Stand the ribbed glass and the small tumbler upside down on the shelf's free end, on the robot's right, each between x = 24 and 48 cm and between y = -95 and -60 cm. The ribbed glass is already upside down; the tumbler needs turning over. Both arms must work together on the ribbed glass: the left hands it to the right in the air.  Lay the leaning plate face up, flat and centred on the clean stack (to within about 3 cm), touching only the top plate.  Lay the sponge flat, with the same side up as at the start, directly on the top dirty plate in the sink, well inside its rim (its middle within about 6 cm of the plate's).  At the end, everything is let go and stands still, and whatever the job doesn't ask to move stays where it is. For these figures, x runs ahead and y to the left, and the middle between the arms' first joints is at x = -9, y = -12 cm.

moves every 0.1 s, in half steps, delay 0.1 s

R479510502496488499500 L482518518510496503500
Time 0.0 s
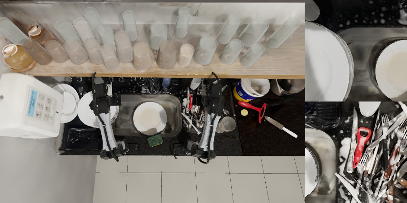C571 R575751342499588548600501500093 L438751341500589546600500500093

R457522506494478498500 L466536534518490503500
R443528509493470496500 L454546545526486505500
R436532507491466495500 L449534556533484507500
R436530505491466493500 L446522566542486508500
R439530504491468493500 L446516568543486508500
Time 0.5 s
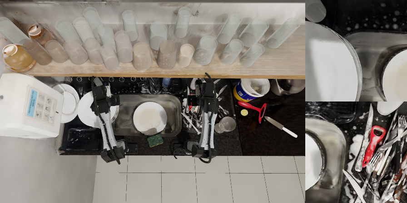C571 R564756343492590543599501517093 L431764347495585552600501507093

R438532499491466493500 L443518571545484509500
R439534495492466492500 L446516574545486509500
R443532494494468492500 L449510571545486509500
R441532490494466492500 L445506572545484509500
R439532489494464492500 L444506574547484509500
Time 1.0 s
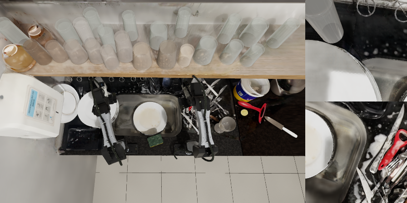C571 R552762342486592536592499538093 L422776356486575565599503517093

R443530488494466492500 L448504566541486509500
R440532483492464492500 L444512567541486509500
R439536479492464492500 L441514569541484509500
R448532477492468492500 L446510560537484508500
R445534472492466492500 L445508561539484509500
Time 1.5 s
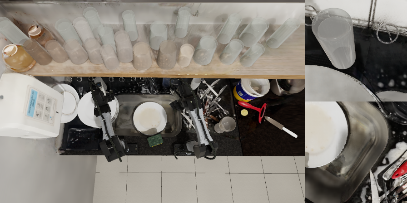C571 R539769338483594528581497559093 L414786365479563575597502525093

R442534469493462490500 L440506564543484510500
R450530471494468492500 L445502555539484509500
R450532465494464490500 L460488539529488508500
R449534461494462490500 L476464526523492507500
R456528465494468490500 L482458518519496507500
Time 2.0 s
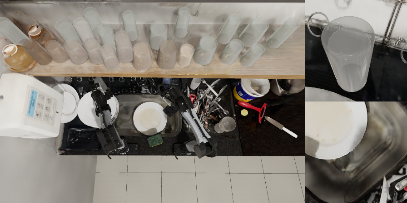C571 R528775333482596521565496576093 L408792373472551581595501532093

R456532458494466490500 L487470511513496504500
R457536455493464490500 L490476507510498503500
R464532459494468490500 L490480506508498502500
R464532452494464490500 L491484504506498502500
R463534448495462488500 L495488503
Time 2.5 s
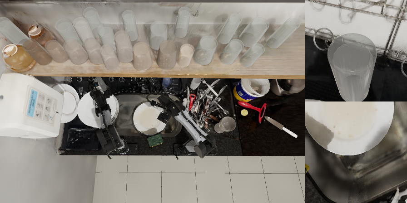C571 R519781325483598514547496588093 L406789374470547583594501533093

R469528454494468490500 L497490503
R469530448495464488500 L498492501
R472534444495462488500 L499494502
R478530452495468488500 L499496502
R478532444493464488500 L499494502
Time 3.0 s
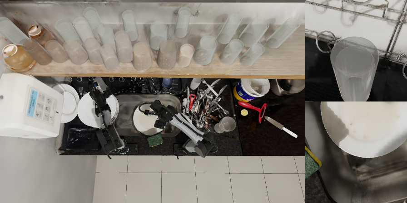C571 R511787314486599507523496597093 L406789374470546583594501534093

R479534440496462486500 L499494502
R487528449495470488500 L499496502
R488532440496464486500 L500496500
R488532439496462486500
R494528448497470489500
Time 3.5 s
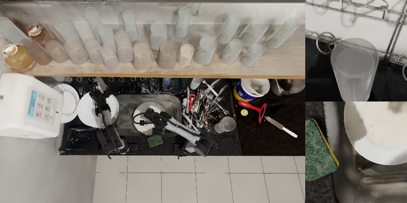C571 R506792304489599504502496600093 L406788374470546584594501534093

R497528445497468487500
R501526451497470489500
R501526451497470487500
R505520462497476489500
R507516469499480489500
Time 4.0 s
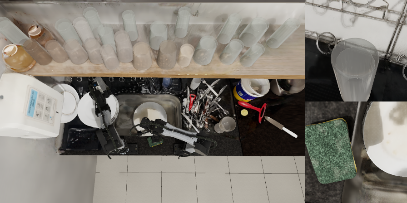C571 R503797294494600501482498598093 L406788374470546584594501534093

R510514472498482491500
R511516470499482489500
R511514474499484489500
R511512476498486491500
R512512479498486491500
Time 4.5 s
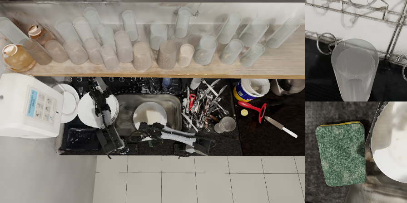C571 R503799290495600501473498596093 L406788374470546584594501534093

R512512479496486491500
R512512479499486489500
R511508482498490491500
R514508487498492491500
R514506494498496491500
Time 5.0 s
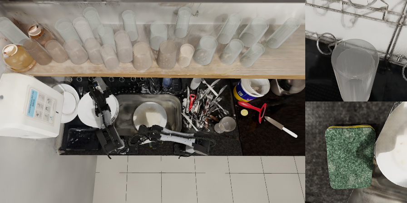C571 R503800287497600500467499594093 L406788374470546584594501534093

R514504494498496491500
R514504494498498491500
R514504494498498491500
R514502494498498493500
R512502495498498493500
R509500496
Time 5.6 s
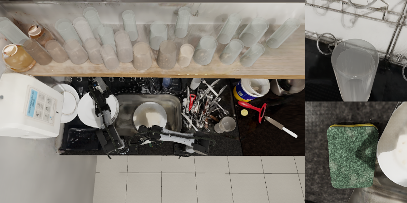C571 R504800287499600500466500594093 L406788374470546584594501534093

R507500498
hold
hold
hold
hold
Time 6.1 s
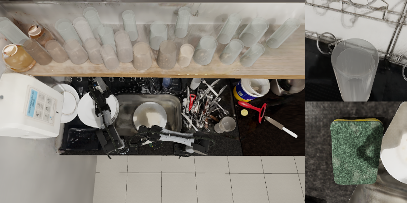C571 R505801287501600499466501594093 L406788374470546584594501534093

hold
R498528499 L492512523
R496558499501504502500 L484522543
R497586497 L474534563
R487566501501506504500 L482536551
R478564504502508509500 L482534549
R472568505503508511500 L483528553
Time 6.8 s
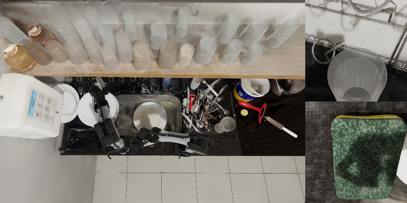C571 R507812285504600498466503594093 L403792381470547583594501534093

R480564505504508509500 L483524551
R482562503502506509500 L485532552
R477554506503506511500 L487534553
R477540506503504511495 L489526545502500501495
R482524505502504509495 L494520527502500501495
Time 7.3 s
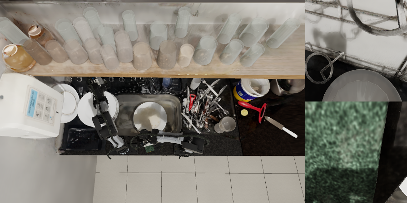C571 R507824285504600498467503594092 L398796391470546583594501534092

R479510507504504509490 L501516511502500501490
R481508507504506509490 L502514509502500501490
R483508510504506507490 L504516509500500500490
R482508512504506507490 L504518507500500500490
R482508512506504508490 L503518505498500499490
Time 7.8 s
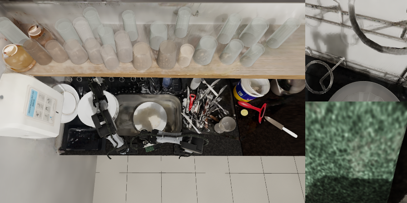C571 R507824284504600497467505594075 L398796392469545584594501534075

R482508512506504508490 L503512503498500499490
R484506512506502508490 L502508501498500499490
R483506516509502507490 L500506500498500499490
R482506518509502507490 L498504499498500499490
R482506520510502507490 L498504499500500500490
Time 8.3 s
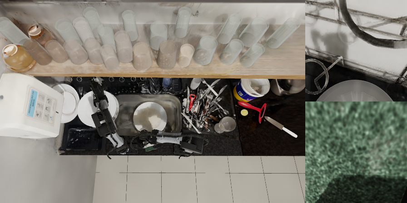C571 R507825283504600494467507594058 L398797392470545584594501534061

R481506522510502507493 L498504499498500499495
R481506522512502508500 L500504500498500499495
R481506522510502507500 L501504498498500499495
R481506522510502507500 L501504498498500499505
R481506522510502507500 L501504498
R481506522510502507500
R481506522510502507500
R481506522510502507500 L501504498
R481506522510502507500
R481476530510504507500 L514496494
R481448538510504507500 L530488490
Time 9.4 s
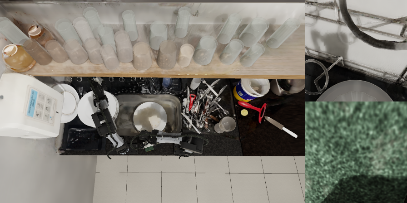C571 R507825283504600494467507594053 L398797393469545584594501534061

R481424545510504507500 L541482487
R482424564509512505500 L553474480
R495436569502518501500 L559466475
R506454568497520495500 L553462475
R508474569496522493500 L545442479506502500500
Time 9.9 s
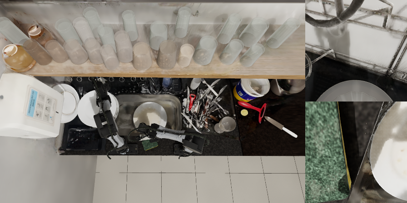C571 R500814297496600502480497598052 L406797390470549582594502534061

R506488568494522490500 L538424484510504501500
R501492569494524492500 L533408486512504501500
R498496572493526494500 L526380491516508502500
R495500571493526496500 L519354497520510503500
R494502565493526496500 L514340502524512505500
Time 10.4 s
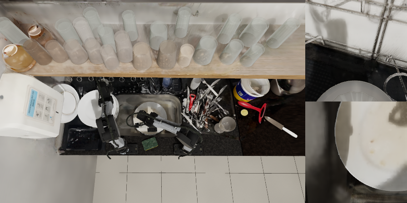C571 R499816314499600502498498600052 L413793387474555579595501530061

R496514557492530498500 L516332500526516505500
R496522551494532498500 L521332498523518507500
R496528545494532500500 L522340496524520505500
R491538541496532501500 L536350481526524505500
R490548537498532501500 L552362465529528502500
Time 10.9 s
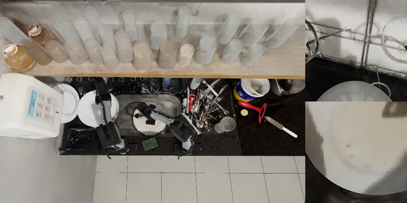C571 R498823325501600500517499598052 L416776386480554582597500523061

R488554534497534503500 L565372454529530502500
R489562532499534504500 L574378450531532500500
R489566530499536504500 L579394447529534500500
R490570526499534504500 L582410444527534499500
R496550515497526503500 L567426461525528501500
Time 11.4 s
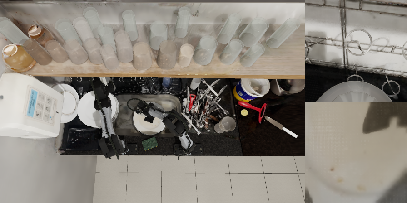C571 R497838331501600501537499593052 L425763376493550586599496510061

R499544510497520503500 L572424460525530499500
R498542506498516501500 L572418458527530499500
R501552502496514501500 L582412446530534498500
R505542497494510498500 L568416457529528500500
R507536496494506498500 L570416457529530500500
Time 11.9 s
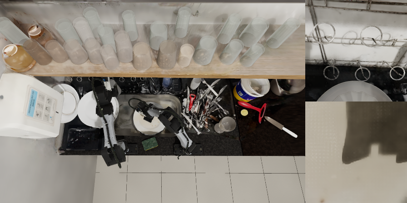C571 R496848334500600502546499589052 L436758367506547588600492497061

R505530497496504501500 L573420454527530499500
R505534495 L579424447527532499500
R508530492494502498500 L569426455527528499500
R508518492492502498500 L559428459527526499500
R506506493494502498500 L551434467525524499500
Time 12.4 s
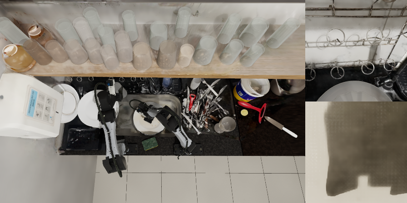C571 R496854334500600502546498589052 L446752360518542589598491485061

R506498493494502498500 L551438467523522498500
R506498493492502498500 L548438468525522501500
R508498492492502498500 L544438471525520501500
R508498492492500498500 L536440475525518501500
R508498492492500498500 L533440478525516501500
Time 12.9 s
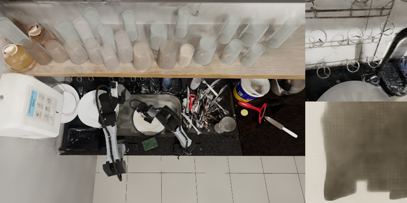C571 R496854334499600502547498588052 L451750356525541588597489478061

R505498491494500498500 L533440480525516501500
R500498494 L533438478527516501500
R497498495 L533436478527516499500
R494498498 L528438481527514499500
R496500499 L525440486527512501500
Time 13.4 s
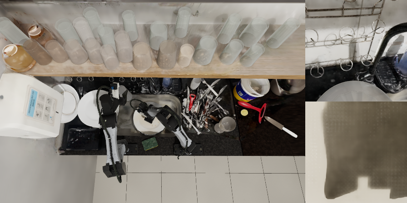C571 R497854333501600500547500588052 L454749354528541587596489475061

L520446489525510501500
L519448491525510501500
L517446490525510501500
L517448490525510501500
L515450492523508500500
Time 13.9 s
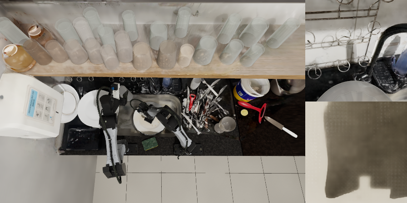C571 R497854333500600499547500588052 L455747353529539587596489473061

L511460499520506502500
L505474505514504502500
L500486508508502500500
L498494506
L496500505
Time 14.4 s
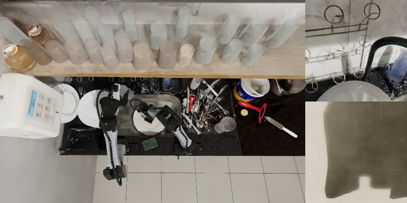C571 R497854333500600499547500588052 L457742352533530589594492468061

L497504503
L497506503
L498506501
L498504501
hold
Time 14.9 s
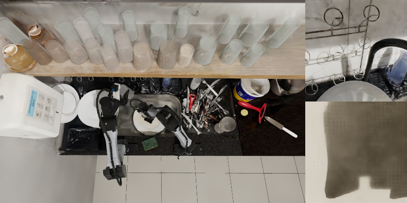C571 R497854333500600500547500588052 L457742353533530589594492468061

hold
hold
R502454494500494500511
R500408492500486500511
R501362488500480500517
R496330493501478502511
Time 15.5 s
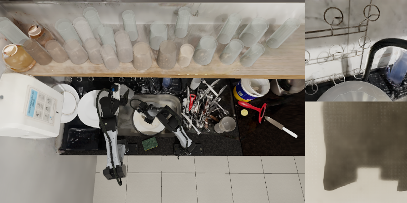C571 R498848332501600498544501590067 L457742353533530589594492468061

R496322486501474502517
R502332471499472498511
R512352437495464495514
R514362413496458493508
R516392399496456493506
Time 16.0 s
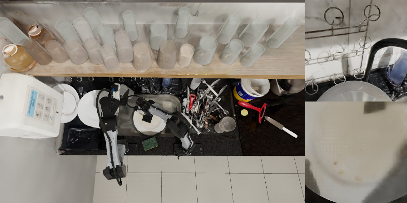C571 R495818329498600501528499596090 L457742353533530590595492468061

R514416398497456495500
R513438408497462495500
R516458407497464495500
R517466403499464496500
R517470403499464498500
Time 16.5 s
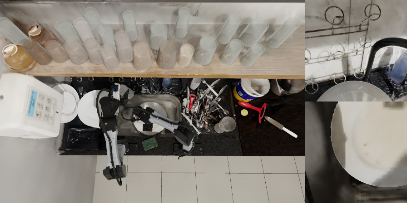C571 R493808311500600500502500600091 L457742353532531589595492469061

R514468406500464500500
R513468410500466500500
R514472415500470500500
R513476437501478498500
R516478450501482498500
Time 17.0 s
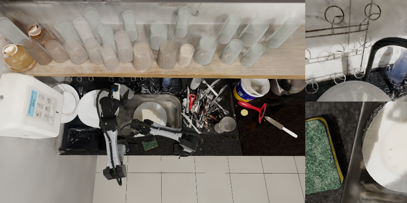C571 R493804293500600500479500598091 L457742353532531589595492469061

R516480457500484500500
R514478456500484500500
R515478461502486501500
R516480467500488500500
R516482473500492500500
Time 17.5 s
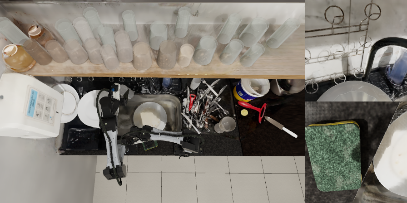C571 R492803286501600500470501595091 L457742353532531589595492469061

R515482477500492500500
R515482477502492501500
R515482477502492501500
R514482479501494502500
R515482485
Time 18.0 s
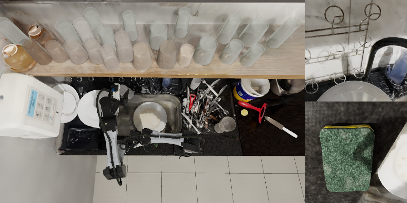C571 R492803282501600500465501593091 L457742353532531589595492469061

R515484492
R516486494
R516488496
R516488496
R511488497
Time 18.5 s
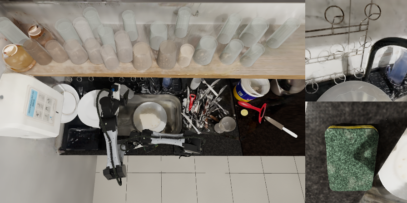C571 R493802282500600500464500593091 L457742353532531589595492469061

R509492498
R504498499
hold
hold
hold
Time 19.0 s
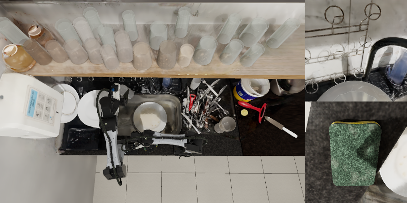C571 R494800281500600500464500593091 L457742353532531589595492469061

hold
R500532500
R501562498501504498500
R499586498
R486562498501504504500
R475566501500504508500
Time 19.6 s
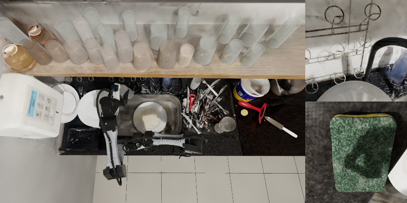C571 R498810280504600499465502594091 L457742353532531589595492469061

R472574503502504509500
R477570502500504506500
R479568502500502506500
R474562503502502509500
R477546502502500509500
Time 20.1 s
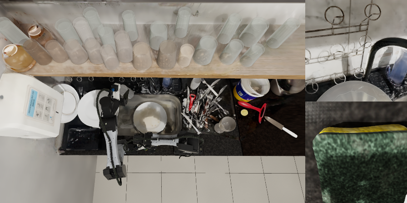C571 R497822280503600499467502594091 L457742353532531589595492469061

R479530502
R479514502500500506495
R482508503501500504495
R487508503499500502490
R489508501499500502490
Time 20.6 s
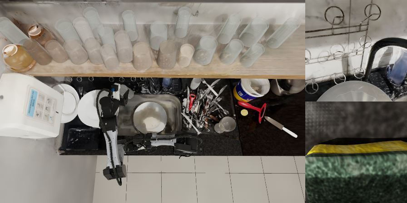C571 R496825280501600500467501594084 L457742353532531589595492469061

R491508502499500502490
R491504502499500502490
R495500503500500500490
R498500501500500500490
R498498501500500500490
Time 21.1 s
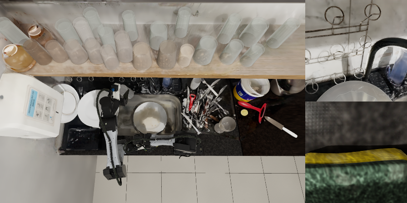C571 R495826280500600500467500594066 L457742353532531589595492469061

R498498501500500500490
R498498501500500500490
R498498501500500500490
R500498500500500500495
R500498500500500500495
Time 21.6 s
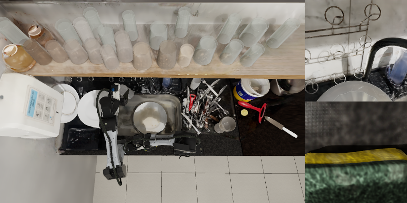C571 R495826280500600500467500594061 L457742353532531589595492469061

R502498501500500500495
R502498501500500500505
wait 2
R502474509
R501448519
R501426527
R503414532
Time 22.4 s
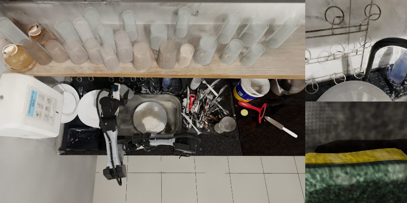C571 R494821282500600500468500595061 L457742353532531589595492469061

R511436520
R516466509
R519488499499496496500
R513494499
R508494500
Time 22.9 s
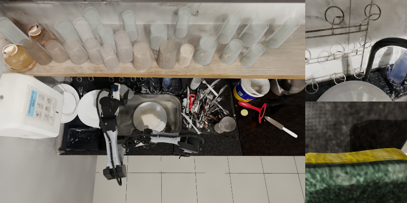C571 R494814285500600500468500595061 L457742353532531589595492469061

R506494500
R504494501
R504496501
hold
hold
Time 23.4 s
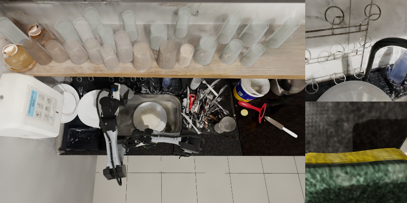C571 R494813285499600500467500594061 L457742353532531589595492469061

R502502499
R502504499
hold
hold
hold
hold
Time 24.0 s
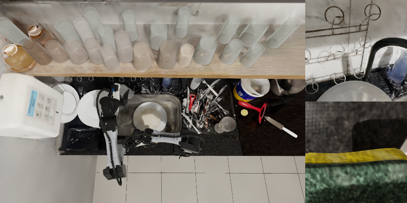C571 R495813285500600500467500594061 L457742353532531589595492469061

R500500529500510500500
R502502561500518500500
R501502585500526500500
R497504591500528500500
R490504589500526500500
R490506589500524500500
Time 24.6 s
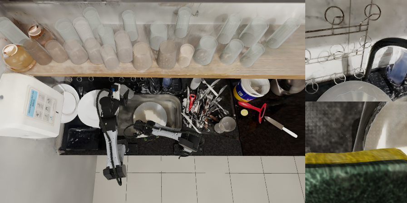C571 R497813300500600500485500599061 L457742353532531589595492469061

R492508589500526500500
R492510589501526498500
R492512587499526498500
R491528583499530498500
R494542579498532499500
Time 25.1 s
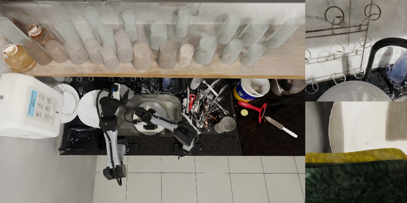C571 R497815318500600500504500600061 L457742353532531589595492469061

R496544565500530500500
R488558557502532501500
R481566553503534503500
R480572550503534503500
R483580547505536505500
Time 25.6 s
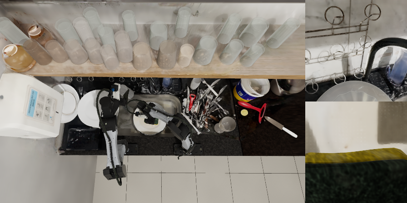C571 R499826327503600497523502597061 L457742353532531589595492469061

R481584545505538505500
R482590541505538505500
R488574528503528503500
R491570518501522502500
R491562516503518503500
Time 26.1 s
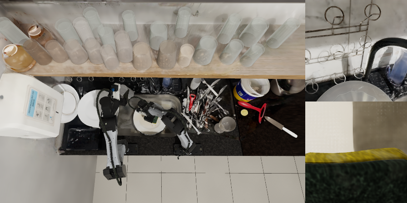C571 R498839332501600499540501592061 L457742353532531589595492469061

R492564514501516502500
R497564512500514500500
R498548508500510500500
R496540505500508500500
R496536505
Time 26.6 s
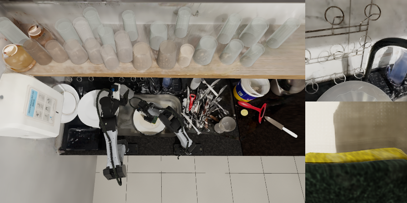C571 R497846334500600500545500589061 L457742353532531589595492469061

R497540503
R500542500
R500540500
R500538500
R500538500
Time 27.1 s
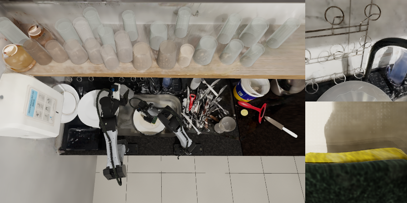C571 R496850334500600500546500589061 L457742353532531589595492469061

R502532499
R502528499
R502522499
R502522499
R503522497
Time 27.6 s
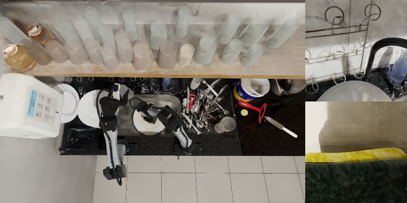C571 R496851335500600500546500589061 L457742353532531589595492469061

R503522497
R503518497
R502510499
hold
hold
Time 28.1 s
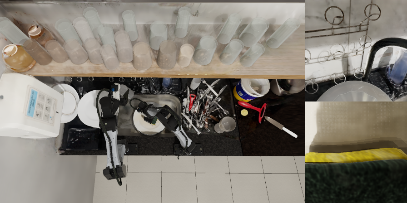C571 R497854334501600499547500588061 L457742353532531589595492469061

hold
hold
R500500500500500500532
R500500500500500500532
R500500500500500500520
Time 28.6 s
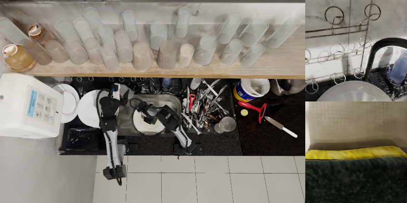C571 R497854334501600500547500588092 L457742353532531589595492469061

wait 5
R500470500
R502440501
R502412501
R496408505
R496396505508500508500
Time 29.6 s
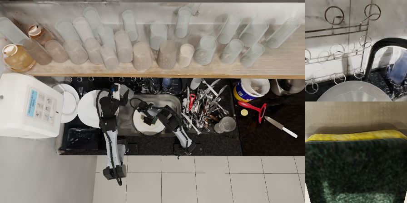C571 R498848333502600498548501588092 L457742353532531589595492469061

R502394501509500513500
R510388493510502515500
R510412493507502512500
R516418488508502517500
R522422479511502522500
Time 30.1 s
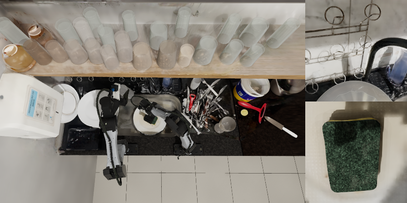C571 R499832334494600505549498587092 L457742353532531589595492469061

R523426477511502522500
R512412487517502530500
R507406491519502535500
R511420489516502532500
R512414487517502534500
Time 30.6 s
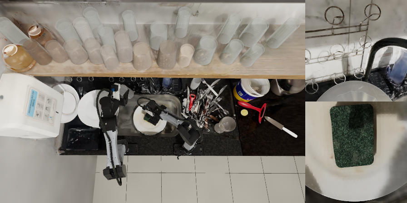C571 R507819329483598513552498585092 L457742353532531589595492469061

R510412486519502535500
R510420486518500532500
R510414488521500535500 L524496494499508496500
R511412489521500535500 L551490489498514491500
R512418487520500533500 L560488486496518491500
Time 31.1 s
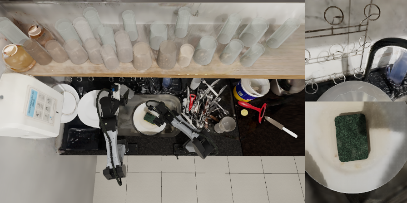C571 R512805326467591525556498583092 L459742352535531588594491466061

R513410489524498534500 L568482482497520489500
R516410486524496534500 L564480481497518487500
R519418485522494531500 L564484481496518486500
R517412484524494532500 L566486479496518484500
R517410484526492532500 L568480480496518484500
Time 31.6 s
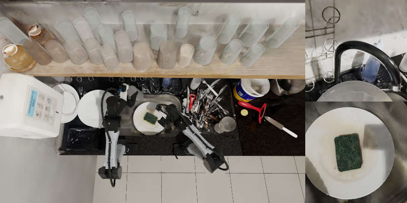C571 R517789325452578539560497580092 L473740349550529582587484453061

R515422483525492528500 L561478484497516487500
R515416485529490529500 L563474484500516485500
R514414487533488530500 L566474487499518483500
R509424490528488527500 L558478492500514485500
R509418490534486528500 L563476491498516485500
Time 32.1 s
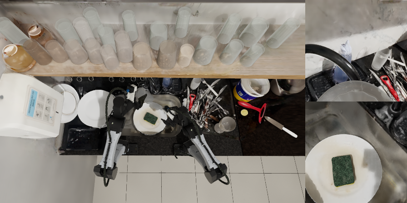C571 R524775325441561552563494578092 L488738345564527572577475441061

R507410491537484529500 L569470490500518484500
R504418495536486527500 L557470491502514486500
R504410495540484528500 L561468490502516484500
R504400495546482529500 L565466489502516484500
R502410494540484526500 L558468493502514484500
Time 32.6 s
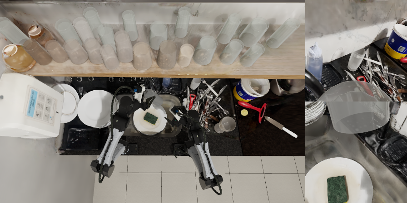C571 R529763325433542561564491576092 L501735342575523562566468432061

R500408492543484525500 L561468490502514484500
R497410487542482522500 L556468493502514484500
R503410488542484522500 L556468493502514484500
R499424487536486519500 L541470495504510487500
R492432483533484516500 L521474498505504491500
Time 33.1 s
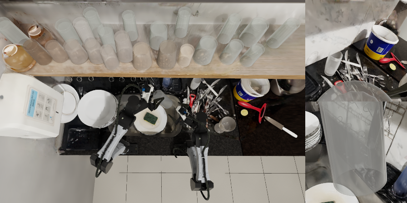C571 R533752326428522566565486575092 L512733339583519553556463426061

R492438483529486514500 L506476500504500493500
R496438484528488512500 L504478501504500493500
R497444487526490511500 L501482502504500495500
R496448484524490509500 L501484502504500495500
R496452484523492508500 L501486502
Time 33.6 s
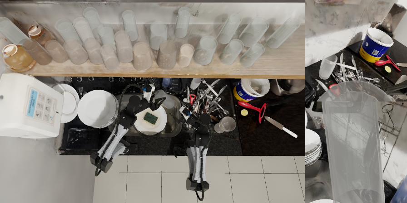C571 R534746326425511565563484576092 L513731339584517552554462425061

R498454485523492507500 L502490501
R498454485523494507500 L502496501
R496460484519494505500
R494466484518494503500
R494470484516494500500
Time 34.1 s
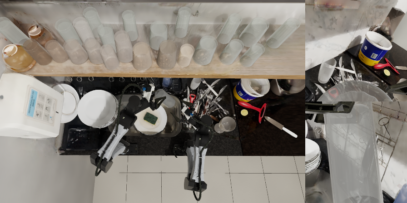C571 R534742326424504565563483575092 L513730339584515553554462425061

R494476486513494499500
R494478486513496499500
R494480486511496499500
R495482488511496499500
R496488493507498498500
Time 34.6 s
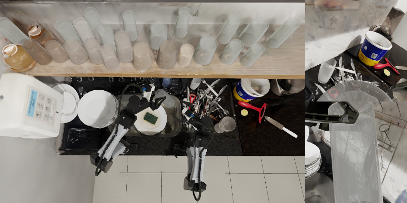C571 R534739325423501564562480576092 L513730339584515553554462425061

R499494498
hold
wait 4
R479494517503498497500
R457490536505498495500
R442490550506498493500
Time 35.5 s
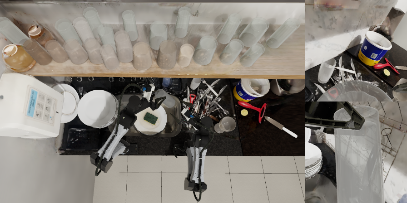C571 R530738324420501559558478579092 L513730339584515553554462425061

R453494564505508495500
R469492564507514496500
R484486550509516496500
R487480540511514499500
R486480534510512501500
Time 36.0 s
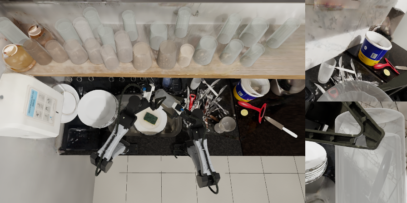C571 R521740333419504559556477579092 L513730339584515553554462425061

R486484529508508500500
R488488528506508500500
R491488524506508500500
R490486522506506502500
R488488521506506502500
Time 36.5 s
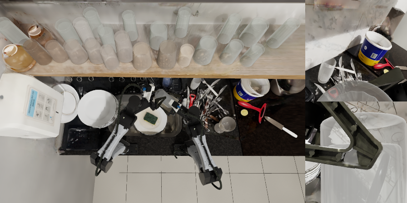C571 R517741337420505560557477579092 L513730339584515553554462425061

R488484520506506502500
R492484514508506502500
R499484512506506502495
R502486509506504502495
R502488509504504501490
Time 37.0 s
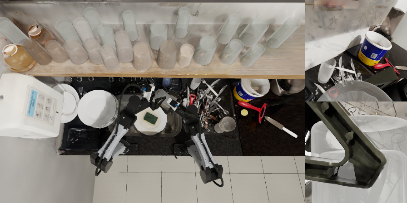C571 R516740338421505561558476578088 L513730339584515553554462425061

R500488508504504501490
R500488508504504501490
R500490506504502501490
R501494504504502501490
R499496502502500501490
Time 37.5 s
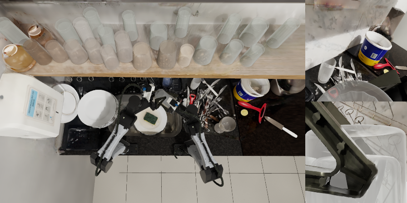C571 R516739339421503562559475577070 L513730339584515553554462425061

R500498500500500500490
R500502500500500500490
R500502500500500500490
R500502500500500500495
R500502500500500500495
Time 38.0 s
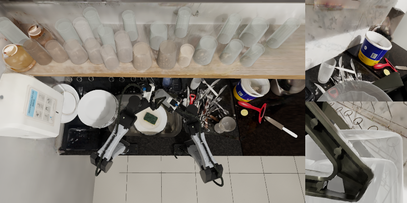C571 R516739339422503562559474576063 L513730339584515553554462425061

R501502498500500500495
R500502500500500500505
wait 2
L500502500499500502524
L500500500499500502524
L498504499499500502516
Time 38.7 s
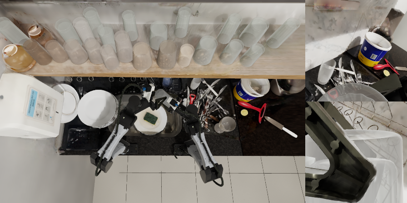C571 R516740340422505562559476577063 L513729340584513553553463424083

R501490498 L498510499
R501484496506500502500 L498510499
R501484496506500502500 L498510499
R501484496506500502500 L498510499
R501484496506500502500 L498510499
R501484496506500502500 L479502488
R501486496 L457494475
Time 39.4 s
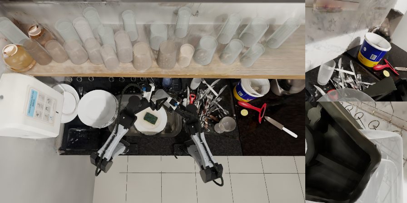C571 R516741340422505562559476577063 L513730339584514552553462424084

R529480494503512505500 L444486463
R557474489502526509500 L440484462
R559476490500528508500 L460498472
R564490493493530509500 L497536487500502508500
R560510502485530508500 L528566497504500514500
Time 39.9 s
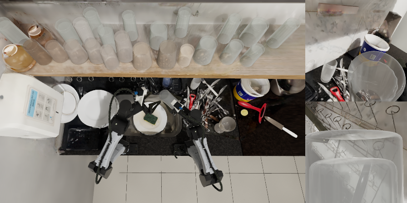C571 R523732335428496570568472568063 L504725333584512553554464424084

R564518508479534509500 L542590506508496517500
R552520506479528507500 L532568513511492513500
R553516504481526507500 L525554522518486511500
R557512504483528510500 L528548525524486511500
R566504500485532510500 L539566523523486513500
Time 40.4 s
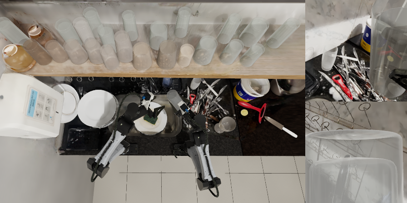C571 R533732335442497581580478556063 L512740331583519552555472421084

R552500498487526509500 L528552525520486510500
R553494496489526509500 L529550531520484510500
R555488495490528512500 L532548534523486508500
R566488496489532511500 L543562531524488509500
R552492498489526509500 L532552528519488507500
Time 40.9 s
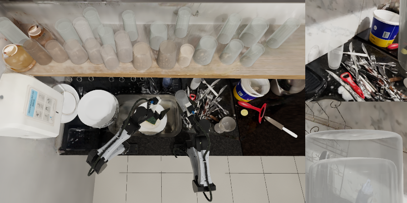C571 R544729332457495590589483541063 L520754333581521555559485420084

R553490496491526510500 L532544534517486505500
R555490495490526512500 L534534541520486503500
R567486492490530512500 L546548544520488503500
R552486492493524510500 L533544536515490504500
R548482491495522511500 L534538541514490502500
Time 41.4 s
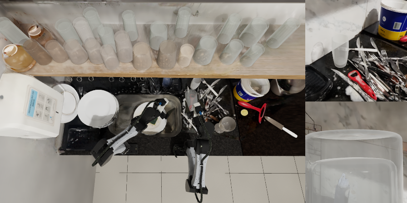C571 R557725331478495597597487522063 L529767337577524559562494421084

R550480491495522511500 L536526548515490498500
R561474490495526511500 L547534553513490499500
R567464492497528512500 L552534560511492499500
R564464495499526512500 L554514565512492493500
R563468499497524512500 L555500570513492489500
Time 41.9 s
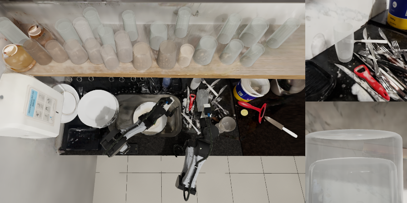C571 R569718328498492600599490501063 L537778346575526561564499423084

R563466503497524512500 L554502573513492491500
R563460503499522510500 L554510575510492493500
R563456503501522511500 L554516575508492492500
R546470505502516509500 L535510560506492493500
R545464504504516507500 L531514561506492493500
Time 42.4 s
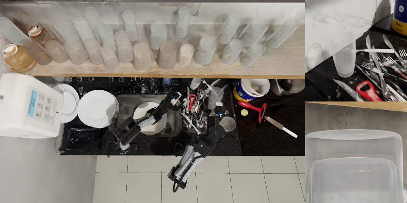C571 R583709327518490598598493482063 L550784357575523562564500423084

R550454506507518506500 L534516566505492495500
R563438503509524505500 L545524577505490495500
R557448504508522502500 L533526561503492497500
R557446504510522503500 L531530561502492499500
R558442502510522501500 L534530566503492497500
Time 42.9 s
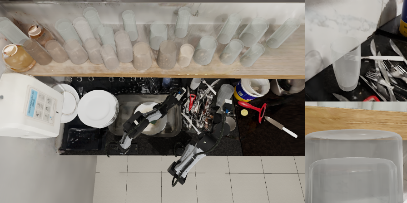C571 R590701328527487595596494472063 L558788366574522563565500424084

R568428502513526499500 L542532578503492497500
R558442500513524499500 L530534563502492499500
R556442501513524497500 L510528538500492500500
R558438500513524497500 L496518522500494500500
R565420499516528496500 L493510517500494500500
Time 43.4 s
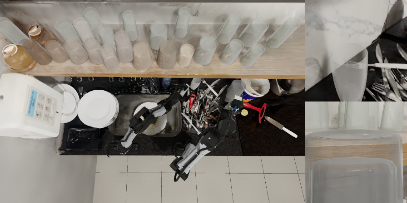C571 R599690329538481591592494460063 L564791374574520565566500425084

R554434499513522497500 L493510517500494500500
R557440497513524497500 L493510517500494500500
R563444499513524499500 L493510517500494500500
R565428498516528496500 L494512515
R550438493516522496500 L495512511
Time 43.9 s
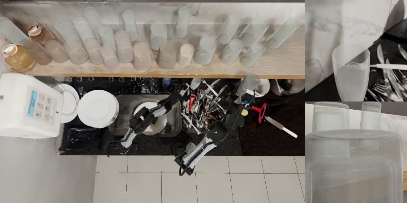C571 R610678332548474584586495449063 L564792376573520566567501426084

R550436493516524496500 L498506506
R555434495514524496500
R563426497516526496500 L502492501
R555446497511522497500 L502494501
R549460495509522498500
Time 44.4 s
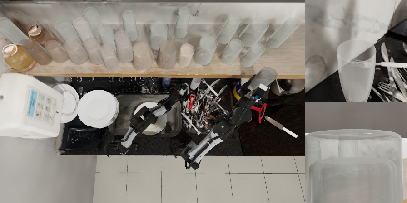C571 R618665332556465575579497439063 L563793376572520567568501427084

R543468495506520500500
R541466495506518500500
R538474498504516499500
R534484499504514501500
R532492503501512502500
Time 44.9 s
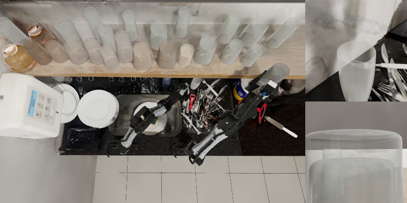C571 R623658331561460568574499432063 L563792376572519567568501427084

R531492502501510502500
R529490502500510500500
R526492503500510500500
R526494503499510502500
R524502503499508504500
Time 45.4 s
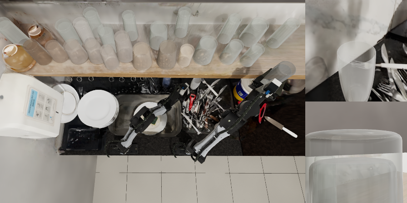C571 R626654331564457564571499429063 L563792376572519567568501427084

R522506504497506503500
R519512505497504503500
R517512507495504503500
R517512507495504503500
R517512507495504503500
R515512506496502505500
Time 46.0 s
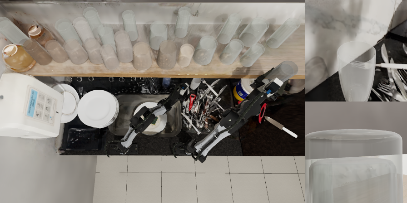C571 R627654331564457563570499428063 L563792376572519567568501427084

R512510503
R506506500
hold
hold
hold
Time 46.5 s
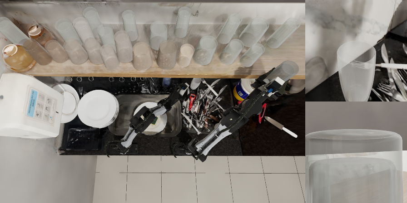C571 R628655332566459563569499428063 L563792376572519567568501427084

hold
hold
R520502518 L522510519
R538504536 L542520537
R544506544 L547526540
R553508554 L549538541496500505500
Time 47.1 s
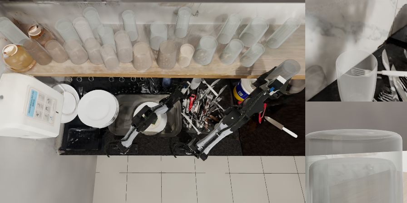C571 R632656335566460563569499427063 L569793382572516567568501427084

R555504557 L551540541495500505500
R539490540505500495500 L544532535496500505500
R539486540506500493500 L539532530495500505500
R540484542507500491500 L536532527494500507500
R529478531508498492500 L529526521495500505500
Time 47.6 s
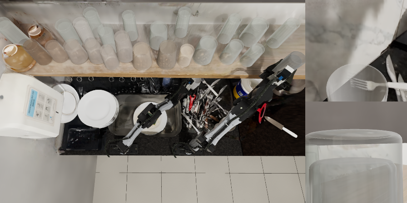C571 R644659346567463564569499427063 L578796390572516567568501427084

R537486539506498493500 L528528520494500507500
R543492545505498495500 L529530523494500507500
R533488536505498495500 L526526518494500507500
R535504537 L515528506494500507500
R533514536 L503528497493500509500
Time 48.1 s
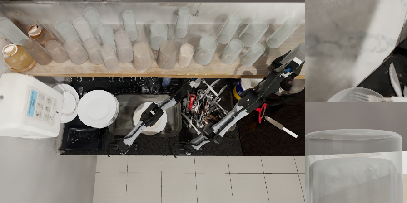C571 R652658354566459563569499427063 L584798395572516567568501427084

R527514530 L501522496495500505495
R520520524 L501518496496500505495
R515524519 L503516497497500503490
R514520518 L503514497497500503490
R506510510 L501510498498500501490
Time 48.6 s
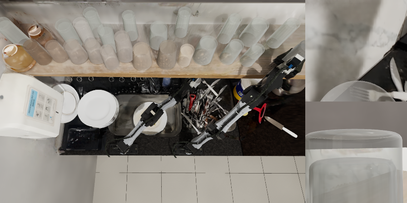C571 R657661359566459563569499427063 L583800395572519567568501427072

R502506507 L500504500499500502490
R501506504500498500517 L499498502500500500490
R499506504498500501517 L500498500500500500490
R499510504498500501512 L500498500500500500490
R504520507494500507500 L500498500500500500490
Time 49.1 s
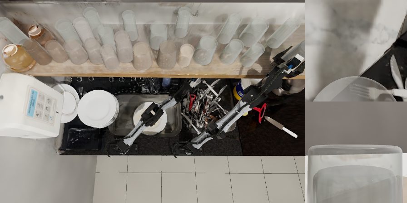C571 R657659358565455562569500427078 L583800395572520567568501427060

R506522510492500506500 L500498500500500500495
R506520510494500507500 L500498500500500500495
R507520510494500507500 L495468496500500500495
R506518508495500505500 L491440493500500500505
R507516506495500505500 L489412489
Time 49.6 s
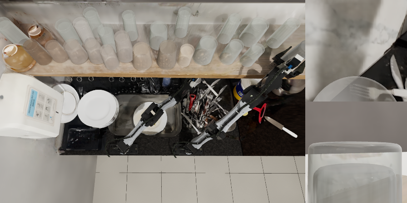C571 R657660359566457562569500427079 L583800395572520567568501427060

R505510504 L489410489
R490498491 L476390475507502498500
R475488478 L467368464514504496500
R467480470 L461352456517506492500
R470476473 L477354471520504489500
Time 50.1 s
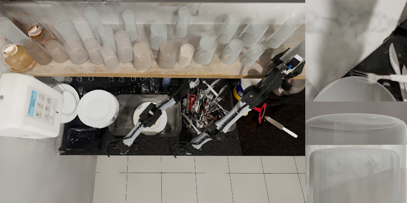C571 R656662358567462564569500427079 L578799390570531565568502426060

R469474470505500495500 L473350463527506487500
R470486473 L464356450530510488500
R472492473 L451362438530512490500
R479484478 L472358459532510484500
R485482485504500495500 L493352479531508478500
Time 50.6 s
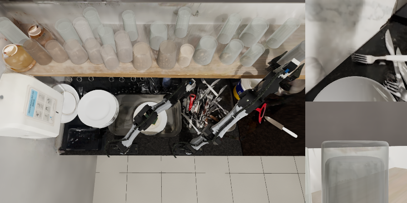C571 R650659352567461563569500427079 L569795382569536563565507424060

R476488475 L489350472533510478500
R461496462 L470354450534512483500
R462492464 L472362453532512484500
R467474470506498493500 L490360470531510478500
R462472466508498492500 L489354466533512478500
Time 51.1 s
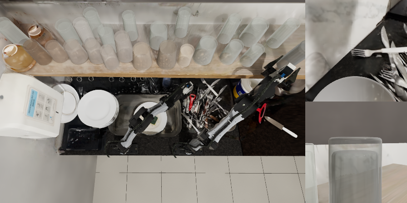C571 R644659346567461563569500427079 L565789377570534563563512423060

R476490481504498495500 L487372465529510479500
R460504472502494501500 L471372448530512483500
R442502461502490501500 L465360440533514484500
R452502470502490501500 L473368449532514484500
R446500464503488503500 L472362444534514483500
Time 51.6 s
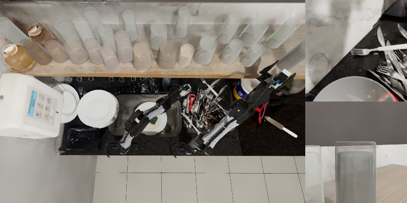C571 R636660339567462564569500428079 L558785369572533561559517421060

R466504482501490502500 L485376458530512481500
R469532493497482512500 L470386444533514486500
R466544501495476517500 L464382436537516487500
R460556501494470521500 L453376424540518491500
R466540503496474515500 L467374441537516486500
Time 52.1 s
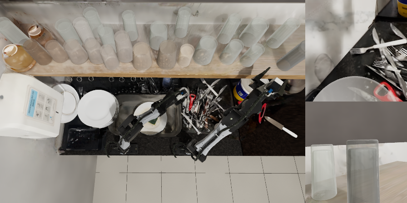C571 R628663334563465569575504434079 L551779361574531559554525420060

R462540502497472518500 L469372441542518485500
R458546503497468520500 L463382438545520488500
R457556505493468523500 L457396432546520490500
R448560500493464525506 L456388434553522488500
R438562499494460527506 L459380439560524486500
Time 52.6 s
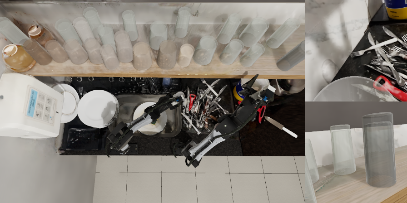C571 R619670331556473578583511445081 L543771351579526556545538419060

R449554502493464525500 L468386450556522485500
R445556503492462527500 L471386456559522483500
R443562503492458529500 L470388460563520482500
R455560506492464527500 L472396465557518483500
R445560503494462527500 L472394461559520481500
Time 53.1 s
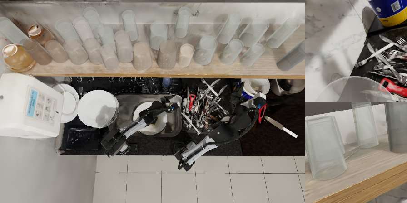C571 R609681327544484588589523460084 L538766344585516551535555424060

R437558501494458527500 L470388458564522481500
R450554500495464526500 L472394461559518481500
R442554498495462526505 L471392456562520480500
R434556498494458527505 L468390452566522481500
R444548499493462523500 L469398456559518481500
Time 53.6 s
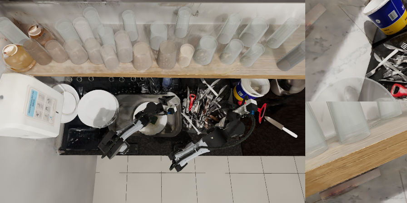C571 R597690324529490595591533476088 L535760341589506544529569433060

R444552501492460529500 L465398453563520482500
R438558499489456530500 L465396447568522482500
R446550499490464526500 L468406452559518483500
R438550497490462528500 L465404447563520482500
R432552498487458530500 L462402442569522484500
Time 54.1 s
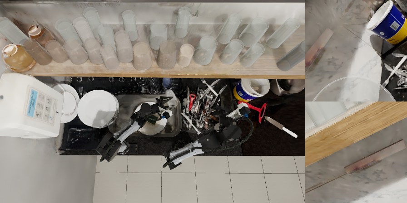C571 R588698323512497599589545491088 L531754337593496536524581446060

R426562498483456537500 L455402438575524486500
R423564499481454538500 L452400433579524487500
R423564501477454537500 L454402427580526487500
R422560503475454537500 L453408424580526487500
R424552506474456534500 L464426436565520489500
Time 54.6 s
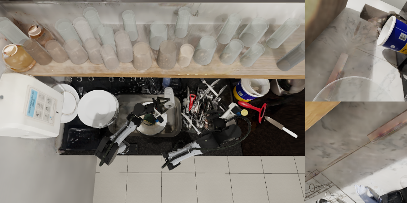C571 R575709323488509599578563504088 L525745332597486521520593470060

R429550507473458536500 L473442447549514489500
R433548508472462534500 L483454456536510489500
R439542510470466533500 L484460467528506489500
R444540513469468531500 L483462472526502491500
R448538516469470531500 L482464474524500490500
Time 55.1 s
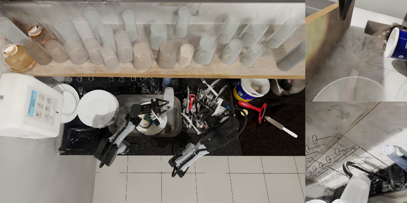C571 R560719324458521588561579510088 L523742328598483512520596480060

R451538517466472532500 L485466479521500491500
R453540520466472532500 L490472485517500492500
R455542521464474533500 L495484495510500494500
R452544522464472533500 L498496501
R455538521467474530500
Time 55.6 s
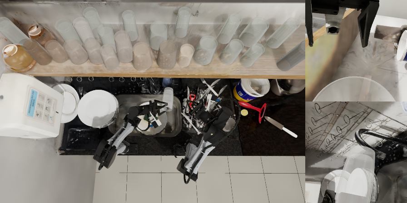C571 R548726326436528572544590503088 L521737325597477509524597491060

R461530520473478528500 L501506504
R467520520479482523500 L503508503
R481510517487488515500 L503508503
R481504515492488514500 L503506503
R484504514492488512500 L503506503
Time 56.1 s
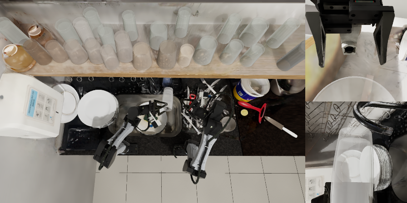C571 R543732328426530560533594493088 L521737325597477510524597491060

R480506513492486514500 L503506503
R480504511494486515500 L503506503
R481504509494486515500 L501506502
R479504509494484515500 L501504504
R479500509496484513500 L501504504
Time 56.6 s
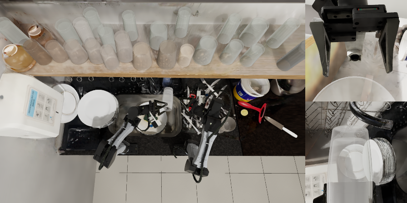C571 R540734330422530554528595488088 L521737325597477510524597491060

R483498508499488512500
R488494505499490510500
R493492504502492509500
R493492502502492509500
R493490502502492507500
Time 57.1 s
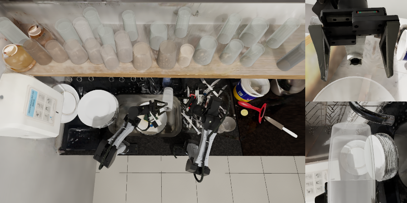C571 R539735330420530552527595487088 L521738325597477510524597490060

R493492504502492507500
R493492502502494507500
R496492501503496505500
R496496499
hold
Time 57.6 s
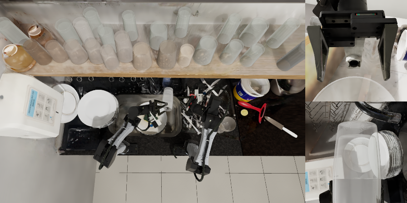C571 R538734331418526550524596489088 L521738325597477510524597489060

hold
hold
hold
hold
R482508512501502498500
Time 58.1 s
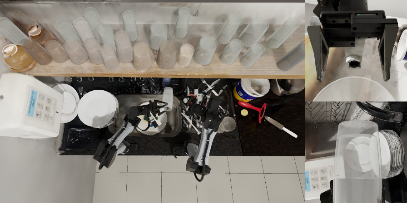C571 R538734330417526550523597488088 L521738325597477510524597489060

R466516526502506499500
R453522541503508497500
R460514555505516495500
R469504564507520496500
R485500560505522497500
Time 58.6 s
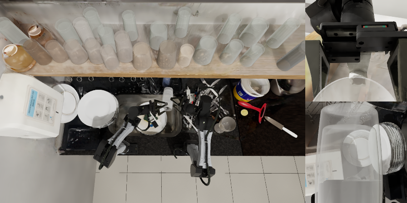C571 R526739332415527545524596488088 L521738325597477510524597489060

R491498554505520497500
R495500548505518497500
R492506542503514497500
R494508538503514497500
R494506536503512497500
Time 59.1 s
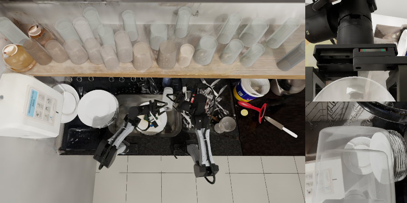C571 R522740337417526549524596488088 L521738325597477510524597489060

R495506534503512497500
R495504532503510497500
R496506530503510497500
R501504527503510497500
R504504524502510499495
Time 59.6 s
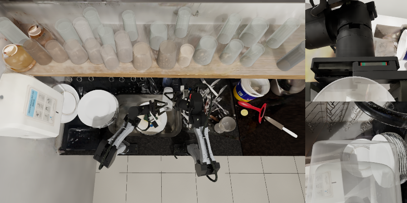C571 R520741339417526549524596488088 L521738325597477510524597489060

R508502523502510499495
R507502521503510497490
R507502519503508497490
R508502517503508497490
R506502514502506499490
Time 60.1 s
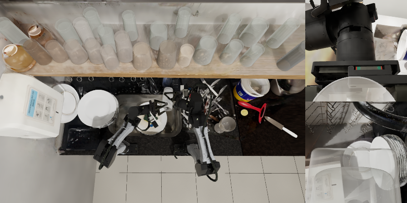C571 R520741341418527551524596488074 L521738325597477510524597489060

R506500510502506499490
R504500507501504498490
R503502503500502500490
R502502501498500499490
R501500498500500500490
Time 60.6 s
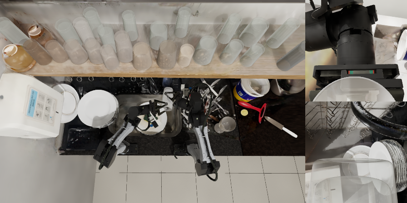C571 R520741342420526553524596489055 L521738325597477510524597489060

R499500498500500500490
R499500498498500499490
R501500498498500499495
R501500498498498499495
R501500498498498499495
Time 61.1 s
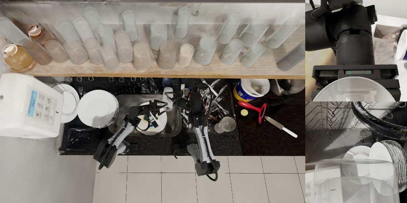C571 R520741342420526553524596489054 L522738325597478510524597489060

R501500498498500499505
hold
hold
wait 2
L501498498502500501526
L501498498502500501526
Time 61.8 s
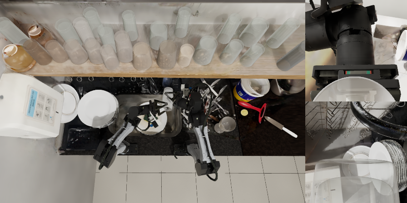C571 R520742342420528553525596487054 L521737325597477510524597490068

R498494499 L500502500499500502517
R498484501510498503500 L501512502495500503500
R498484501510498503500 L502512501493500502500
R499484502510498503500 L502512501493500502500
R498484501510498503500 L501512502493500502500
R498486499508498502500 L499512502493500502500
R496488499508498502500 L471520500493500504500
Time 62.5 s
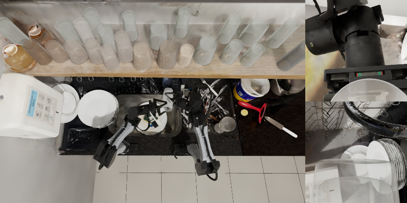C571 R521742342420529553525596486054 L521736325596475510525596493085

R498490499506498502500 L443528496493500504500
R499494498 L421536494493502504500
L439534487493506504500
R515494492506504493500 L449538502488504505500
R533488486512512487500 L452542522481498507500
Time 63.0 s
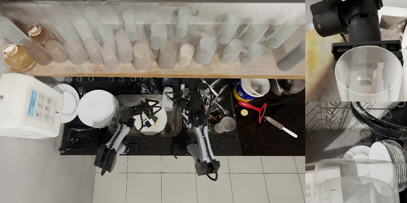C571 R520741342420527553525596489054 L509738327596475515526596493085

R546486484518518482500 L442548544477488508500
R541490489513516485500 L462544533477494508500
R542492491511518482500 L464548533473492507495
R547496495510520480500 L457554542471490506495
R555492495512524479500 L444562557465482505500
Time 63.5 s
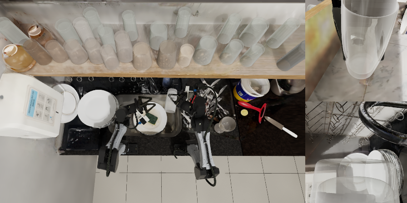C571 R527738339426526562531595498054 L498740335593478528526596491081

R545488494511520482500 L461558543468490503500
R544482492514520481500 L460560539466490503500
R548482491516522480500 L451560540464488502500
R558482492517526478500 L436564549462482502500
R545484494513520483500 L455560535466488501500
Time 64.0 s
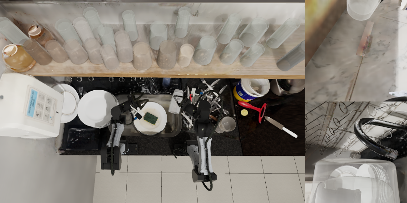C571 R536735337436525573541591504054 L487745344588482544527595485081

R544484492513520483500 L453562533465490498495
R548484493514520481500 L446562530464488496495
R559482490515524477500 L429566538462482495495
R546484492511520482500 L451558526466488495500
R542482491511518482500 L450558521467490493500
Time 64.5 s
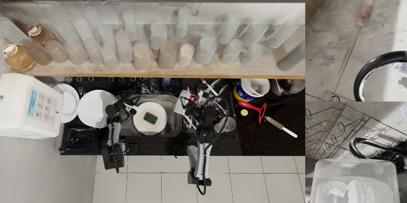C571 R545732335448523582551586508054 L474750351580487558531592478075

R544484490514520481500 L443560519465488490500
R553482488516522480500 L423566524463482490500
R540484491513518485500 L448558514467488491500
R538482490511516484500 L449558511468490489495
R538480490511514482500 L442560507468488487495
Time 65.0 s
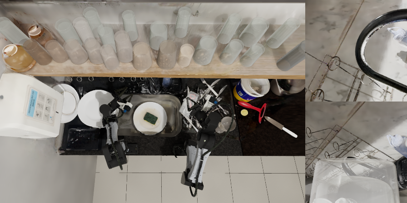C571 R552728331460517590560579512054 L463754354572491569537589473073

R550478491514518481500 L423564509467482484500
R536480491511514484500 L446558506471488486500
R529474487511512482500 L450556500471490484500
R530466488514512481500 L443556496469488483500
R545460488516518480500 L422562497468482481500
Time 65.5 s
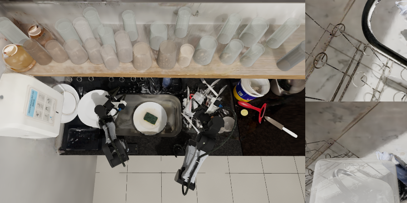C571 R560725330471513595569571511054 L448758356560495580546584471071

R551456489517522478500 L419564492467480476495
R546450490517520476500 L423564487468482474495
R544444492518518474500 L426562483470482473495
R547440495518520472500 L427562477470482473494
R549440497518520474500 L428564474473482472495
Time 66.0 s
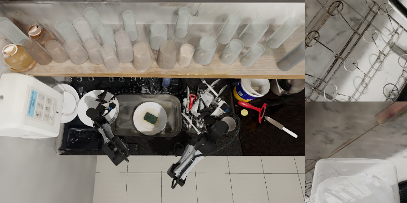C571 R570717327488506599580560506054 L430764355542500591559576472063

R552442500515520475500 L431562470473482470500
R555440503515524475500 L434562467476482468500
R557436504513524475500 L436562461476482466500
R557434504513526477500 L441560460479484465500
R562428503513530475500 L444560457481484464495
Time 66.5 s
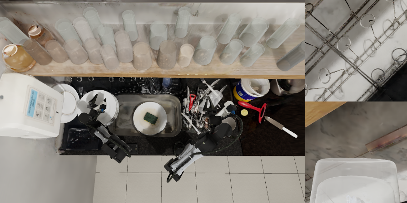C571 R578706327499497600589546502054 L412770349523505597572566479061

R567428504513534477500 L447558454483484464495
R567430504513536477500 L450556450485484465500
R574426504512538479500 L453554447487482463495
R576424505510540478500 L456554444488482461495
R574424504510540478500 L461554445490484462500
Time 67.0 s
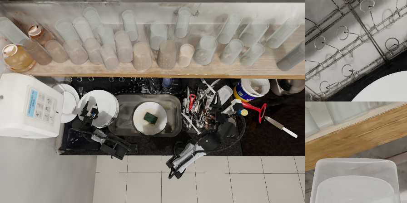C571 R586693328512489599594532492054 L398776339505509599584554491053

R576422505510542478500 L462552442492484460500
R576422503512544479500 L465552440495482459500
R572424502512540479500 L471548442497484460500
R573424500512542479500 L470548444501484461495
R573422500512542479500 L466546445503484459495
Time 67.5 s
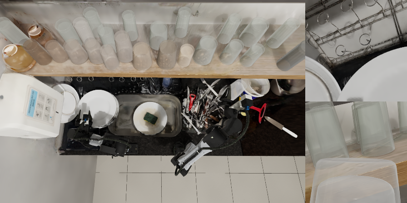C571 R596680329527480594595519476054 L386781327487512598591541507051

R569422499512542479500 L463546446505484462500
R568420496512542479500 L458538449508486465500
R569422497512542479500 L453532453509486467500
R569424497512542480500 L448526456513486468500
R564420493514540479500 L439518458514486473500
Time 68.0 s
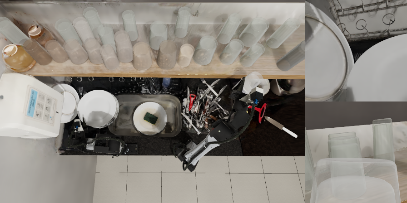C571 R608667333540471587591508460054 L374789316473515595595520524048

R562418493514540479500 L435514459515484475500
R560424492514538479500 L436514461517486478500
R550444491512532487500 L456510471513490483500
R536470491508524494500 L464510473512492487500
R526486491506518500500 L470510475511492489500
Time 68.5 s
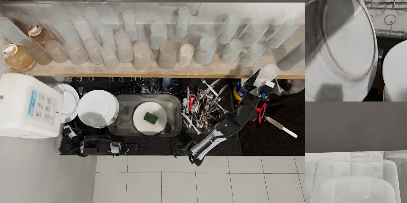C571 R615655333548460578585499447054 L363791309463512592593506537048

R517490490504514501500 L470514475511492489500
R517490492506510502500 L475516476510494488500
R516492494505510504500 L481512480509496490500
R516494494505510504500 L484510483508498494500
R516496496503508503500 L487512486506498493500
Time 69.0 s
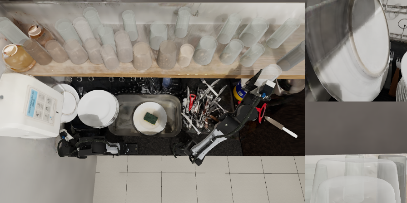C571 R616654332550459576583498444054 L357793304457509590590500543048

R511498497501506502500 L491514489506498493500
R506500500 L491514489506498493500
L489516487506498493500
L493514490504500493500
L498512493504502495500
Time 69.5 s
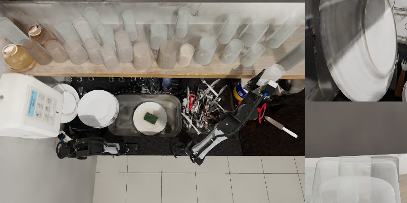C571 R617654332553458574581500442054 L355794302455508589589496546048

L501510498
L502512499502504494500
L502514499502504494500
L504514499502504494500
L506516500502504494500
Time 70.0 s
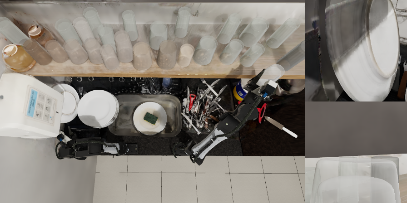C571 R617654332553458574581500442054 L354794302455508589589496546048

L508510500
L508506502
L506502502
L504502501
hold
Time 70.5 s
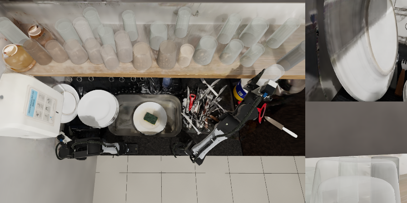C571 R617654332553458574581500442054 L355795302456508590590495544048

hold
hold
hold
R516504523 L481504515505512491500
R534506549 L460508530510524480500
R535504547 L463506529509522482500
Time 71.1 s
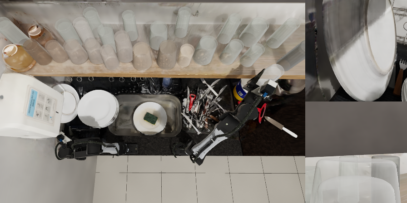C571 R618654334552459575582500443054 L352796302460508591591491541048

R546504557 L472504542510524480500
R547496553 L479504552510526478500
R529480531508504494500 L481502545509520484500
R532476534510506493500 L488502544506512487500
R537476537510506493500 L495500546502506492500
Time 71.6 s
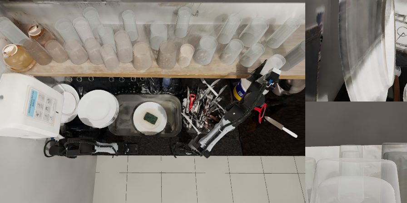C571 R627659347552464578583500444054 L346798309472506596594480529048

R529474529510506493500 L495496538
R539484538509506496500 L488494544
R545490546507506498500 L481496545
R533480530510506494500 L480496534
R528490525509506496500 L483494524
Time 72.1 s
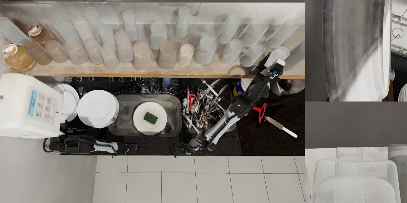C571 R634659357551463577583499444054 L346798317476507597594477525048

R523500515507506496500 L485492508501494504500
R516504509507506496500 L496490507500504508483
R518510509507504498500 L506492508499512512483
R515510506504504499500 L518490511500520516481
R512508501 L531492515499526518489
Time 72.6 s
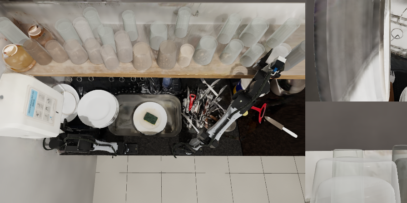C571 R636660360551459576583499444054 L346798318479506598595480522028

R511508499501504502514 L539492517501526519487
R509508498501504502514 L541490518500524521493
R509510498499504504510 L541486518500520523490
R510516501496504505500 L538486519499516527492
R499510487496504507500 L541484524500512531485
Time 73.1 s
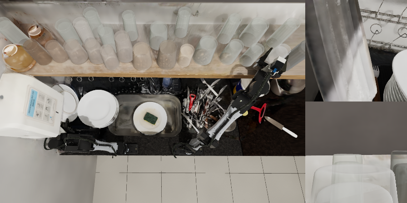C571 R635658359550456574582499443067 L353797319494504600599487506014

R487506471496502507500 L537484525500506535487
R475496456496502505500 L518488518498496535493
R467490447 L503486511499494527500
R461494439 L501484517500496531500
R463508438495500505500 L504482524499498541500
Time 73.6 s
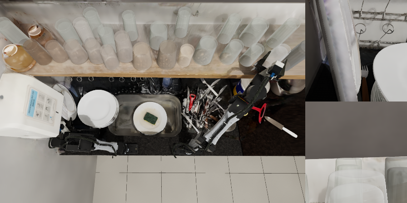C571 R628654350551455573582499443067 L358797322499503600600496501004

R471518446492500508500 L507482527499498548497
R471520446492498508500 L509480527500500552497
R468524450492496508500 L509478526501500554497
R467530449491496510500 L510476524501502556497
R481526472492496508526 L517468521501502565497
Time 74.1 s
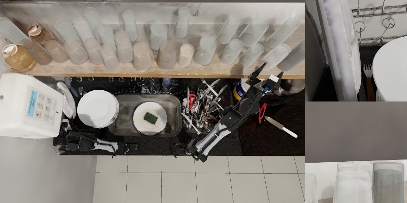C571 R619653335552454572580499441067 L360798325498503600599513501004

R495524495493496509526 L524460519500502573497
R512528516491496510514 L532448513501500579497
R525536528490496512500 L535434510500500583497
R525534528490496512500 L536420504498500587497
R522530525491496510500 L537412502499500591497
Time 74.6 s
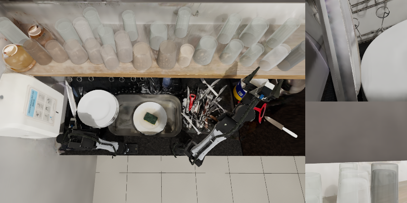C571 R616653331552454572581499441092 L365799326495507600592539502004

R519526520492496508500 L543410504498502595497
R511518511495498505500 L547412503499504593497
R503506503 L553414504495502592497
L557414504493500590497
R497494497 L561416505492498589497
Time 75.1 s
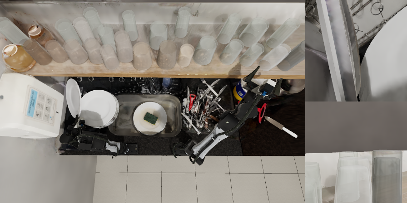C571 R619657334553459575582500442092 L373792325488511599571570501004

R497494497 L563418505490496587497
R497494497 L565422504487492582497
R497494497 L563424503486488579497
R497494497 L560426502487486575497
R497494497 L556428501488484571497
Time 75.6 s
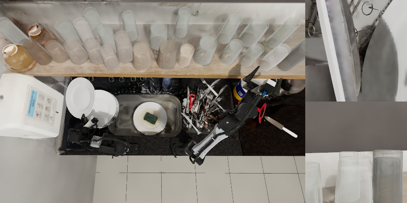C571 R619657334553459575582500442092 L387785324476517595543590495004

R497494497 L549430501490482564497
R497494497 L545430502492480558497
R497494497 L539428501494476552497
R497494497 L537426500495472548497
R497494497 L534424499496468545497
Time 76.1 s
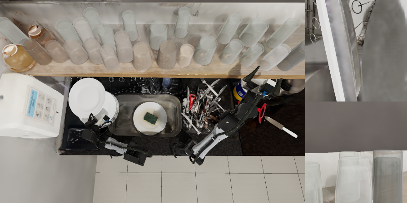C571 R619657334553459575582500442092 L400784324462525589526595485004

R497494497 L530420498499466541497
R497496497 L518418495504462538497
R499498498 L507414490509460536497
L497404489517458536497
L489390489526456534497
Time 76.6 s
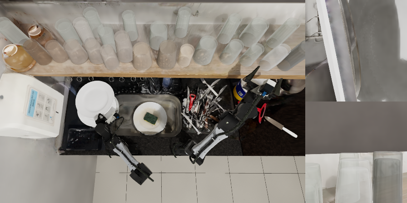C571 R618656334552459575582500442092 L412790325453540579521592466004

L486376492536454535497
L483364495542454535497
L483362495548452530497
L483368493551448525497
L485374494553442519497
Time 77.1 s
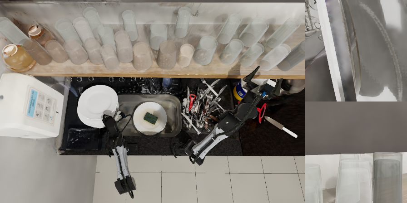C571 R618656334552458574582499442092 L418792324441542569512589456004

L490380493556438516497
R501504502 L492388492557432512497
R503504503 L494400486558428508497
R503504503 L486418484559434506497
R501502502 L478432481559440506497
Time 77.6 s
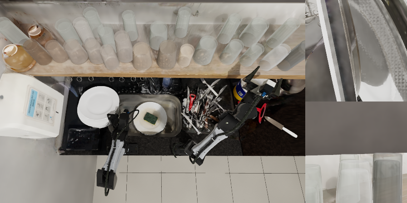C571 R618656334552458574582499442092 L424792326427539556514589456004

R501502502 L474444480556450507497
R501502502 L475440485551460512497
L477438492546468515497
R501502502 L481440495541476516497
L480442497539476517497
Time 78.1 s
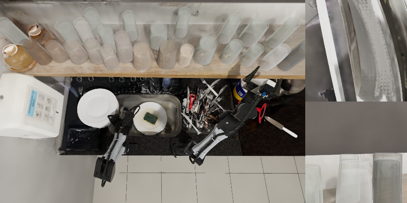C571 R618656334552458574582499442092 L423796324421539548524591465004

L480446497538478519497
L480450497536480520497
L481454495536480520497
L480454497532482519497
L482450497532482519497
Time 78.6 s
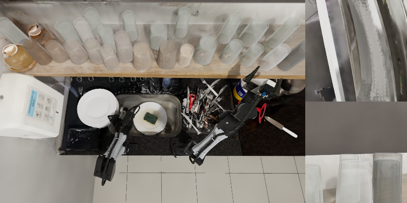C571 R618656334552458574582499442092 L423797324420537548524592469004

L482448497530482519497
L485446496528484518497
L483444495528484518497
L483444495528484518497
L483444495528484518497
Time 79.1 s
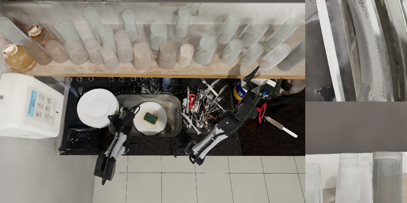C571 R618657334552459575582500442092 L423798324420536548524593470004

L483444495526484518497
L483444495526482518497
L483446495524482517497
L481450493520482518497
L482456491516482517497
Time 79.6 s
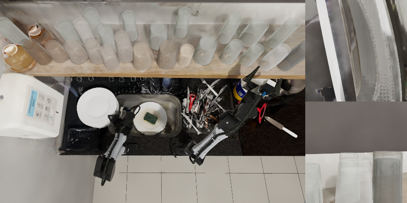C571 R618657334552459575582500442092 L423796324419532549523594476004

L484462491515484515497
L486468492511488513497
L489474495507490510497
L493480496504494507497
L495488496500496506497
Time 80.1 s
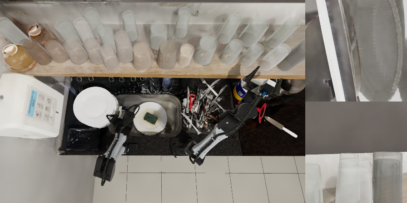C571 R618656334552459575582499442092 L421792323415525546519597483004

L499496498
hold
L500504500
L500506500
L500506500
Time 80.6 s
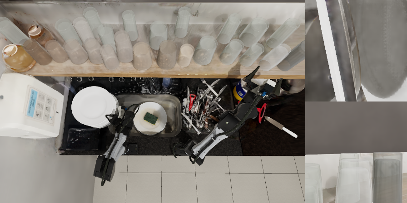C571 R618656334552459575582499442092 L421791323414523545517597485004

L502506501
L502506501
L500506500
L500504500
hold
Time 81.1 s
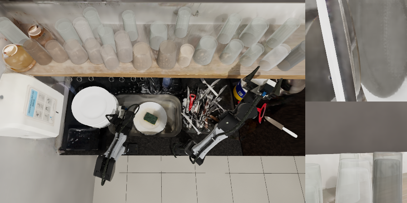C571 R618656334552459575582499442092 L421791323414523545517597483004

hold
L502514501497502495497
L503524503498502493497
L505534505496502491497
L506542508495502488497
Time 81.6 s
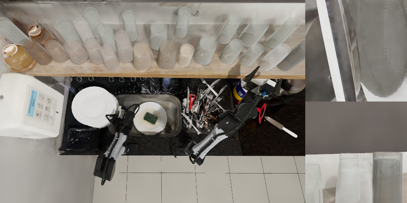C571 R618656334552459575582499442092 L421792323414523545516597482004

L506546508496502484497
L506548508499502483497
L505536505502502486497
L503528503503500488497
L500520500502500492514
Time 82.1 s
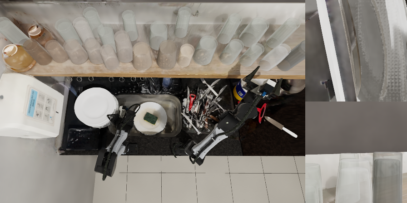C571 R618656334552459575582499442092 L422796325415528545521596479004

L499520498502500494511
L499520496498502493508
L502530494492504492500
L502534492488504490500
L504536493488506492500
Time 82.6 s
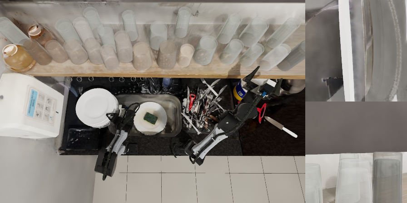C571 R618656334552459575582499442092 L422794326414525544521597486016

L501534496481506478505
L499530498477506464505
L504516501476504454507
L514498508479504448500
L531496502480506453500
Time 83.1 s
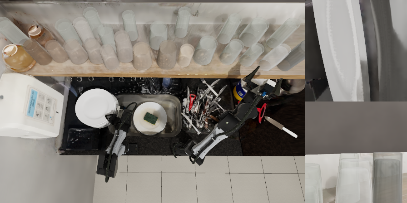C571 R618656334552459575582499442092 L420797325419543540537590477023

L538502490478508459500
L547508480481508472500
L549506474486506482500
L553496473491504487512
L550488470492502492512
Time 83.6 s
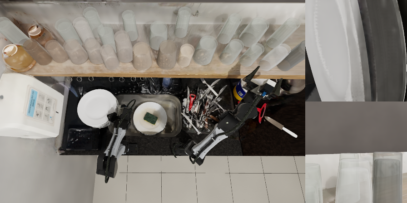C571 R618656334552459574582499442092 L426796323428558539549582470029

L532486476495498495507
L526480474495496496518
L526480468492496498518
L533476464489498501528
L534474460489498501519
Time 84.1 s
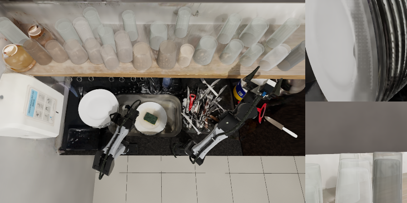C571 R618656334552459574582499442092 L434792321430559541552581473060

L517482463487496503510
L503490468487496503500
L494498471487496503500
L496500478487500503500
L497500481487500503500
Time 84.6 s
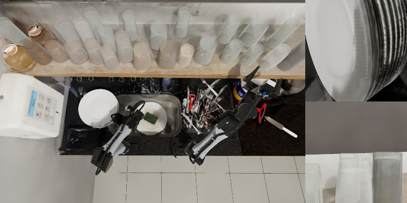C571 R618656334552459574582499442092 L437790319430559540553581474070

L499500483487502503500
L500500485487502503500
L501502490489502501500
L502504492492502500500
L504506495
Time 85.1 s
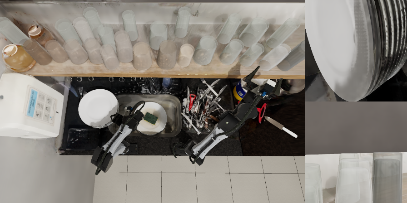C571 R618656334552459574582499442092 L436789317429559538551581470070

L502504499
hold
hold
hold
hold
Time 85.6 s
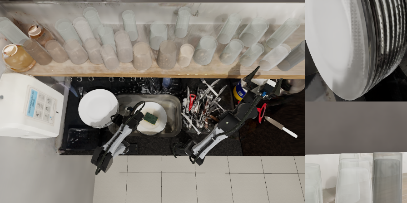C571 R618656334552459574582499442092 L436789317429560537551580469070

hold
hold
hold
hold
hold
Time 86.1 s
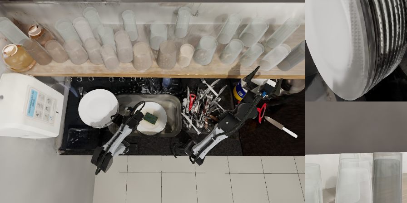C571 R618656334552459574582499442092 L436789317429560537551580468070

hold
hold
hold
hold
hold
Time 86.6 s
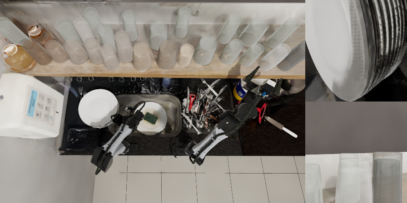C571 R618656334552459574582499442092 L437790317429560538551580468070

done
